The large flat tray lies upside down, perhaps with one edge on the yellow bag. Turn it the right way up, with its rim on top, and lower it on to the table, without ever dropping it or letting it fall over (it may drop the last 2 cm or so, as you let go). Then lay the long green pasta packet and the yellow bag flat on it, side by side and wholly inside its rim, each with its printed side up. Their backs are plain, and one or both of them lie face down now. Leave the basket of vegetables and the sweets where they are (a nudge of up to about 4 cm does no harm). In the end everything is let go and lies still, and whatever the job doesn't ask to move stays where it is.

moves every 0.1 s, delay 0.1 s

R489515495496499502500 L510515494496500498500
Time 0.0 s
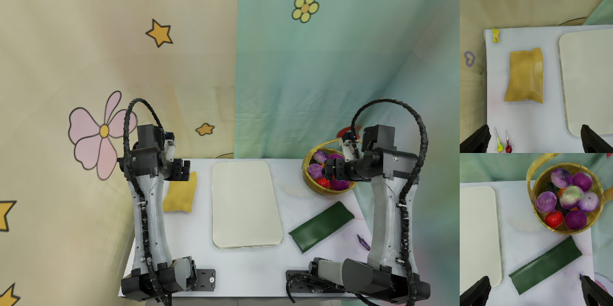C551 R593643345502587550600500496093 L454646345498587550600504497093

R478530490492497503500 L520529488492499496500
R463549482486496506500 L533547479487499493500
R454557479485496507500 L540553475486497492500
R451561479484497508500 L543556473486496491500
R451562480484498508500 L543557475486494491500
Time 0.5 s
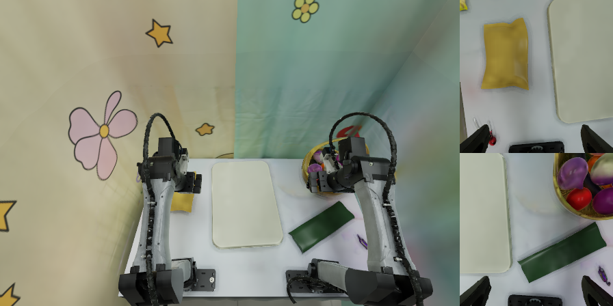C551 R579664338492595530600507505093 L467667335505595530600496494093

R451561482484499508500 L543558476486493491500
R449561482484499509500 L544558478486493490500
R448564483484500510500 L545559479487493489500
R449567484484500511500 L544560481488492489500
R459564489489501509500 L535558488491493490500
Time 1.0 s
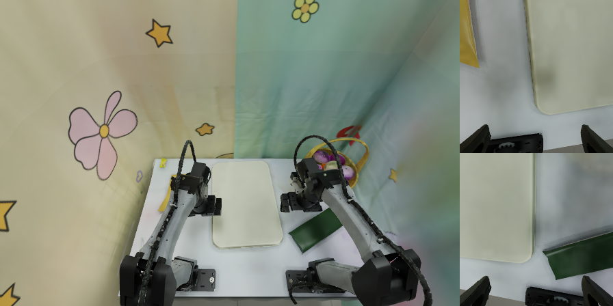C551 R562688329484599507598515508093 L482691323511599508599489498093

R469559496494502508500 L527556496494493492500
R480544503499503507500 L517542504499494494500
R486533506501502505500 L513531507502496495500
R489517507502501504500 L509515508503498496500
R491508505502501504500 L507506506502499497500
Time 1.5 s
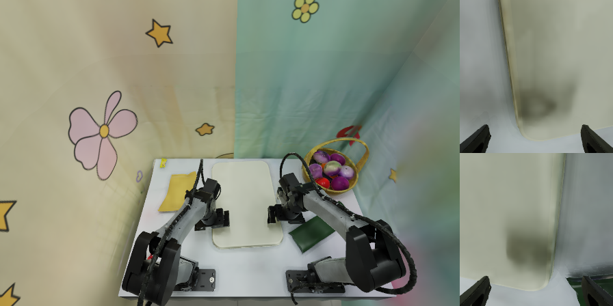C551 R554709327479598498598521506093 L488710319516599501599484504093

R493503501500501503500 L505501503
R495503497 L504500499
R497503495 L503501496
R497503494497500501500 L502501495
R498503494 L502501495
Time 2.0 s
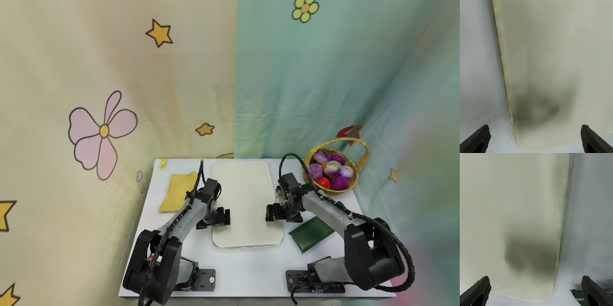C551 R553710329477597501597523506093 L490711322518598504598482504093

R499502495 L501501496
R500501497 L500501496
L499501497
L499500498
hold
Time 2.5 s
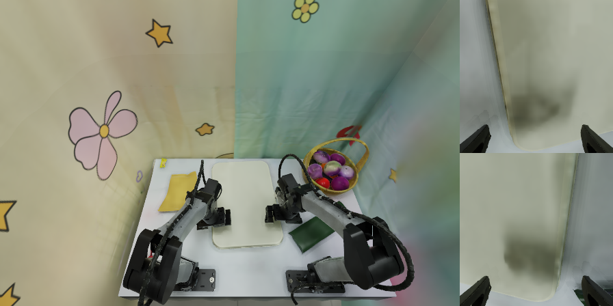C551 R552710328476597499597524506093 L490711321519598503598481505093

hold
R498506499 L502506499
R496510499 L504511500
R496511499 L504511500
R497510502 L504510504
R497508505 L504507507504499499500
R497509506 L503508507504499499500
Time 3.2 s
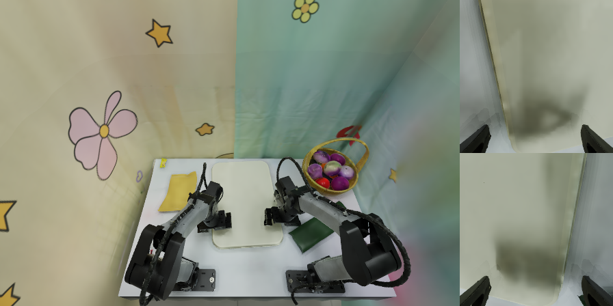C551 R551714326477597497597523505093 L491715319518598500598482505093

R497506505 L502506507503499500500
R498506505 L502505507
R498507505 L502506507
R499509504 L502508507503500500500
R499508504 L502508507503501500500
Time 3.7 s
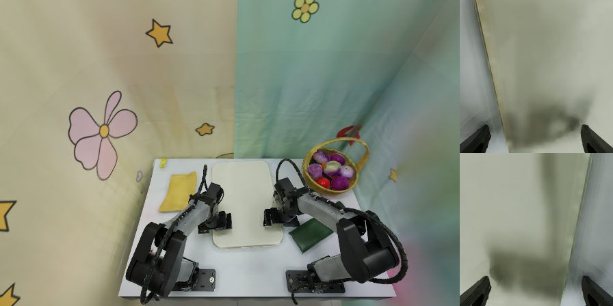C551 R551716326477597497597523505093 L491717319518598500598482506093

R499508504 L502508506503501499500
R499508504 L502508506503501499500
R499507504 L502508506503501499500
R499508504 L502508506503501499500
R499507504 L502508506503501499500
R499507504 L502508506503501499500
R499508504 L502508506503501499500
R499507504 L502508506503501499500
R499508504 L502508506503501499500
R499508504 L502508506503501499500
R499508504 L502508506503501499500
R499508504 L502508506503501499500
R498501504 L503500506503501499500
R497494503 L504493506503501499500
R495494503 L507494507503501499500
R492495503 L509494507503501499500
R493495505 L509495508503500499500
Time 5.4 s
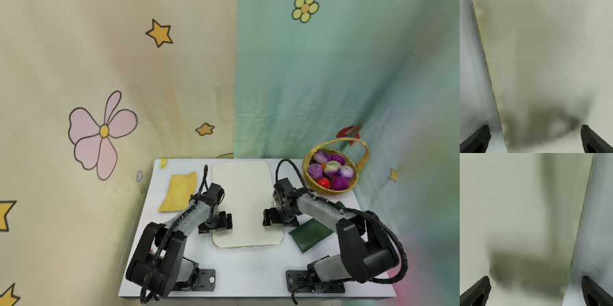C551 R550716326477597497597523505093 L492717318518598500598482506093

R493496506 L509495510503500499500
R492496506 L510496511503499499500
R492496507 L510496511504500499500
R494496508503500501500 L508496511504499499500
R496496509503500501500 L505496511504499499500
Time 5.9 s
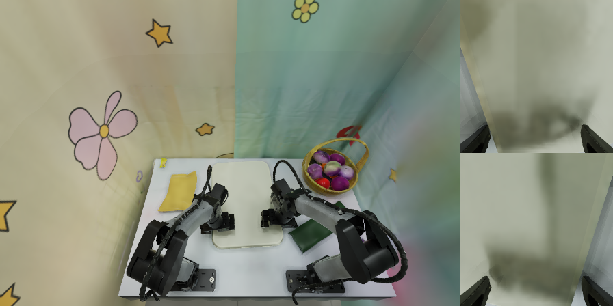C551 R548716325477597496597523505093 L494717318517598499598483505093

R497496509503500501500 L504496511504499499500
R497496509503500501500 L504496510504500499500
R497496509503500501500 L504496510504500499500
R497497508503500501500 L503496510503500499500
R498498506 L503496509503500499500
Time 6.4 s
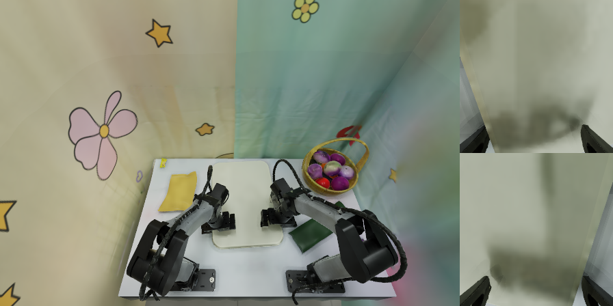C551 R548715326477597498597523506093 L494717319517598500598483506093

R499499503 L503496508503500499500
L502498505
L501498504
L501498503
L502498503
L501498503
L501498503
L501499503
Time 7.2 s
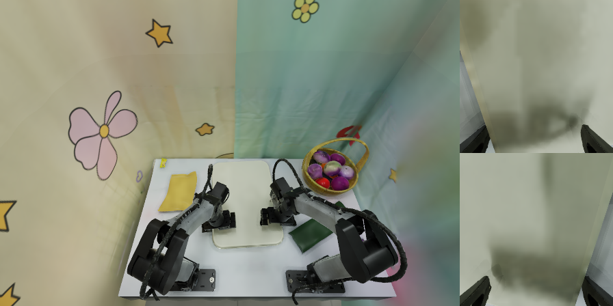C551 R547715327477597498597523506093 L495716320517598501598483506093

L501499502
L501499501
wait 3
R498499500 L503499501
R495500500 L504499501
R493499499 L506499500
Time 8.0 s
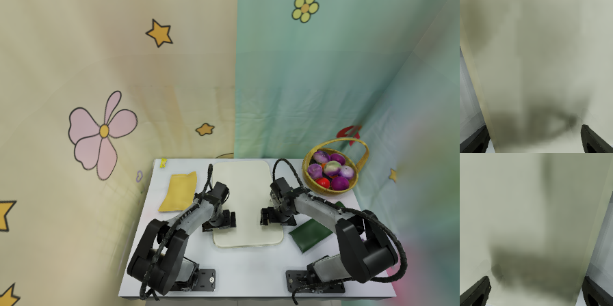C551 R548715327477597499597523506093 L495716321518598502598482506093

R491499499 L507499500
R491499499 L507499500
R491499499 L507499500
R491499499499500503500 L507499500
R491499499499500504500 L507499500
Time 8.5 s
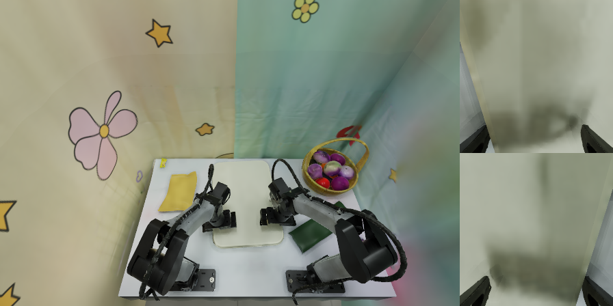C551 R547716327480598500598520506093 L495716321516599503599484506093

R491499499499500504500 L506499500
R491498499499499504500 L506499500
R491498499499499504500 L505499501
R491498499499499504500 L505499500
R491498499499499505500 L505499501
R491498499499499505500 L505499501
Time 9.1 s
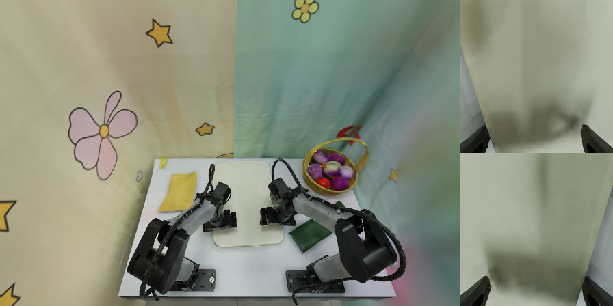C551 R548716327481598500598519505093 L495716321516599502599484506093

R491498499499499505500 L505499500
R491498499499499505500 L505499501
R492498499499499504500 L505499500
R492498499499499504500 L505499500
R491498499499499505500 L505499500
R491498499499499505500 L505499501
R492498499499499505500 L505499500
R491496499499499505500 L505497501
R491494499500499505500 L505495501
R491492499500499505500 L505493501
R491491499500499505500 L505492500
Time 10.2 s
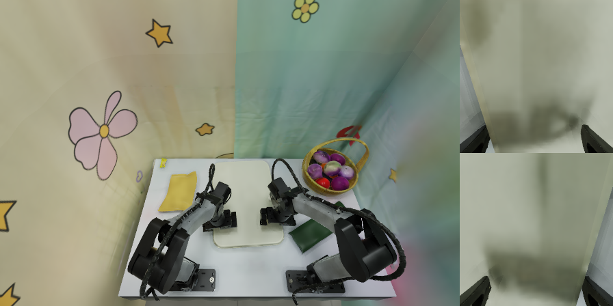C551 R548716327481598499598519505094 L495716321515599502599485506093

R491489499500499505500 L506491501
R491488499500499505500 L506490501501501497500
R490484499500499505500 L506487501501501497500
R490481500501499505500 L506484501502501497500
R490478500501499505500 L506481502502501497500
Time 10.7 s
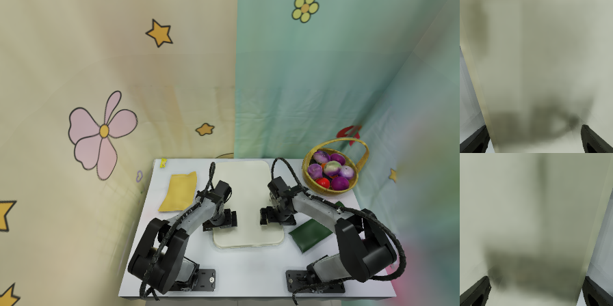C551 R548714327482598498598518505094 L495714320514599500599486506093

R490477501502499506500 L506479502503501496500
R490477501502499506500 L507479503503500496500
R490477501502499506500 L507479502503500496500
R490482501502499506500 L507484502503500496500
R490486501502499506500 L507488502503501495500
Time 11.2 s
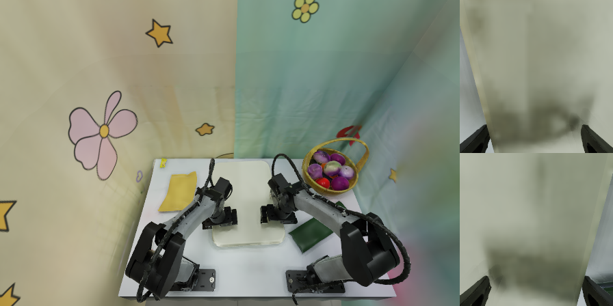C551 R547708327482598497598518505094 L495709320513599500599487506094

R491490501502499506500 L507491502502501495500
R490490502502499506500 L507492502502501495500
R491490502502499506500 L507492502502501495500
R490491502502499506500 L507493502502501495500
R490491502502499506500 L507493502503501495500
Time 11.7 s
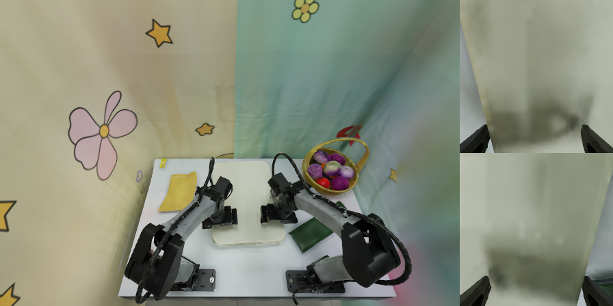C551 R547708326482598497598518505094 L495708320513599500599487506094

R491491502502499506500 L507494502503501495500
R490491502502499506500 L507493502502501495500
R490491502502499506500 L507494502502501495500
R490491502502499506500 L507494502503501495500
R490491502502499506500 L507494502503501495500
R491491502502499506500 L507494502502501495500
R495491502502497506500 L512494500503499495500
R499491503502495506500 L516494497503496495500
R502491503502493506500 L520494494503494495500
R503491504503491506500 L521494493503493495500
R502491504503490507500 L521496494502492495500
R502491504503489507500 L520497494502491495500
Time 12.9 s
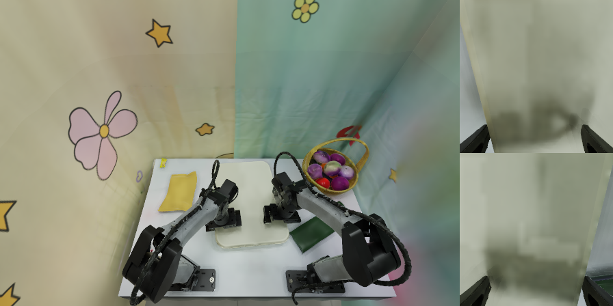C551 R551708326483598495598517508094 L500707317512599501599488510094

R501491505503489507500 L520498495503490494500
R501491505503489507500 L520498496503489495500
R501491504502489507500 L520498498504489495500
R503493502501489507500 L520498501505489495500
R503494500500489506500 L520498503506490495500
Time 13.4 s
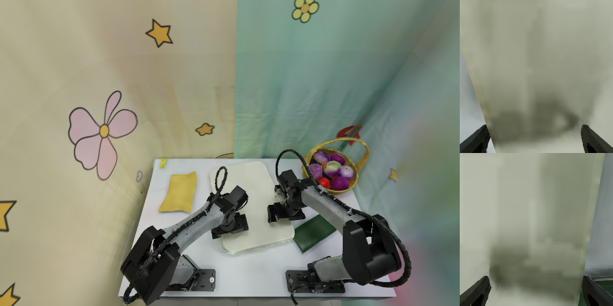C551 R555707329482598496597518518094 L506707311512599499597488520094

R504496498499489506500 L520498505507490495500
R505496496498489505500 L519498507508489496500
R506497494497489505500 L519498509508489496500
R507498492496489504500 L518499510509489496500
R508499490495489504500 L518499512509488497500
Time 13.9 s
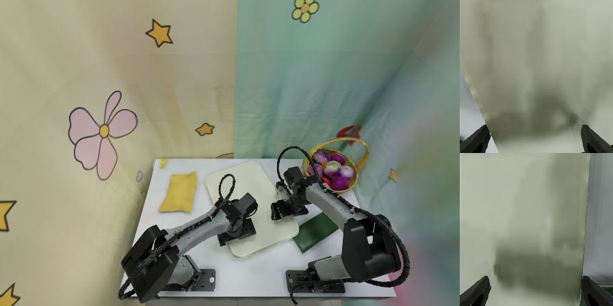C551 R559706332481598498594519528094 L512706306514599499595487528094

R505499487494491503500 L512499515509490498500
R505499486494492503500 L510500516509490499500
R506499485493492502500 L509500517509491500500
R508500484492493502500 L510499517510492500500
R508500483492493501500 L510499518510491500500
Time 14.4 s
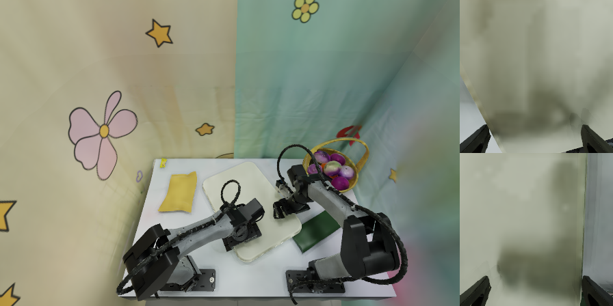C551 R560706334479598499591520537094 L517707303515599499593486534094

R509500481492494501500 L508498518510491501500
R510500480491494500500 L507498519510491501500
R510500480491495500500 L506498520511492501500
R508501479490496500500 L502499521511493501500
R507501477490497499500 L500499521510494502500
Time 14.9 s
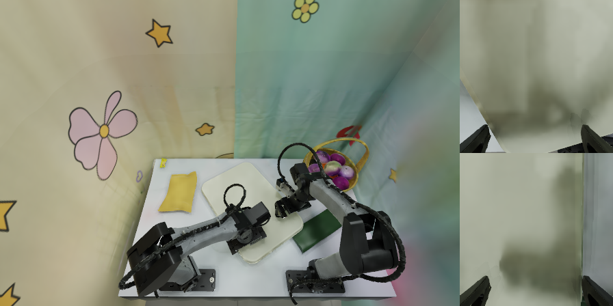C551 R562705336478598500589520541094 L521707302516599500591485539094

R506501476490498499500 L498499522510495502500
R506501476490498499500 L497499522510496502500
R510502478491498497500 L493501519509496504500
R514503484493499494500 L478510509505496510500
R514503489495500494500 L473513505503496512500
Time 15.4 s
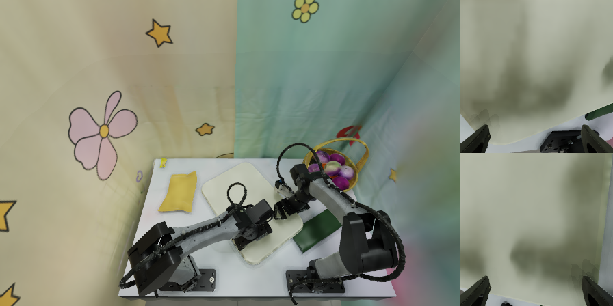C551 R560704332473596492586527542094 L528704306526596506588474539094

R512504493497500494500 L474512503503497512500
R511504497499500495500 L478510502502497510500
R507503498500500496500 L484506502502498507500
R504503499 L490503502501499504500
R502502500 L495501501
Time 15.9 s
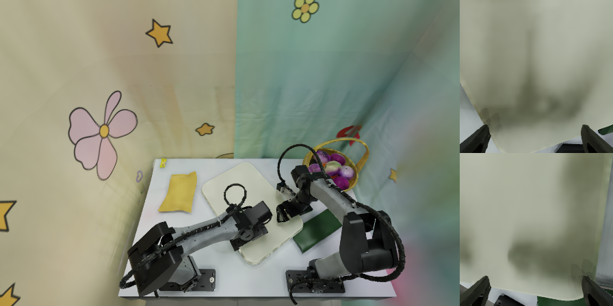C551 R563705330478597490587524542094 L522707307516598509590482541094

hold
hold
L502499500
L502499500
hold
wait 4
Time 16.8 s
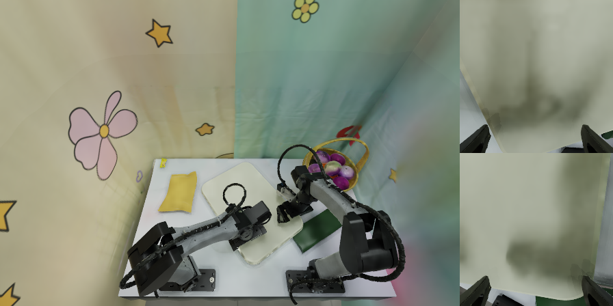C551 R563706330479597490588524542094 L521707307515598510590483541094

hold
hold
R505493504500500500476 L490498497505497499495
R511487507500500500476 L478497495510493498495
R517490516501497498464 L473498500517489497491
R520495523503493496476 L477498509522487496493
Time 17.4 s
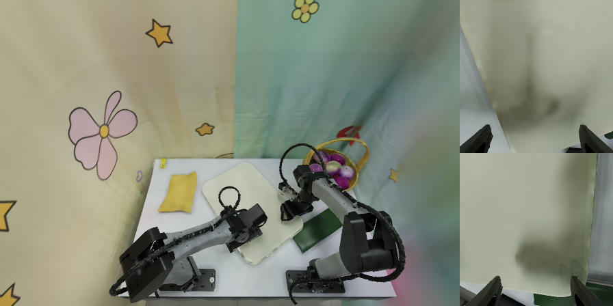C551 R566703332478597492588523540059 L515707305516597516588478543087

R523503525503490493464 L483500516524485496491
R525506526503489492476 L485500520525483496494
R526505529505488491464 L486498522526482495490
R526504532506488491476 L486496523528482494493
R518502524505490493492 L485494523528482494490
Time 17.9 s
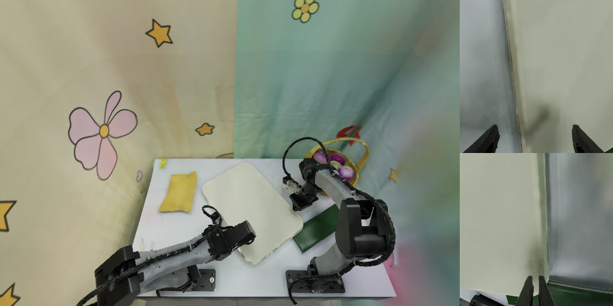C551 R573706340485599491586517548004 L508710308516590541581464547074

R511500515504493495500 L484493523529482493493
R506498508503495497500 L484491524528481493490
R504498506502497498500 L485491522527482493494
R503497505502498499500 L489489519522485493500
R502500505 L493492515518488494494
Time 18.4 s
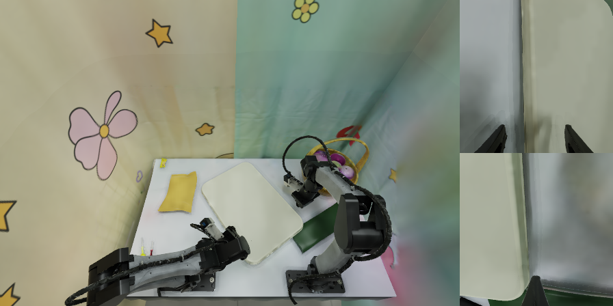C551 R577707343490599493584512553000 L502712314510573567571447547061

R502503505 L496493513515490494494
R501505504 L497497510513492495500
R501507503 L497499509512493495500
R501509500 L496500508511494496500
R501511498 L497500507511494496500
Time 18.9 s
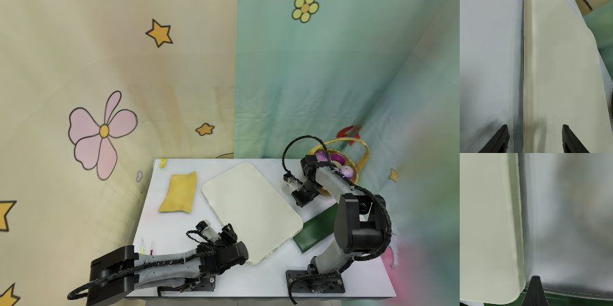C551 R577707345490599496583510555000 L499713317507562578564437545056

R501510497 L499497506509496496500
R501508497 L501496505507497497500
R501506497 L501494504506498497500
R501505496 L501494503505498498500
R501505496 L500496502504498499500
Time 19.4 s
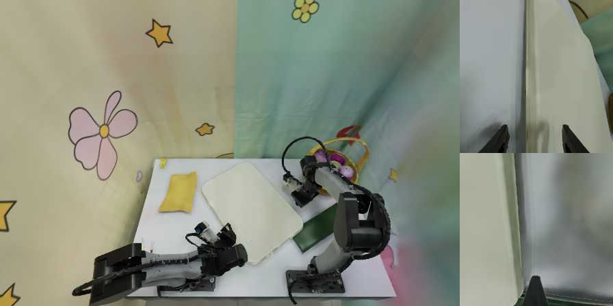C551 R577709345490599496583510555000 L499714319506559581562434543056

R501504496 L500496502504498499500
R501503498 L500497502503499499500
L500498501
hold
hold
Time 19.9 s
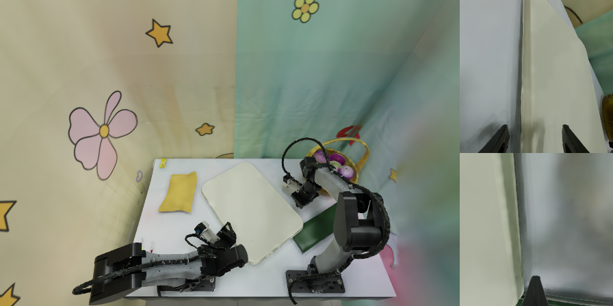C551 R577710344491599495583511554000 L500713319506556583560432542056

hold
hold
hold
R499507500 L502506501
R498515500500499500500 L504512502
R497520499 L506511504
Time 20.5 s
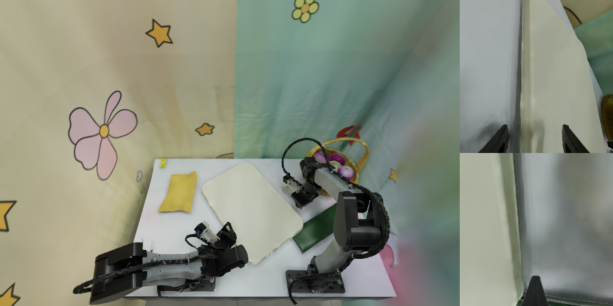C551 R577712344491599494583511554000 L499715319505556583560432542056

R496520499 L509506506
R494512501 L513501507
R492505501 L514501507
R492500503 L516501508
R494499502 L519500508497502499500
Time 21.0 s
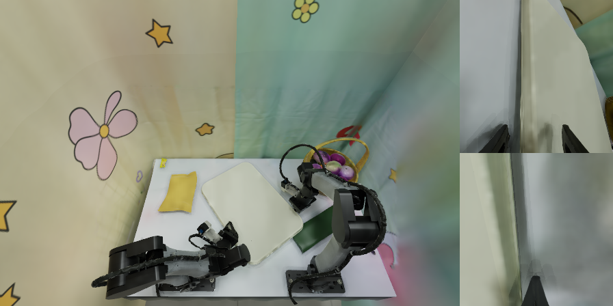C551 R576718342491599493582511556000 L502716322503553585561432541055

R497497502 L519498508498502497500
R497497502 L519495507499502495500
R497497501 L517492507501502493500
R497497501 L516488507502502492500
R497497501 L517484508504502489500
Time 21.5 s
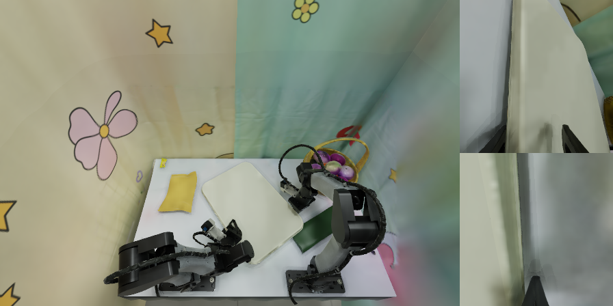C551 R576718343491599494583511555000 L505716323504553585560431541055

R498497501 L516480508505502488500
R498497501 L516477507506501487500
R497497500 L517474507506501486500
R497497499 L517473508505501488500
R496498499 L517471508505501490500
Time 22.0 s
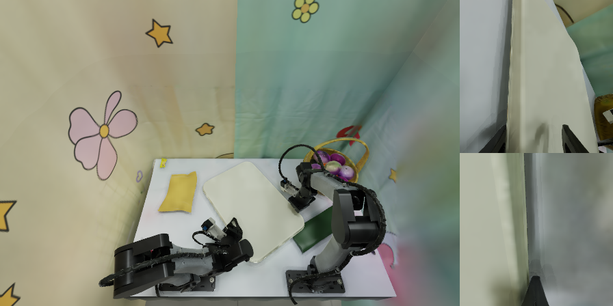C551 R576717343493600495583508555000 L506713324508550586556426538055

R496499498 L518469508504501491500
R496500497 L518468509503501492500
R496500497 L519466509503501492460
R496500498 L520466509503501491460
R496500497 L521468508503502491463
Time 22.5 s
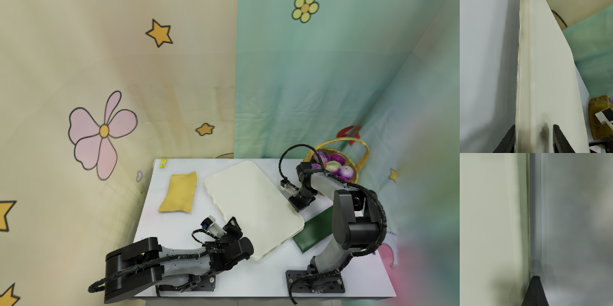C551 R576717344493600496583508555000 L506707326506547588553424537028

R496500496498499502500 L520475506500504493473
R496500495497499502500 L520481503498505495474
R496500495497500502500 L520482502498506496475
R496500495497500502500 L521483502498506496475
R496500495497500502500 L521484502498506495490
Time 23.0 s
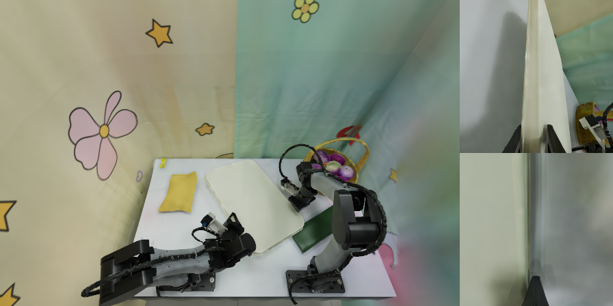C551 R576717344493600497584507554000 L507702328505544590551422536025

R496500495497499502500 L520487502497507495490
R496500495497499502500 L520489501497507495490
R496500495497499502500 L520490500497507495490
R496500495497499502500 L520491500497508495490
R497501495497499502500 L519492500497507495490
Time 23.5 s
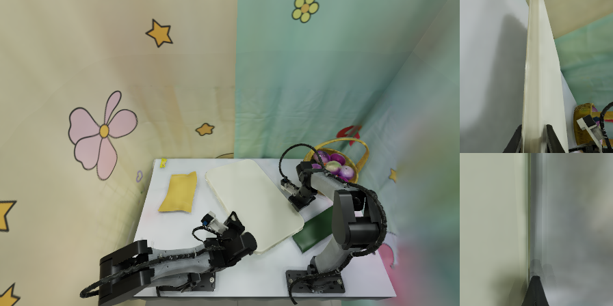C551 R576717344493600497584508554000 L508700328504544590551422536024

R497501495 L519492500497507495490
R497501495 L519494499497507495490
R497502495 L519495499497507495490
R497501495 L519495499497507495490
R497501495 L519495499497507495490
R497501495 L519495499497507495490
R497502495 L519495499497507495490
R497501495 L519495499497507495490
R497501495 L519495499497507495490
R497502495 L519495499497507495490
R497502495 L519495499497507495490
R497501495 L507486499495509498490
R497501495 L495477500493510501490
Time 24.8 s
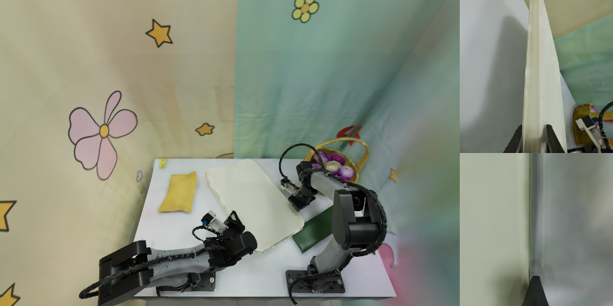C551 R576717344492600496584508554000 L508699329504544590551422536023

R498502496 L487471499491511504490
R507481498500502499514 L475470500488513512479
R519461501503505495507 L464474501485513520481
R534450493506512493517 L456475504484515526483
R544447483509518491511 L455475504483517529484
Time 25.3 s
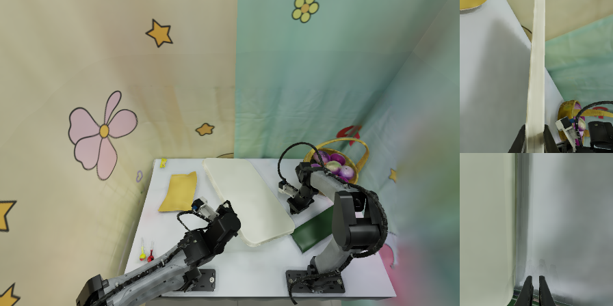C551 R572708338483598489583520553011 L498678334512549586554424536017

R547459473506520491524 L464481502483519527484
R544472469503520490517 L474486499484520524490
R540481470500519490509 L481490498485521521490
R533490482501514490500 L490500494487517516490
R534488484502514490517 L490501493487516515490
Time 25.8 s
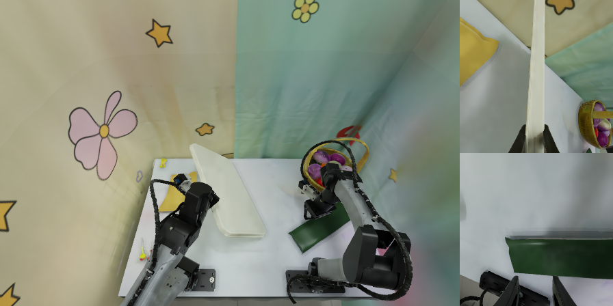C551 R582694325481598494592520534035 L483665339508560580575444534016

R537486482503515489517 L487500493487515516490
R541482478503517489509 L482496495486513517490
R546482479504521488510 L480494495486514520490
R549485482504523487510 L480492494486515523490
R552488491505524485512 L483493491487515525490
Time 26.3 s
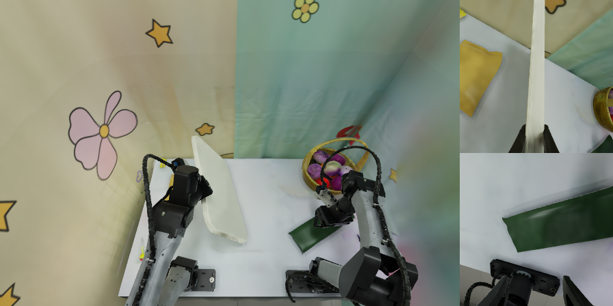C551 R590688315480598498597520511060 L478657342509567574589462524016

R554489497505524484507 L487495489487515527490
R557490502506524482510 L497501486488513528490
R559490502506526481507 L503506484488510530490
R557491502505525481511 L515511485489505528490
R556491502505523480508 L519513489490499525490
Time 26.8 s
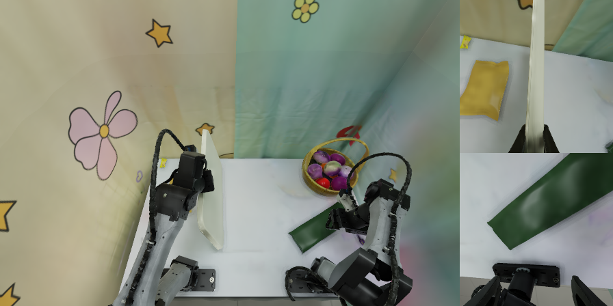C551 R601685312483598507597518483076 L482651342503572569599491505016

R555491503504521480500 L519514492492494521490
R555491502503521480507 L519517495493492518490
R556491501503521480507 L521520496493491516490
R556491500502521480500 L523523497493491514490
R556492499502522481507 L525527499493491513490
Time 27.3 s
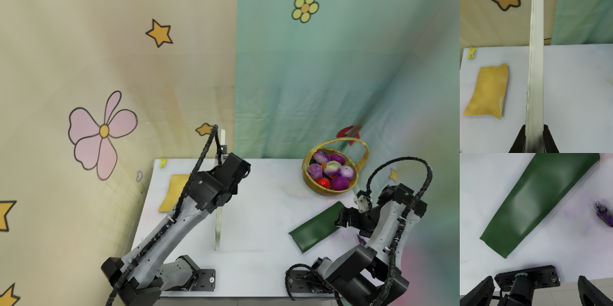C551 R610682311489599513592515462086 L497651342489572569599513502016

R557491499501522481507 L528530500494491511490
R557491498501523481500 L529532500494491510490
R550492499500517481500 L530536500493491509490
R542493498500513482500 L529539500493491509490
R537494498499509483500 L528542500492491508490
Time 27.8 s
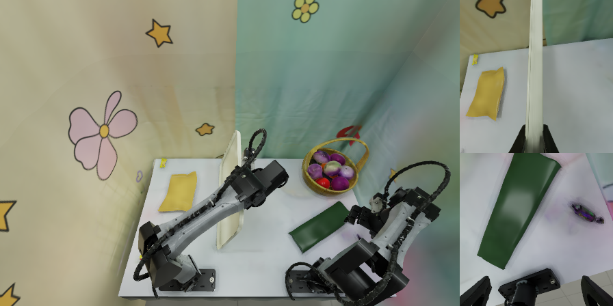C551 R617681311494599516584513448092 L511654343480568570597526503016

R536494498499508483500 L527547499492491509490
R535494498499507483500 L525550498491492509490
R535494498498507483500 L521551496490492510490
R532494498498505484500 L517552494489493511490
R526495498498504487500 L515550493490493512490
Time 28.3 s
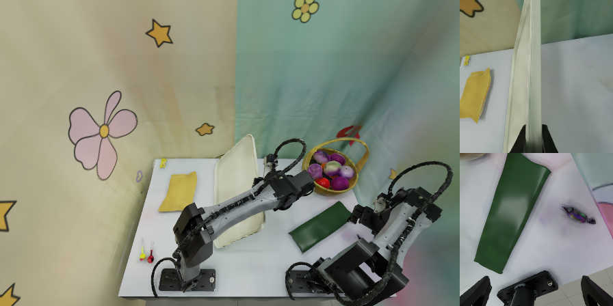C551 R620681311500599516582509444092 L528666345472566569594533506015

R520498498498503490500 L516541494493494510490
R513499498499501493500 L517534496496495508490
R507499499499500496500 L517532497498496507490
R503499499 L515532498499496508490
L514534498500497508490
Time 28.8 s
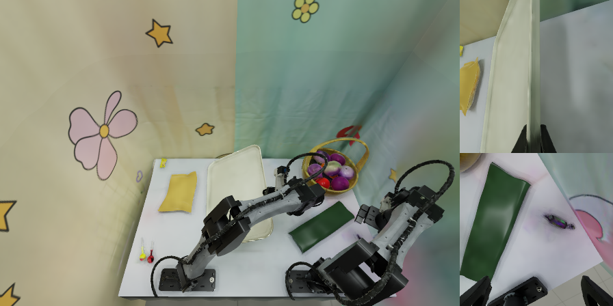C551 R626680311510599514581500441092 L537685345460566564588548505013

L515539499500496505490
R498500500 L515541500500496502490
R498500500 L515545502500495500490
L517548502500494497490
L517548503501493494490
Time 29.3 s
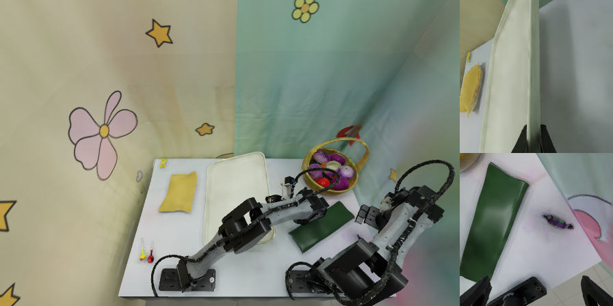C551 R626680311511598514581499441092 L541697344452558565578563501013

L516540502501493491490
L516537501501492488490
L516534501502492486490
L517535501502491486490
L517535501502491485490
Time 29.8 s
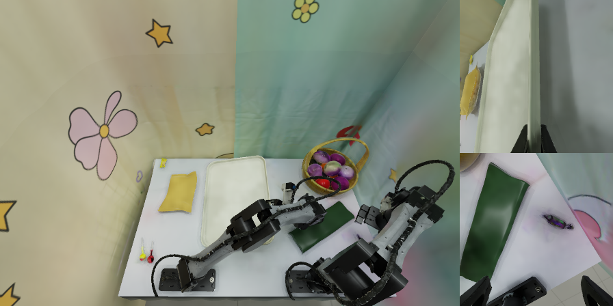C551 R626680311511598514581499442092 L541705344448554566573569500014

L516534501501491484490
L515531500501491484490
L515530500501491483490
L515530500501491483490
L515531500501491483504
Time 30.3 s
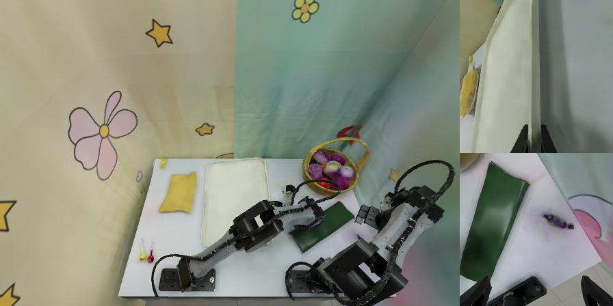C551 R626680311510599514581500442092 L542709345447553566571570500014

L515532500501491484500
L514531500501491484490
L513527499501491484490
L512522499501491484490
L512521499501491484490
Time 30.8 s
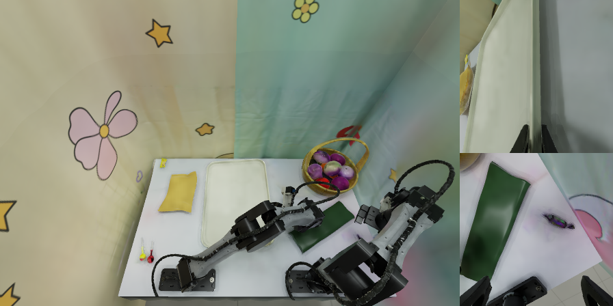C551 R626680311510599514581500442092 L543712345447553566572570501015

L512521499501491484490
L512521499501491484490
L512520499501492484490
L511518498501492485490
L511513498501493486490
L509508499502494489490
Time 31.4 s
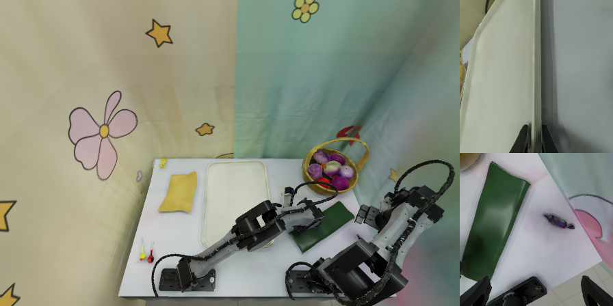C551 R626680311510599514581500442092 L544716344448558563576565502016

L507504500503496492490
L507503501503497493490
L507503501503497493490
L507503501502497494490
L507503501502498494490
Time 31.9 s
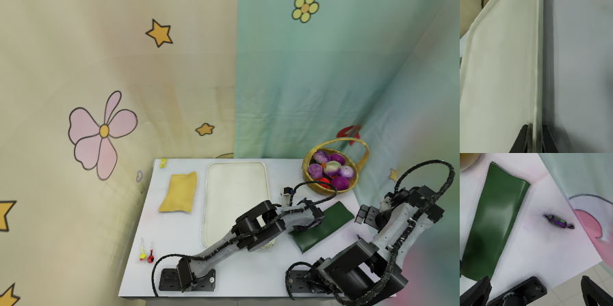C551 R626680311510599514581500442092 L544716344448558563577564504016

L507503501502498494490
L507503501502498494490
L507503501502498494490
L507503501502498494490
L507503501502498494490
L507501501502498494514
L506500501502498494510
L506497500501499496518
L500500500500500500510
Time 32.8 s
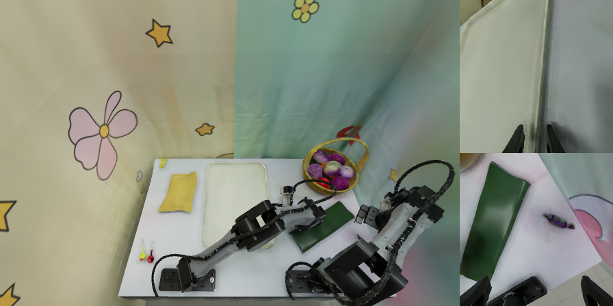C551 R626680311510599514581500442092 L547716345451561563583554513026

L500500500500500500507
L496501498498502504500
L492500497496504508500
L489500496495506512500
L489500496494506512500
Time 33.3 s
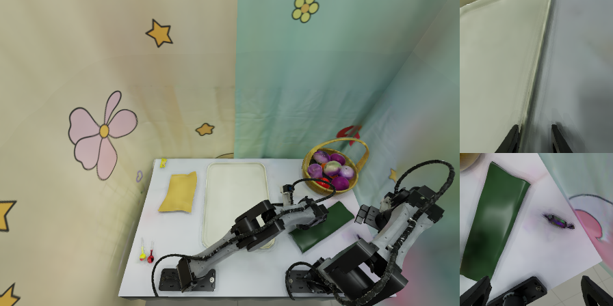C551 R626680311510599514581500442092 L550717346455563564589541522034

L489500496494507512500
L489483497494507513500
L489465498494507513500
L466452499494507513500
L441440500496508515500
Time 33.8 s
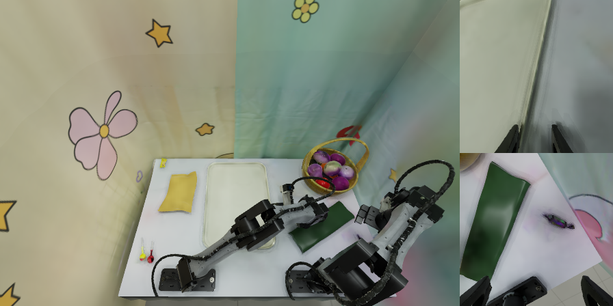C551 R626680311510599514581500442092 L551717345457567561590538522035

L419437499495502513500
L415437504495496508500
L421450502493490502500
L423465494490486500500
L425473488489484497500
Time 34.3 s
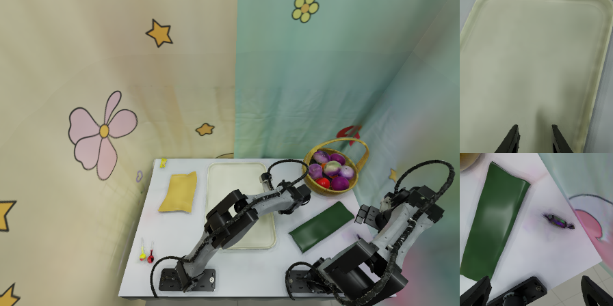C551 R626680311510599514581500442092 L530703348461578548590522538035

L425475485490483494500
L423474484493484492505
L423474483495484490505
L424476482499485489500
L425479482501486488500
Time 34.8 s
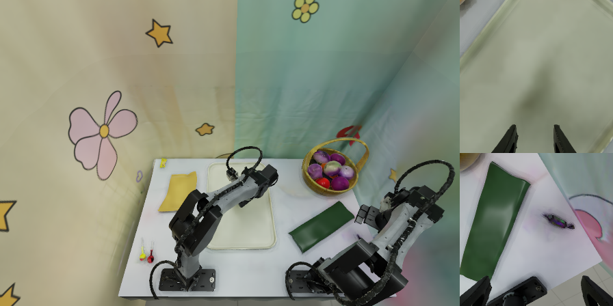C551 R626680311510599514581500442092 L512698347474591533576498565039

L424482481504487488500
L424484481506488488500
L425486480510489489500
L426488480512491490500
L427490479516493492500
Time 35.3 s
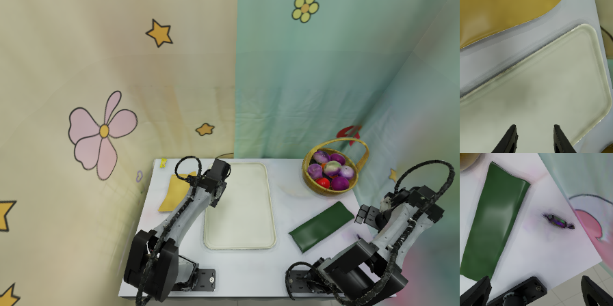C551 R626680311510599514581500442092 L487692347497591541542464583039

L428492480518494494500
L429493480521495498506
L430493482524496500506
L442509481518501505500
L456523481511506508500
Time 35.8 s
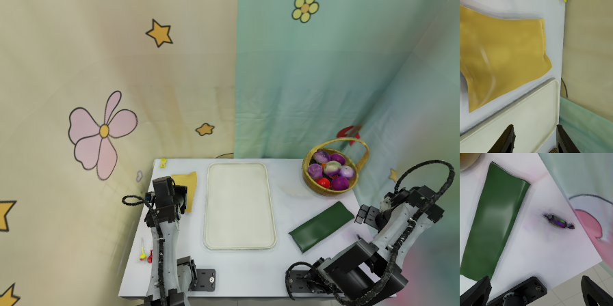C551 R626680311510599514581500442092 L456687346501572569506431572044

L477530484503511511500
L487529485499512512500
L494521488497510513500
L497516488495508513500
L500514488493506512500
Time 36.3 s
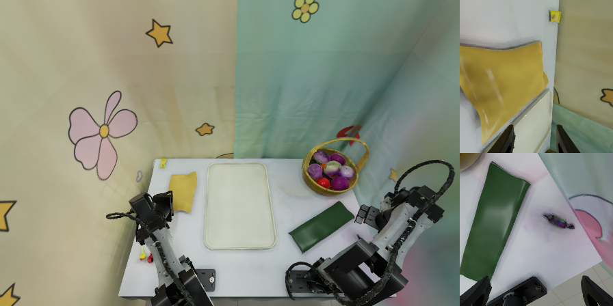C551 R626680311510599514581500442092 L447692345504562578506421562044

L499515486492504511500
L499517485491503510500
L498518484490503510500
L498517485490502510500
L498515486491502508500
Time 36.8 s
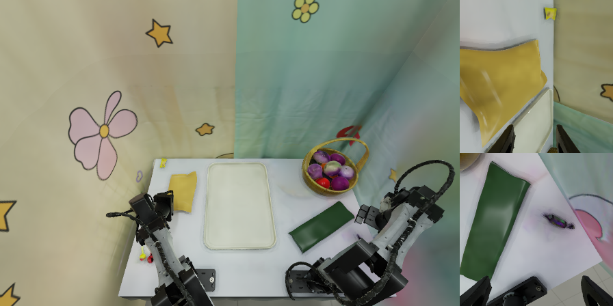C551 R626680311510599514581500442092 L447693344504562578511422562044

L500513488492502506500
L501511491494502504500
L501508494496502503500
L501504497
hold
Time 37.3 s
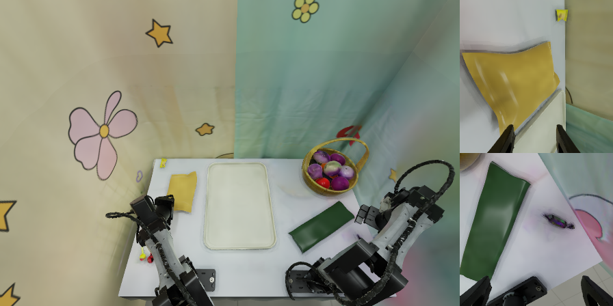C551 R626680311510599514581500442092 L446696341501568574516427567044

hold
L500498501
L500498501
L500498501
L500498501
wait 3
L501498501
L502510496502498496500
L504522491503497493500
L506533487504495491500
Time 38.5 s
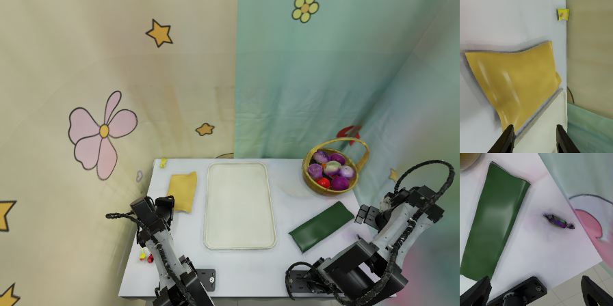C551 R626680311510599514581500442092 L446698340501567574515427566044

L506533487506496490500
L503529498507498494500
L499527507507499498500
L498517518506501502500
L497509524506501503500
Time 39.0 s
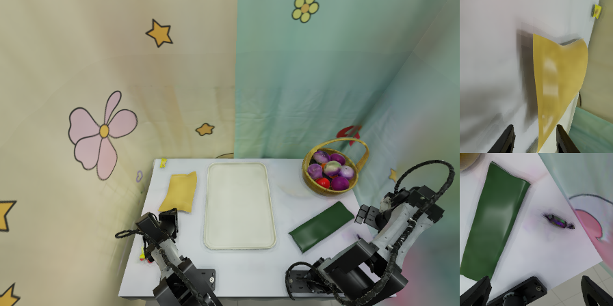C551 R626680311510599514581500442092 L450716334506568573501427568044

L496496531507501505500
L496496529504499504500
L495496525503498503500
L494496522504497502500
L493496519506497502500
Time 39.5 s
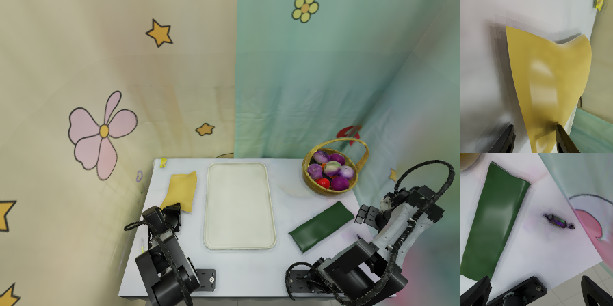C551 R626680311510599514581500442093 L450716343507564577504423564044

L494496517506497502500
L495496513505498502500
L497496512505498502500
L498497512506499502500
L499498513506499501500
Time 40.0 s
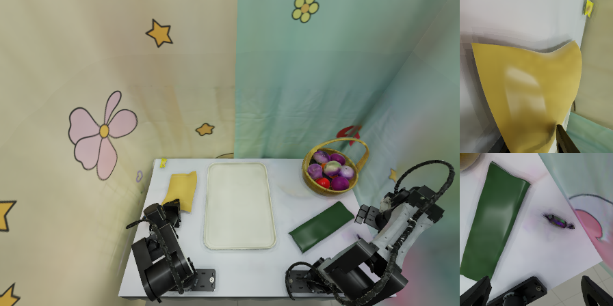C551 R626680311510599514581500442093 L449716347505560580504420560044

L500499511506499501500
L500497509505499501500
L500496507504500502500
L500497505502500502500
L500497505
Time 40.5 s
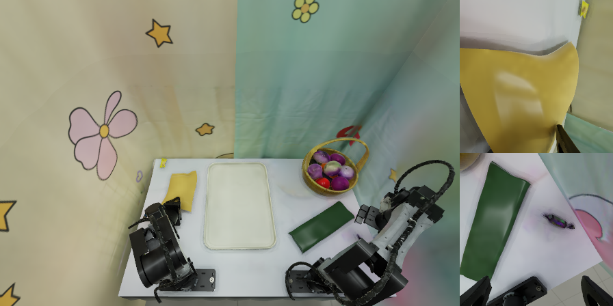C551 R626680311510599514581500442093 L449716350504557582502418557044

L500497505
L500497505
L500497504
L499497503
L499497502
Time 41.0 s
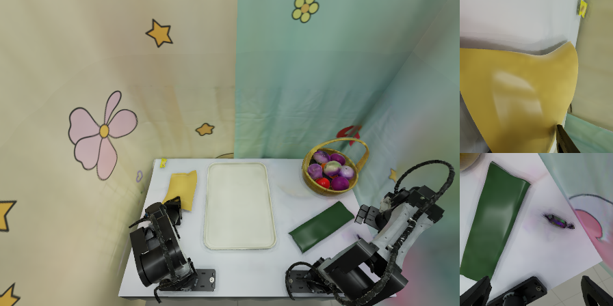C551 R626680311510599514581500442093 L449716350504557582503418556044

L499497502
L499498502
L499498502
L499498501
hold
hold
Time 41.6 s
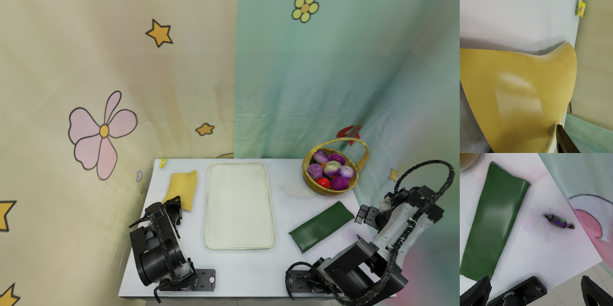C551 R626680311510599514581500442093 L449716351503556583504417556044

hold
L500499501501500500460
L500499501501500500460
L500499501501500500470
L500499500501500500470
L500499500501500500470
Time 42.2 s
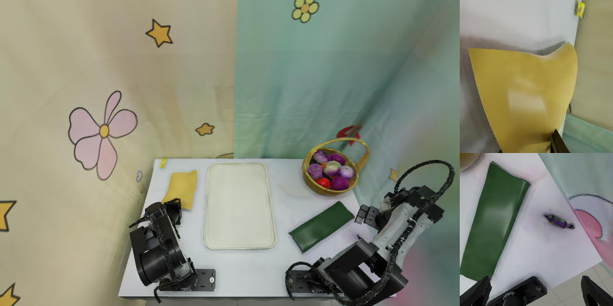C551 R626680311510599514581500442093 L449716351503556583504417556030

hold
hold
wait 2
L500481500
L500462500
L501436501500502503490
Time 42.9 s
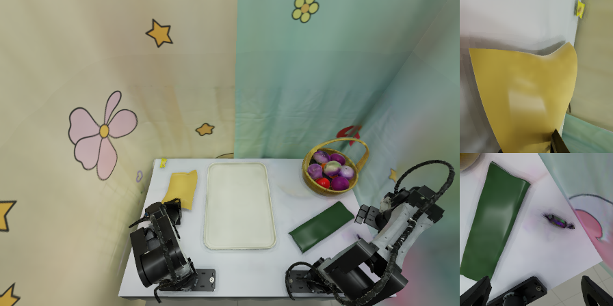C551 R626680311510599514581500442093 L449714350503556583503417556030

L502419503500504506490
L511438499497509516490
L522468494492514525490
L528494490489517532490
L525498491489517537490
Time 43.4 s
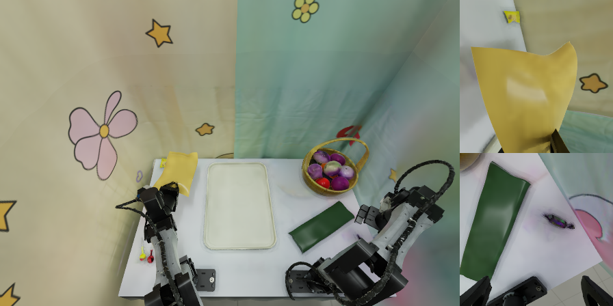C551 R626680311510599514581500442093 L453688353503550586529417547030

L518483495496517543490
L515468500502518546490
L513463503505518547490
L513464503506518548490
L513468502506517548490
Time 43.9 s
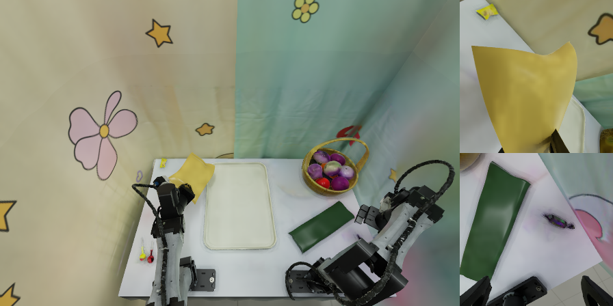C551 R626680311510599514581500442093 L461685352501553585572441536030

L512469502506517548490
L512469502507516548490
L512468503508515548490
L512469504510515548490
L512469504511514547490
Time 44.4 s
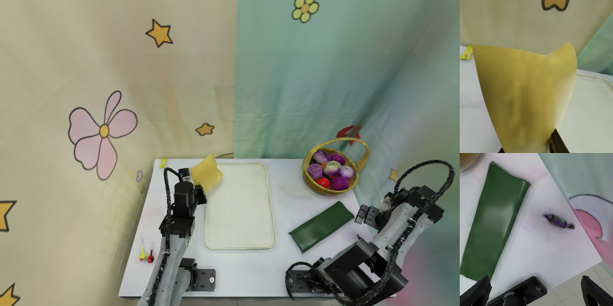C551 R626680311510599514581500442093 L470681352500549587599488507030

L511469506512513547490
L512470507514513547490
L513474508514512546490
L513480508514511546490
L513488507513510547490
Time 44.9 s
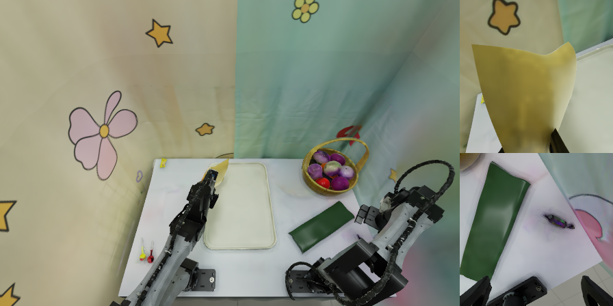C551 R626680311510599514581500442093 L480676354500538592586547480029

L513490507513509547490
L514490508514508546490
L515489508515508545490
L517489508516507545490
L517490508516507545490
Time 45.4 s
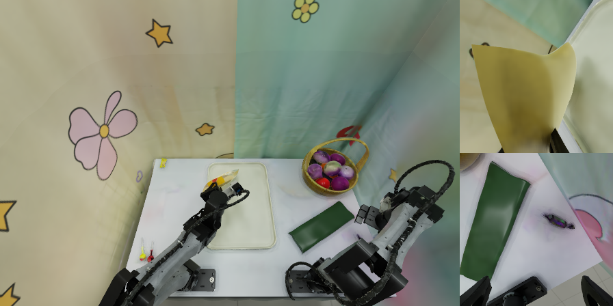C551 R626680311510599514581500442093 L490680355503530595539588472029

L515494508516505540490
L512497507516503534490
L504498506514499521490
L499497505512497511490
L495487505511495502490
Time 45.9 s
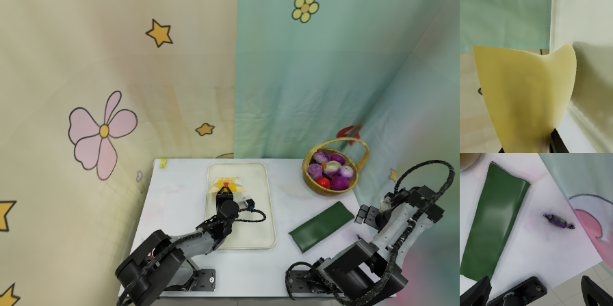C551 R626680311510599514581500442093 L498688356504523597495597477029

L495482504510495499490
L496481503509496497490
L496485502507496498490
L495490501504496499490
L495492501503496499490
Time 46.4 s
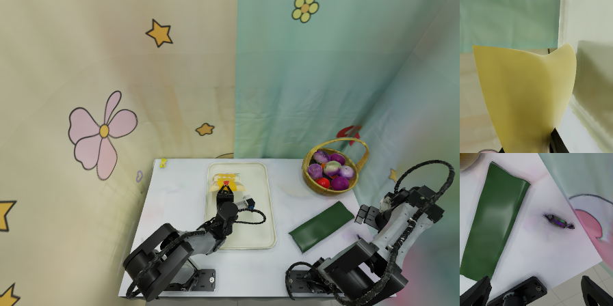C551 R626680311510599514581500442093 L498685357503516599496599484029

L496494501503497499490
L498494501502498499490
L499496500
hold
hold
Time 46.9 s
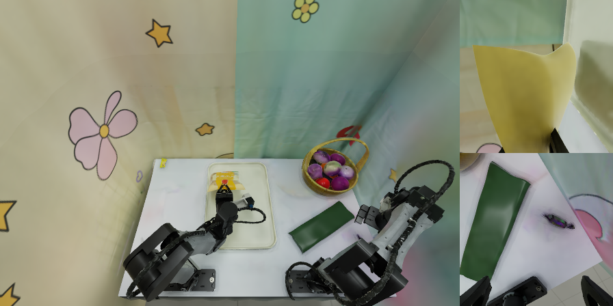C551 R626680311510599514581500442093 L496684357500514599497599486029

hold
L501509500
L501519500
L501525500
L500527499
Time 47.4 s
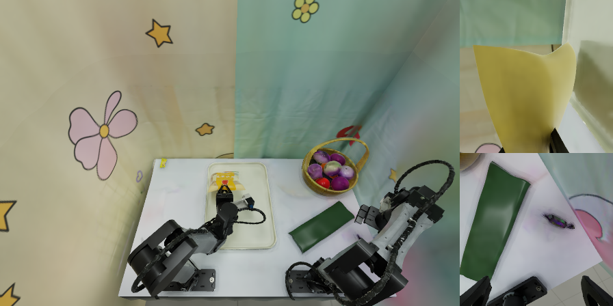C551 R626680311510599514581500442093 L496689357500516599496599484029

L500516500501500498514
L501511500500500498508
L501520494496501499514
L500530488493501500505
L499531488492501501500
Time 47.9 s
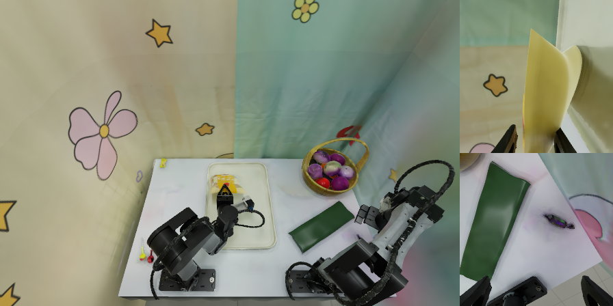C551 R626680311510599514581500442093 L497692357500513599499599487042

L498533488491500502505
L497530489491500501500
L497531488490500502500
L495530489490500502500
L495529490490500503500
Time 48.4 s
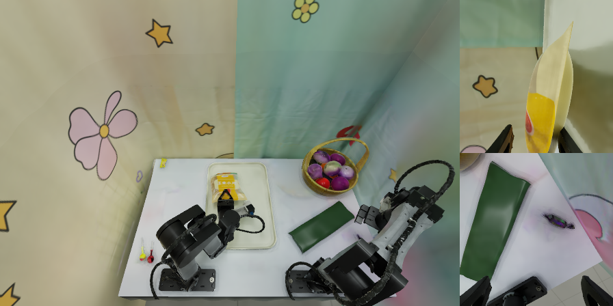C551 R626680311510599514581500442093 L498697354501517599501599483047

L495531490489500504500
L495532489489500505500
L494533489488500506500
L494534488488500506500
L493532489488500506500
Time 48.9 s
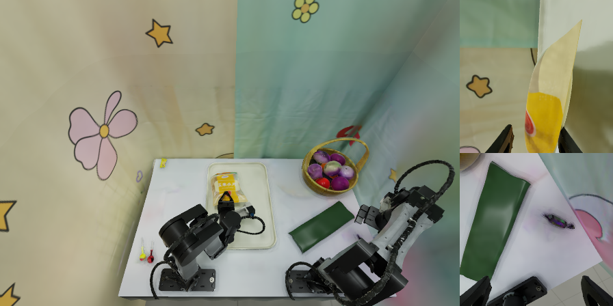C551 R626680311510599514581500442093 L498700353502520598504598480047

L493530490489500507500
L492527491490500507500
L492526491490500507500
L492525491491500507500
L492525491491501507500
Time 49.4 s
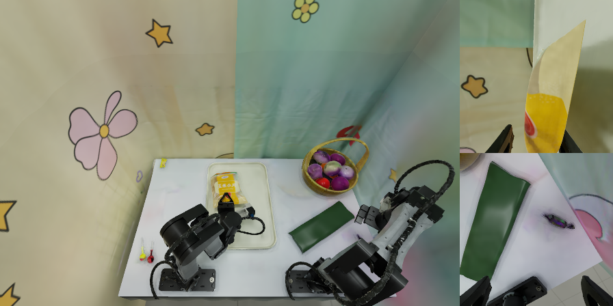C551 R626680311510599514581500442093 L498701353501522598504597478047

L494522492492501506500
L496515495494501504500
L499508498496501502500
L500504499
hold
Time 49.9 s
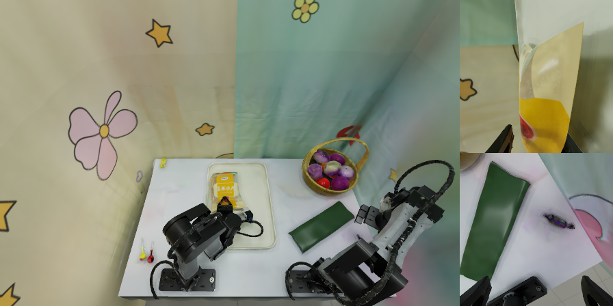C551 R626680311510599514581500442093 L496707351500529596498596471047

hold
L500498501
L501497501
L501497501
L501497501
L500497501
L501497501
L501497501
L501498490498500499500
L501499480495500499500
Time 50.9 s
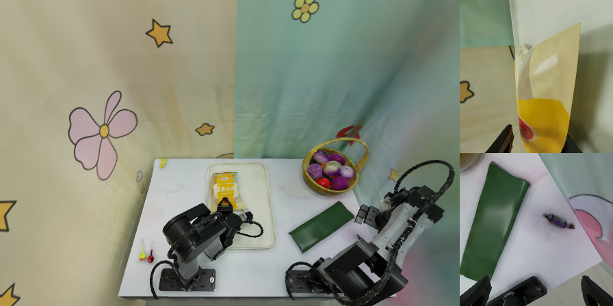C551 R626680311510599514581500442093 L497708350501531595497595469047

L501499470492499500500
L496505465488498502500
L489512472488496505500
L486498475486495507500
L487481476484496508500
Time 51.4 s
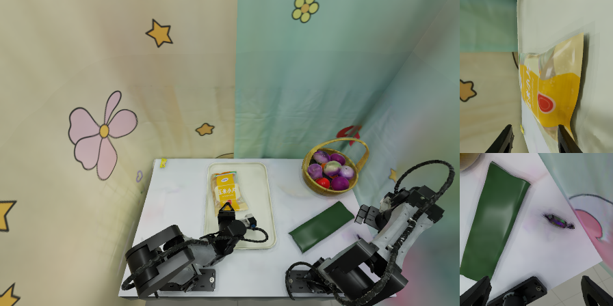C551 R626680311510599514581500442093 L499703341505537593503593463047

L489481481487497507500
L485499485489497510500
L481525487488498516500
L484527489490499515500
L490515493494499509500
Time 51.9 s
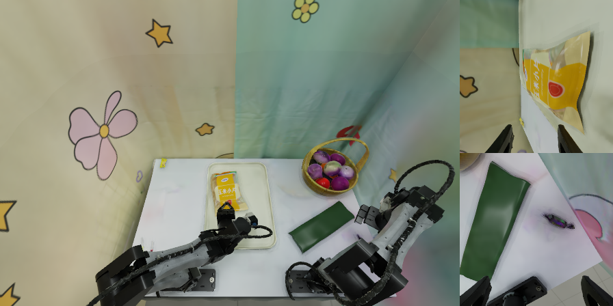C551 R626680311510599514581500442093 L498696338503544590502590456047

L493510495496499506500
L495507497498499505500
L497504499499500503500
hold
hold
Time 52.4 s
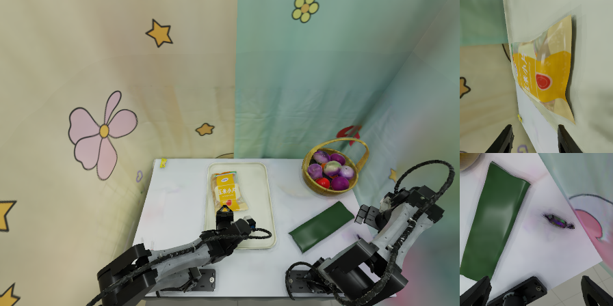C551 R626680311510599514581500442093 L497698337501547588498588453047

hold
L514500505495500500482
L528501508489500500482
L535500510487500498490
L541500510484500496481
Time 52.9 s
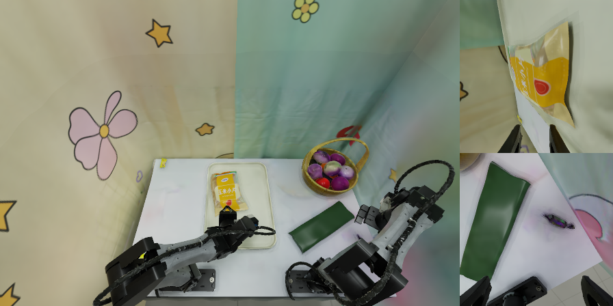C551 R626680311510599514581500442093 L501698339498551586496586449030

L541502508482500495481
L537505506482500497490
L536509505481500497488
L536512504479501498488
L532512504480500498500
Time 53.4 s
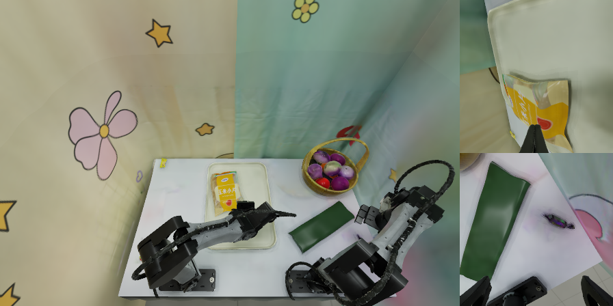C551 R626680311510599514581500442093 L520699344500568574497574432000

L525521508481500498500
L518531510482500499500
L515537513483500499500
L511536509487500499500
L508531505492501498500
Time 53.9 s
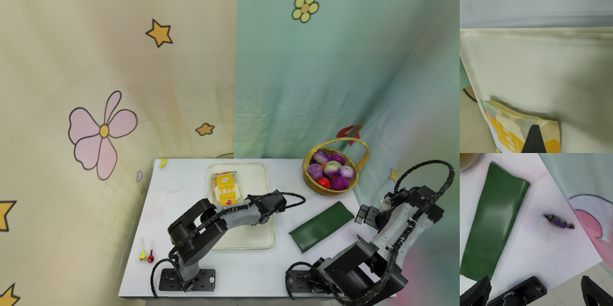C551 R626680311510599514581500442093 L527710349498581559498559419000

L504521502496502497500
L501515502498502496500
L492511501498501497500
L488507500498501498500
L487503500
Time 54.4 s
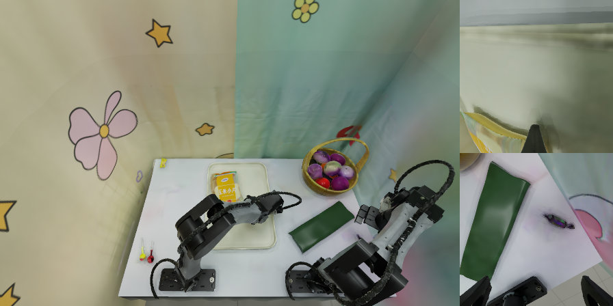C551 R626680311510599514581500442093 L525716349498582557498556418000

L488498501499502497500
L485497500
L484497500
L489497500
L495497500
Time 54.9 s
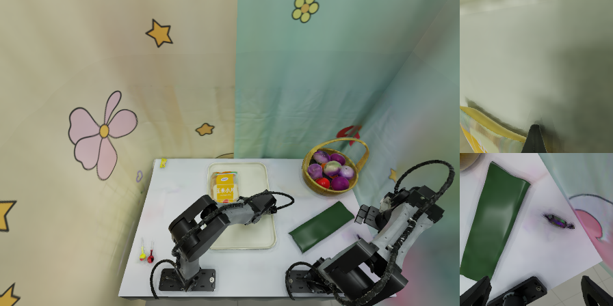C551 R626680311510599514581500442093 L520716349499583556499556417000

L503494499
L508491498
L510470497
L511449496
L510453496
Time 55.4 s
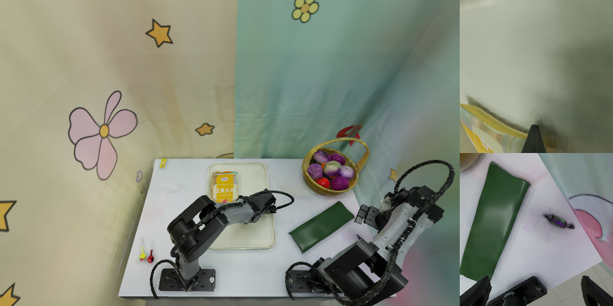C551 R626680311510599514581500442093 L521714349499583556498556417000

L505468496
L497491493
L495500493497499502500
L498499496
L500498497
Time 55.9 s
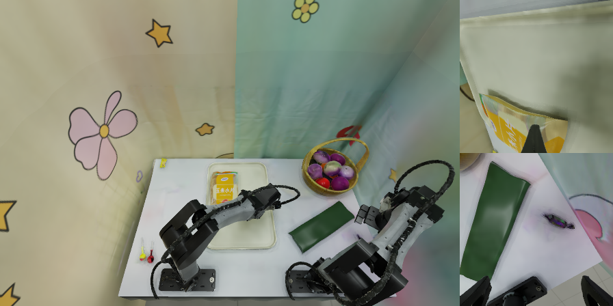C551 R626680311510599514581500442093 L522704349500583556499556417000

L502498498
L503497499
L503497501
L502496502
L502497502
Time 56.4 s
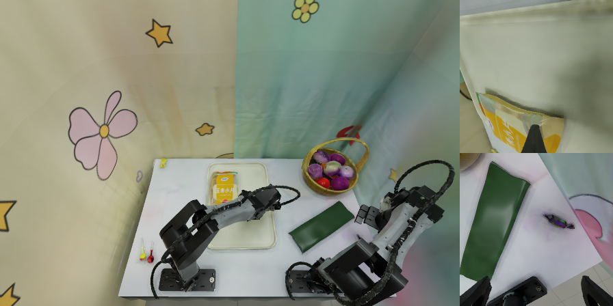C551 R626680311510599514581500442093 L522704348499583556499556417000

L502498501
L501498501
L501498501
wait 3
R487509506502506498500 L495483502500500499514
R474519513504512496500 L489466504500500499514
R457531521506521494500 L487462505499494490520
R453535527508530491500 L484469506497488482510
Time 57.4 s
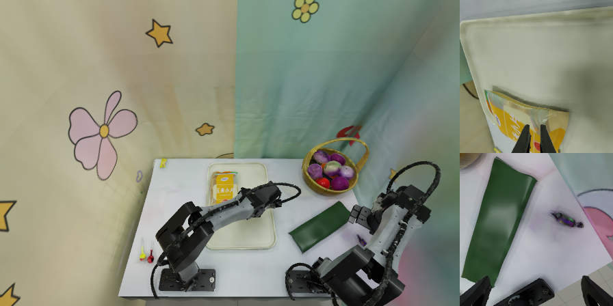C551 R619684313511598515580500440093 L522697349503582557502557418015

R460533528509534490500 L485488503494483476509
R469529527510538490500 L489501501492481473505
R484520523511535491500 L494509500491480470507
R491514519510531492500 L497509501491479467505
R501507512508523493500 L500505504492479465508
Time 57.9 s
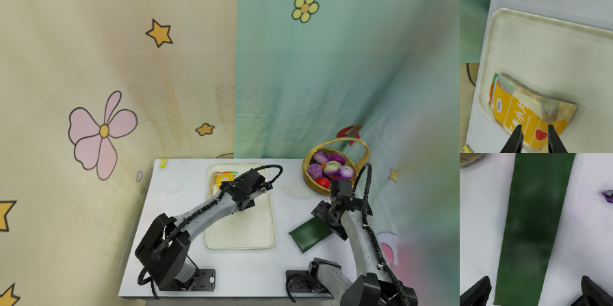C551 R599698323523596516561498420093 L515691351516582554541545421029

R506502507506516494500 L503501506493479463506
R508500503504510496500 L504499507493480462508
R507500502502506496500 L504499508493481462505
R506500501501504497500 L504498508492482461508
R506500500500503497500 L504496509492483461506
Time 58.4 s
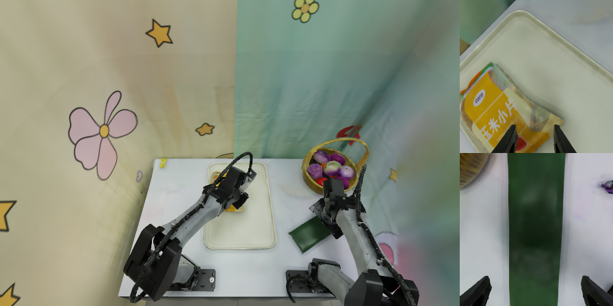C551 R599699324528595517551501414093 L512693352533578554573515433040

R504500500500502497500 L504494509492485460509
R503501499 L505493510492486459506
L504492509492488459508
L504490510492489459506
L503488510492491458510
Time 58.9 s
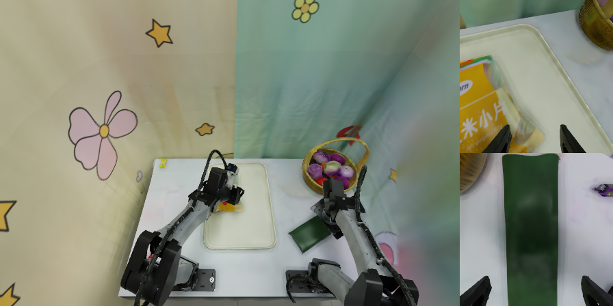C551 R601699324531594517548500413093 L511694354553565554584470454053

L503486510492492458507
L502487510490495458510
L502489510489497458507
L500489510488500458511
L499488508488503459508
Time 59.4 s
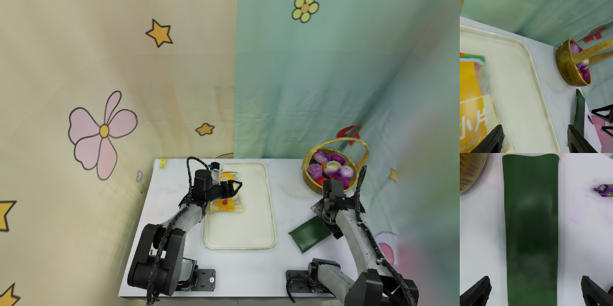C551 R601699324531594517549499413093 L510692359573540555560423477070

L497485508487507460513
L496482507487510461510
L495482504487512466512
L495481503488514471508
L497480501493513478507
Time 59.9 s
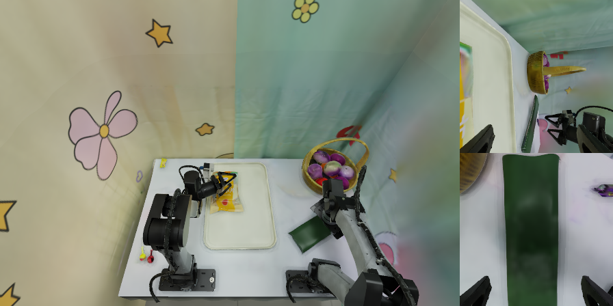C551 R601699324531594517549499413093 L509691363586518547522403497087

L498483500496512484500
L499490496498509491500
L500495495500506495500
L499499496501503498500
L499503497
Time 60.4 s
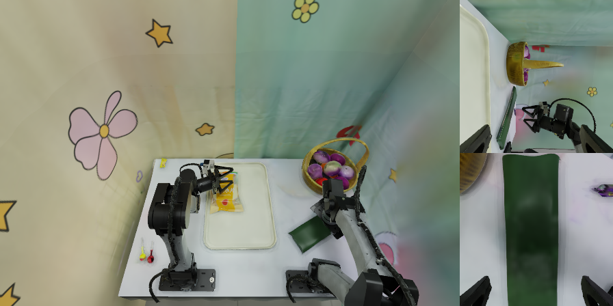C551 R601699324531594517549499413093 L509685364593505537505400502091

L498506498
L498506499
L498506499
L499505499
L499503499
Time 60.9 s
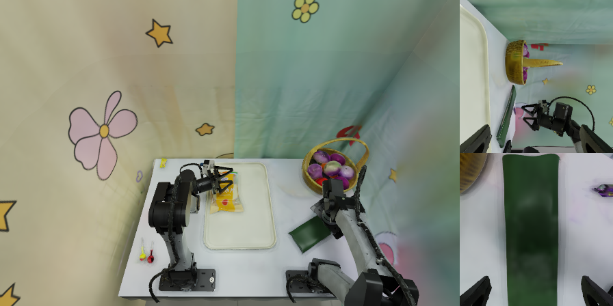C551 R601699324531594517549499413093 L508685363593505536504400502091

L500502499
L500503499
L500503499
L500502499
hold
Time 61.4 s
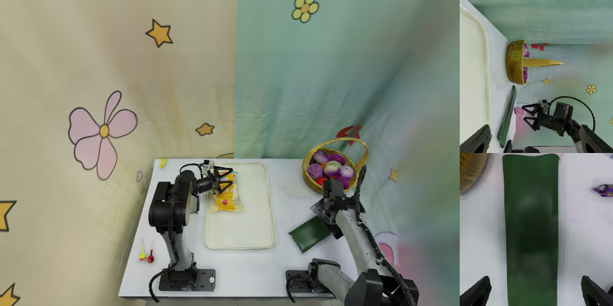C551 R601699324531594517549499413093 L508686363593505536504400502091

hold
hold
R500514503
R501527506500499500500
R502532507
R502529508
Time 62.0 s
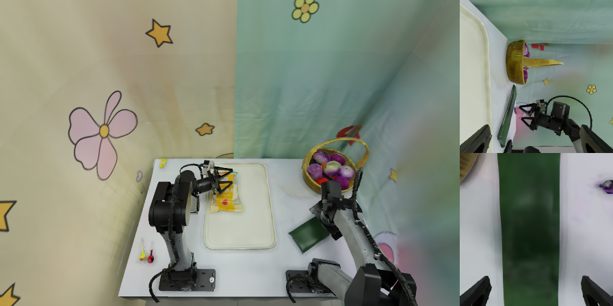C551 R601704324531594514549497413093 L508686363593505536504400502091

R502521511504499500500
R502514510504499500500
R502512508504499500500
R501512506504500500500
R501513504
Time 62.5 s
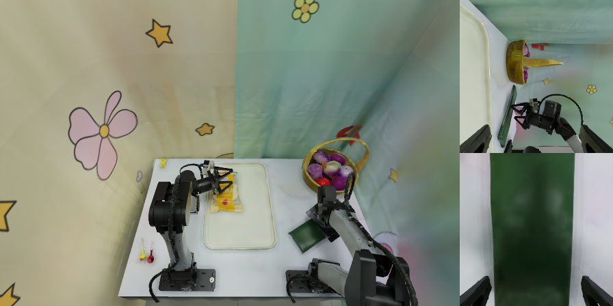C551 R601713325530594516550498413093 L508686363593505536504400502091

R501510504
R502508504
R501508502
R501509502
R501510501
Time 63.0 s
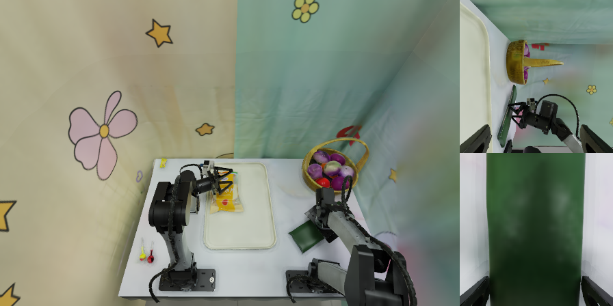C551 R601716326530594517550499413093 L508686363593505536504400502091

R502507500
R502504500
R502502500
hold
hold
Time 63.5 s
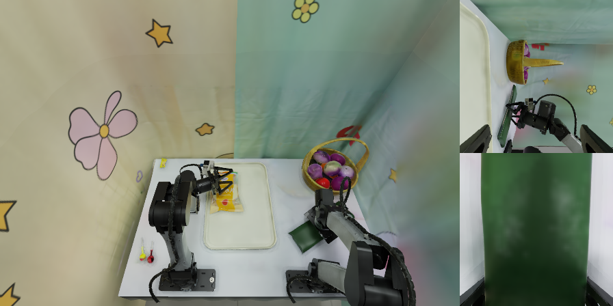C551 R601718326530594517550500413093 L508686363593505536504400502091

hold
R501501500500500500460
R500501500499500500460
R500501500499500500460
R500501500499500500460
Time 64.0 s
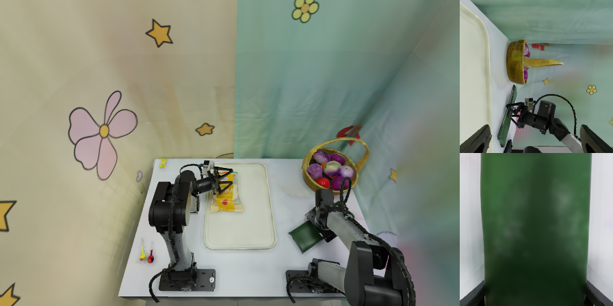C551 R601718326530594517550500413085 L508686363593505536504400502092

R500501500499500500460
R500501499499500500460
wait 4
R497485498
R494469496
R485448493
R476431493
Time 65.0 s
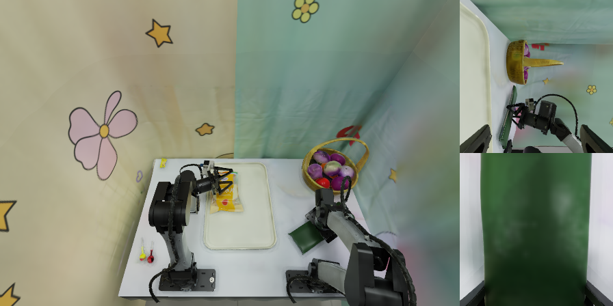C551 R600716324529594514551497414085 L508686363593505536504400502092

R462428495504502499490
R454434490503504498490
R448446484502506498490
R448453481502508498490
R448461491508508501490
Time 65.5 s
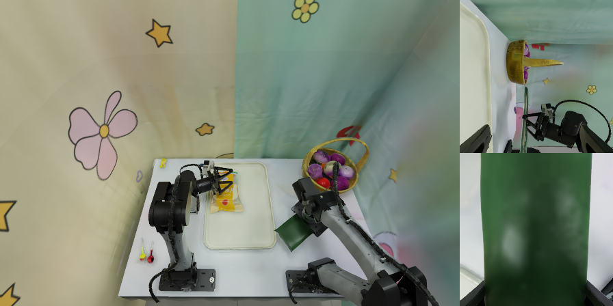C551 R575693323524595519560501420085 L508686363593505536504400502092

R446467501514506504490
R443473511519504508490
R439475518522502510490
R439476526524499516490
R438474533526496521490
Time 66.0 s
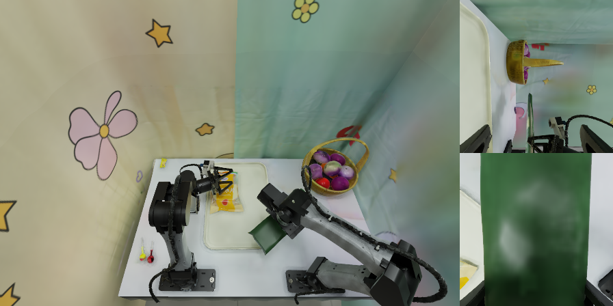C551 R550689323514594530564514425085 L508686363593505536504400502092

R451474537525493526490
R462476537523490529490
R471478534520486531490
R472475533519482533490
R465470534521479535490
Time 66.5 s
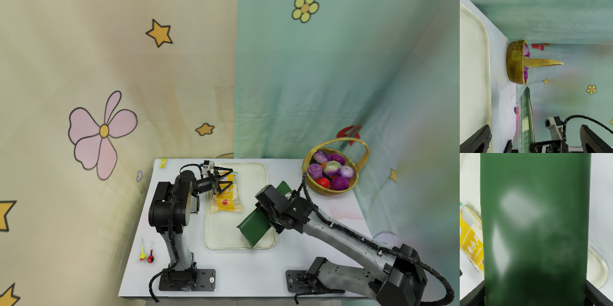C551 R541691332486589544562543435085 L508686363593505536504400502092

R459466534522477537490
R455461535524475538490
R454456536525475540490
R453451536527474541490
R454448536528474541490
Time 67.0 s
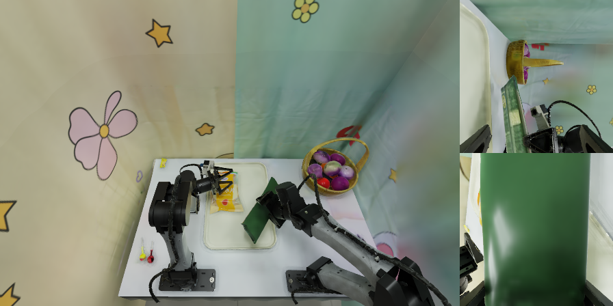C551 R537695338453576545555565447085 L508686363593505536504400502092

R454445534530473541490
R456441533531473542490
R455438529532470544490
R452439519531466544490
R456440509529466542490
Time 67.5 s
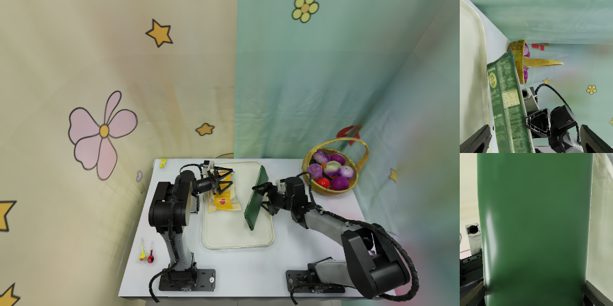C551 R531697353426548547534587466085 L508686363593505536504400502092

R461440501527468538490
R469441495524471532490
R475442492522475526490
R483439496524482519490
R488438501526488515490
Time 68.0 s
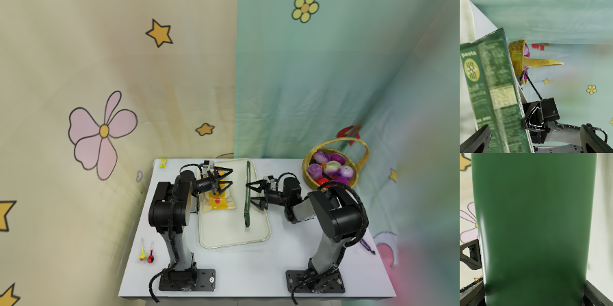C551 R522695356406516530508597476085 L508686363593505536504400502092

R491445501524491511490
R493454501521493509490
R494459501519494508490
R494461502518495507490
R495465502517496506490
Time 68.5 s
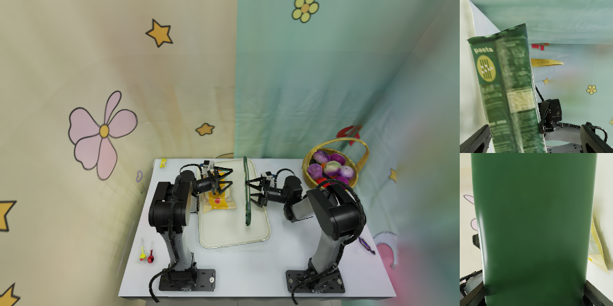C551 R520688356404507526503599485085 L508686363593505536504400502092

R497472501514498504490
R498479500511499503490
R499484500508500502490
R499489500506500502490
R499493501504501501490
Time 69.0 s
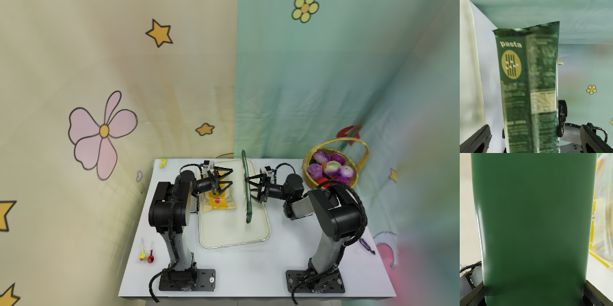C551 R519683356403502524501600495085 L508686363593505536504400502092

R499497501
R500500502
R501501502
R501502502
R501502502
R501502502
R501502502
R501502502
R501502501
hold
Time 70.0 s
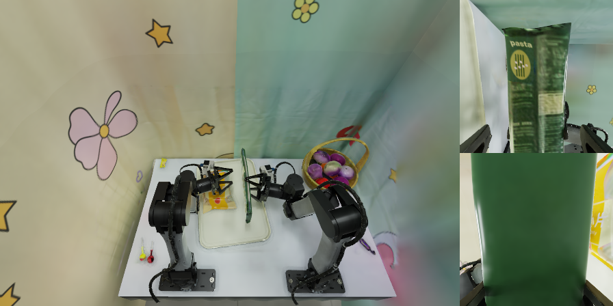C551 R519681356403500524500600498085 L508686363593505536504400502092

hold
L514500500
L524500500
L525500500
L525500501
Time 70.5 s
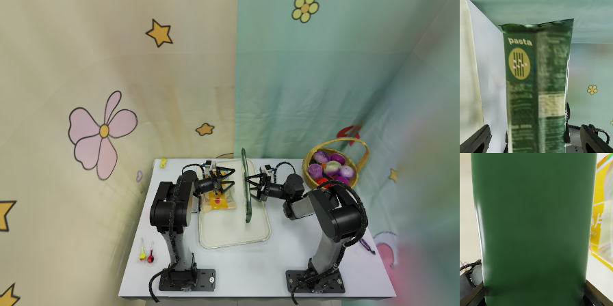C551 R519681356403500524500600498085 L513686362594505534504400502092

L520500503
L519500504
L516500503
L513500504
L511500504
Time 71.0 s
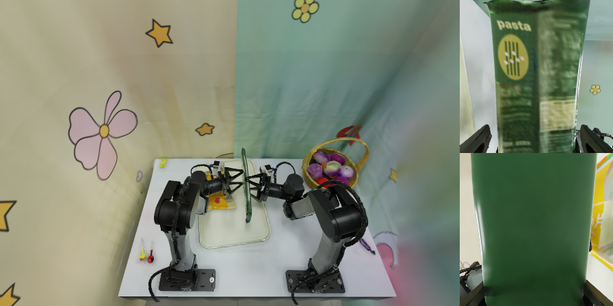C551 R519681356403500524500600499085 L519686362593505535505400502092

L512500503
R499501498 L514500502
R499501498 L515500502
R498501497 L516500501
R497500496 L514500500
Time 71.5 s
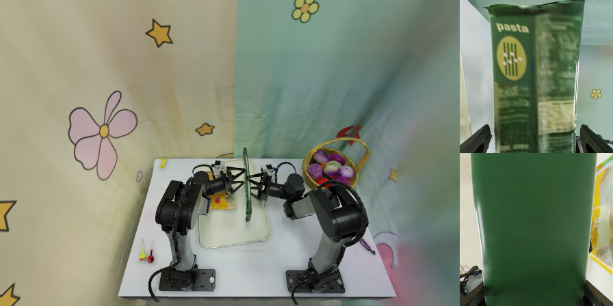C551 R520681357404501527500600498085 L521686364592505539504400502092

R497500496 L512501499500503500500
R497500496 L510502498500503500500
R498500496 L509502499500503500500
R498500497 L508502499500503500500
R499500497 L508502499
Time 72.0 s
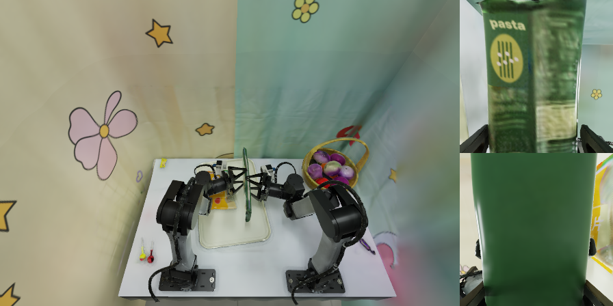C551 R520681357403501526500600498085 L523686364592505539504400502092

R499500498 L507502500
L505502500
L503502500
R502500502 L499502500
R504500506 L497502501
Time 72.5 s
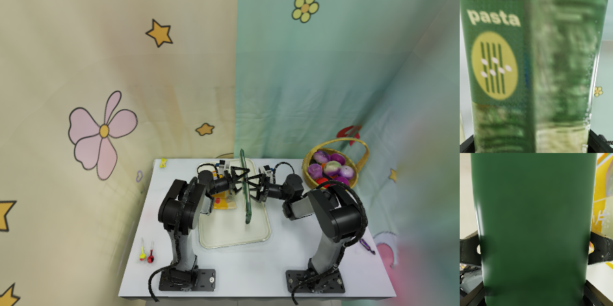C551 R518681355402501522500600498085 L525686363593505536504400502092

R504500506500503500490 L497502501
R503500506499503500490 L497502501
R503500505 L498501500
R502500504
R502500504
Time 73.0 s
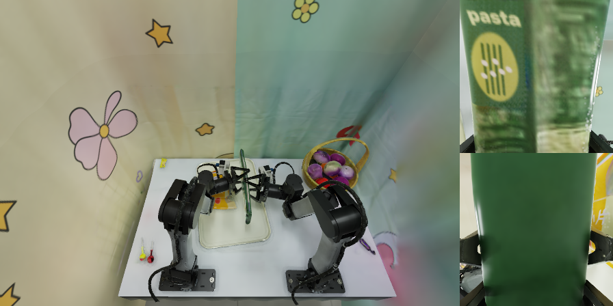C551 R518681355402501522500600498085 L525686363593504536504400501092

R502500503
R501500503
R501500502
hold
hold
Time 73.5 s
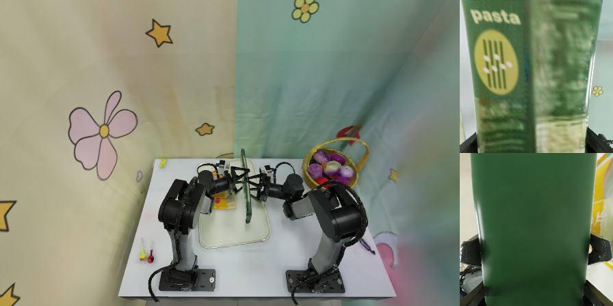C551 R519681355403501523500600498085 L525686363593504536504400501092

hold
hold
hold
hold
L500501500499500500460
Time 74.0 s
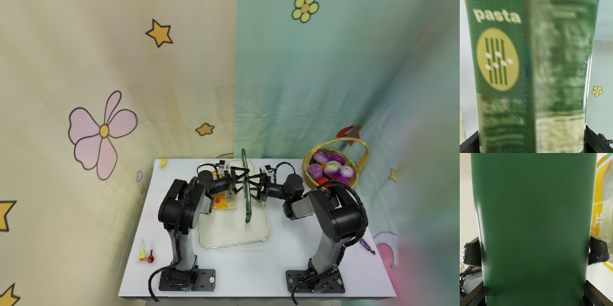C551 R519681356403501524500600498085 L525686363593505536504400501092

L500501500499500500460
L500501500500500500460
L500501500500500500460
L500500500500500500460
L500500500500500500460
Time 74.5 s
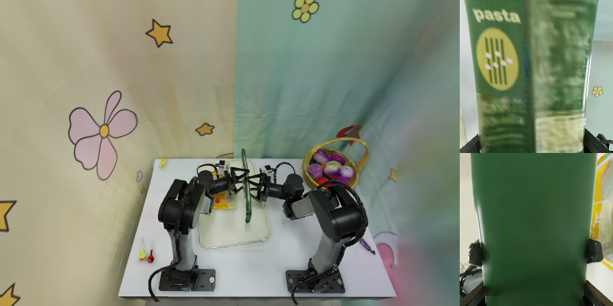C551 R519682356403501524500600497085 L525686363593505536504400502085

hold
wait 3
R500499500501500500514
R500499500501500500509
R499499500501500500508
hold
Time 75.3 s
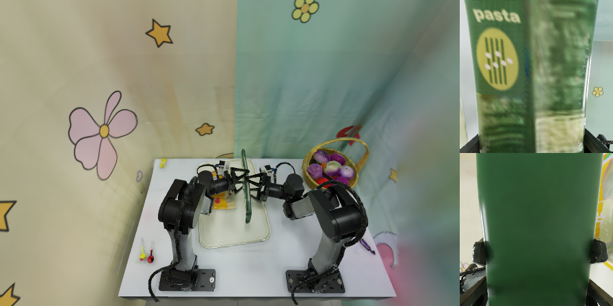C551 R519681356403501524500600497093 L525686363593505536505400503085

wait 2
R516500501
R532500501
R550498490501500491500 L494501501498496503490
R562495479501501483500 L486505502495492506490
R557502457495497473500 L489505504493487513490
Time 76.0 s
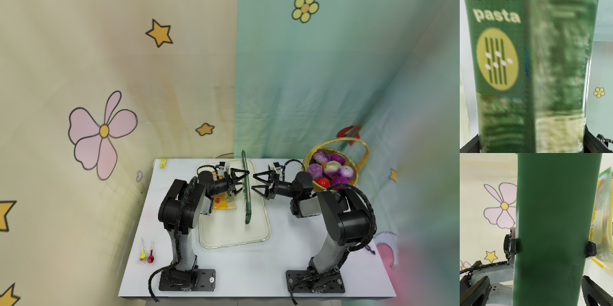C551 R530675358404501529503600507093 L524690362593509536507401507085

R552524444484496466500 L495495506495483519490
R561536436476498458500 L501490508498485525490
R576528422476500452500 L505495506496487529490
R582515411480500448500 L505501507495490532490
R585507400481498445500 L502503508495491534490
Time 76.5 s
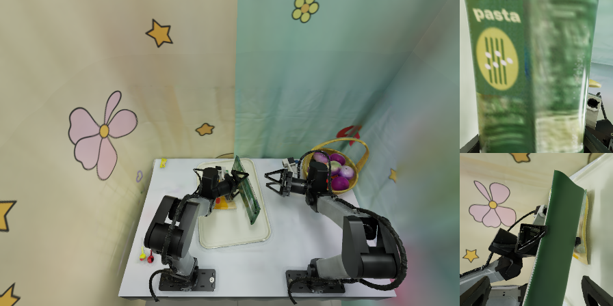C551 R542674357408520534526596513093 L522696362576544548536410527085

R579507394479496448500 L500499507497495535490
R571507389476494451500 L500493507498498535490
R557508391474492459500 L500488507500501535490
R543508396473490467500 L501489507500504535490
R528508404473489476500 L501495505499506535490
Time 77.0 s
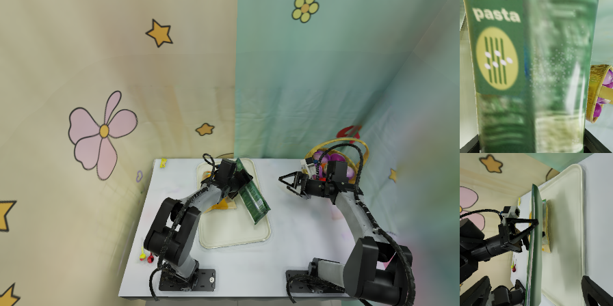C551 R559672349424549543558581510093 L522700363546577544571438533085

R514510417473489485500 L499501503498507536490
R502513433474490493500 L498501501497508536490
R495516451476493500500 L498497502498510535490
R493516464478496503500 L497493503499511534490
R493512472481498505500 L497492503499513534490
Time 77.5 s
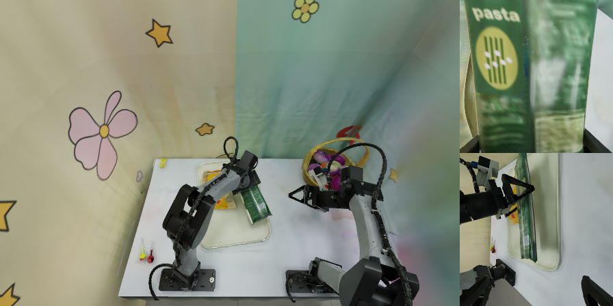C551 R564672335431565534571570509093 L522704364516592535593474527085

R493511475482499505500 L495503501500511529490
R493510477482500506500 L494515500500509524490
R493509479483500505500 L492519498501505516490
R494507482485500505500 L494517501502503510490
R495505484489500504500 L496505503504502506490
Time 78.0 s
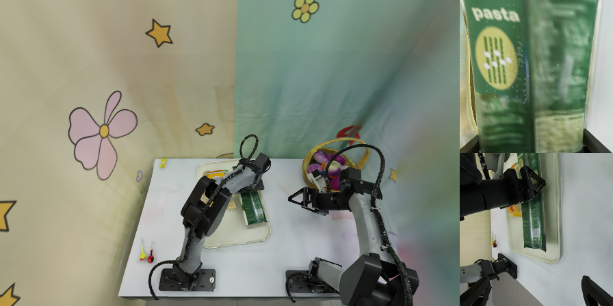C551 R564674332430566528569572505093 L521712363493595530599503515085

R496503487492501503500 L500496505505501503490
R497501491495500502500 L502490506505501502490
R498499496 L502489505504501502490
R499498499 L501490504504501502490
L501490503504501502490
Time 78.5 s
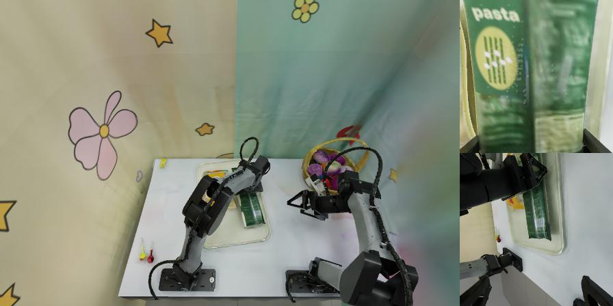C551 R563675328428566522567574498093 L520714364491595531599505514085

R500498502 L501490503503500502490
R500499502 L502491503
R500499502 L501491503
R500499502 L501492503
R500499502 L500495501
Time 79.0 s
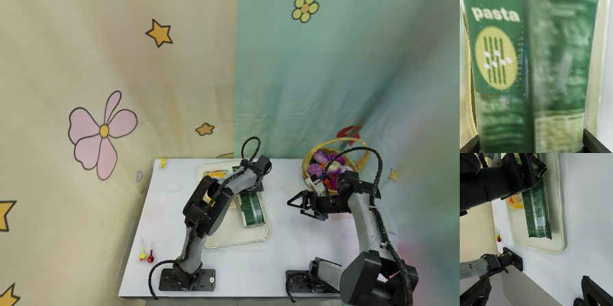C551 R562675328428566522567574498093 L521713364489594533599506514085

R500499502 L499497500
R500499502 L500498499
R500499502 L500498500
L501497500
L501497500
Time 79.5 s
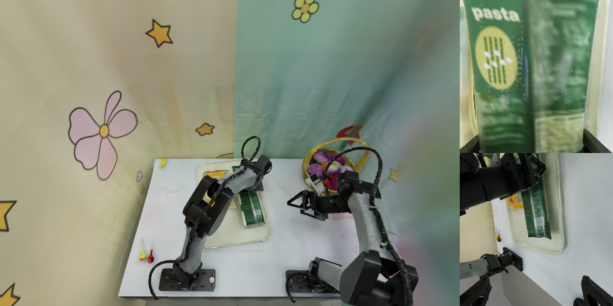C551 R562675328428566522567574498093 L520712364489594533599507514085

L501497501
L501498501
L501498501
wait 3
L500504500
L501509500
L501513500
L500516500
L499517498
L498519496
L497521496
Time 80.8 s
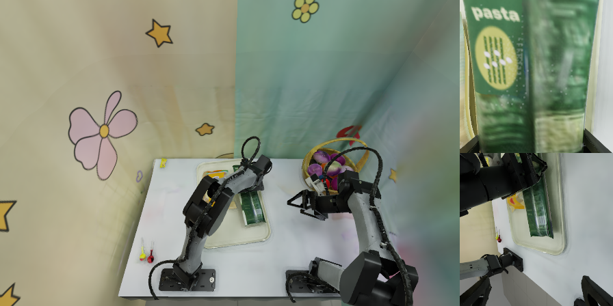C551 R562675329428566522567574498093 L521713366490593535599505514085

L497523495
L497525495
L497523496
L497521496
L497520496
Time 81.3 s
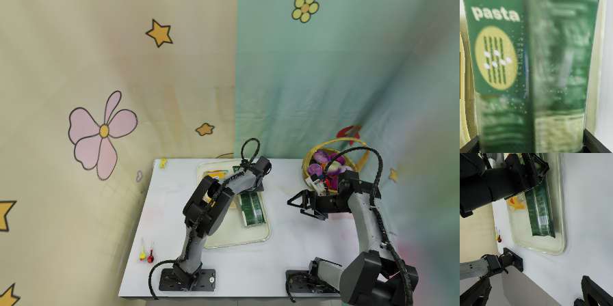C551 R562675329428566522567574498093 L521714365491593536599504514085

L497521495497501502490
L497521495497501502490
L496521494497501502490
L497518495497501502490
L498513497498500502490
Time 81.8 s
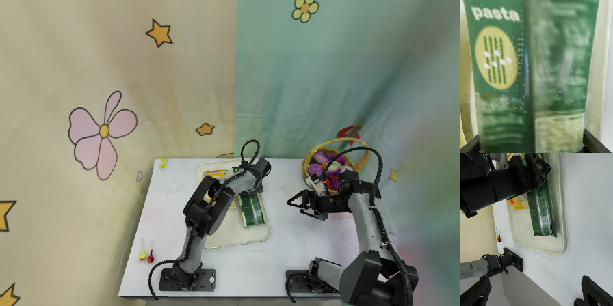C551 R562675329428566522567574498093 L521717365491593535599505514085

L500506499
hold
hold
hold
hold
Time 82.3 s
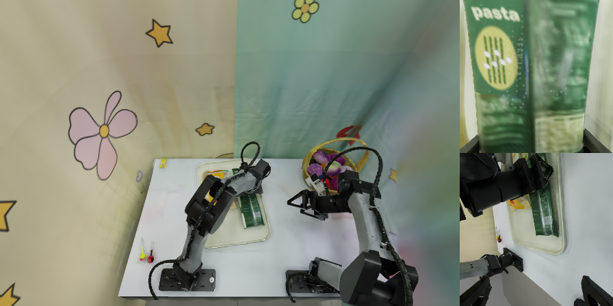C551 R562675329428566522567574498093 L521719365490593535599505514085

L499501499
L499501499
L499501499
L499501499
L499501499
hold
L499501499499500500514
L499501499499500500509
L499501499499500500508
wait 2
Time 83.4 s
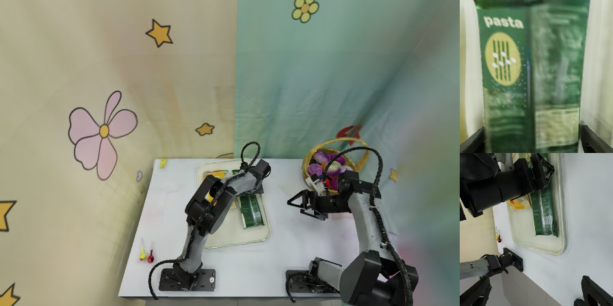C551 R562675329428566522567574498093 L521719365490593535599506514092

hold
L500493499
L500486498
L499471498
L499458499
L499444499
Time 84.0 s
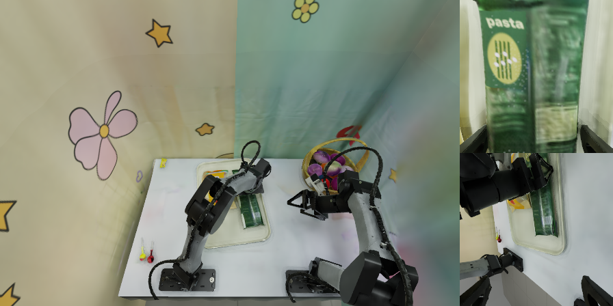C551 R562675329428566522567574498093 L521716365488594533599507514092

L499435499
L498437491
L496444483
L494465481
L495480485
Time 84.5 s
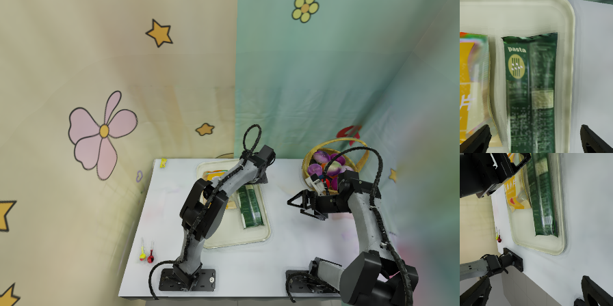C551 R562675329428566522567574498093 L522696365491593535599505514092

L495489490
L496490494
L498490497
L499490498
L500489499
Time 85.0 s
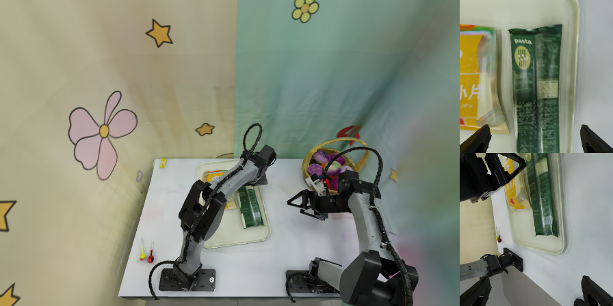C551 R562675329428566522567574498093 L521695362488594533599507514092

L500490500
L501492500
L501497500
hold
L500502500
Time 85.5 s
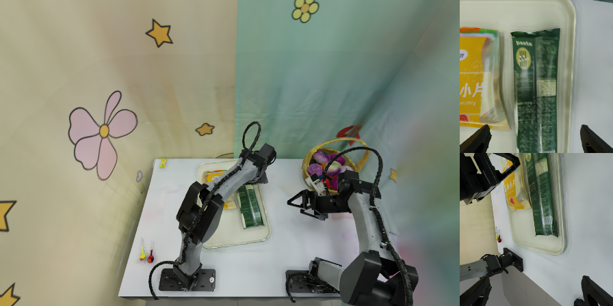C551 R562675329428566522567574498093 L521692362490593534599505514092

L500502500
L500502500
L500502500
L500502500
L500502500
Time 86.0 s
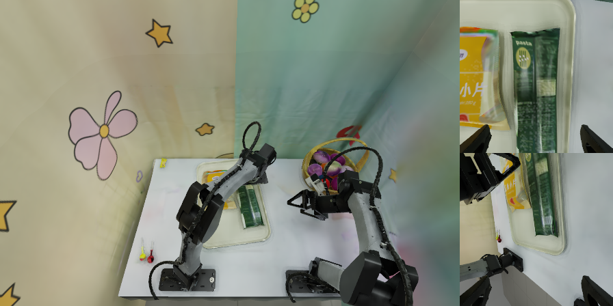C551 R562675329428566522567574498093 L521692362490593534599505514092

L500502500
hold
L500502500
hold
hold
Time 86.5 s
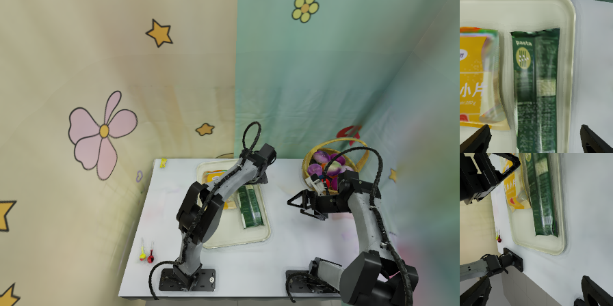C551 R562675329428566522567574498093 L521692362490593534599505514092

hold
hold
hold
hold
hold
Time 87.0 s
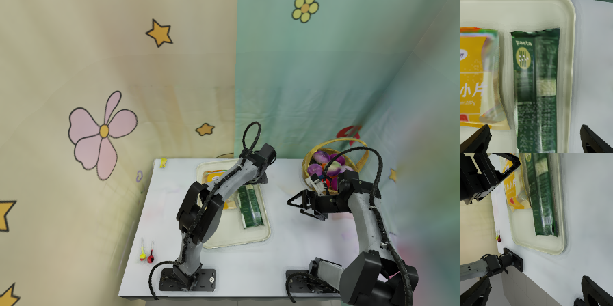C551 R562675329428566522567574498093 L521692362490593534599505514092

done
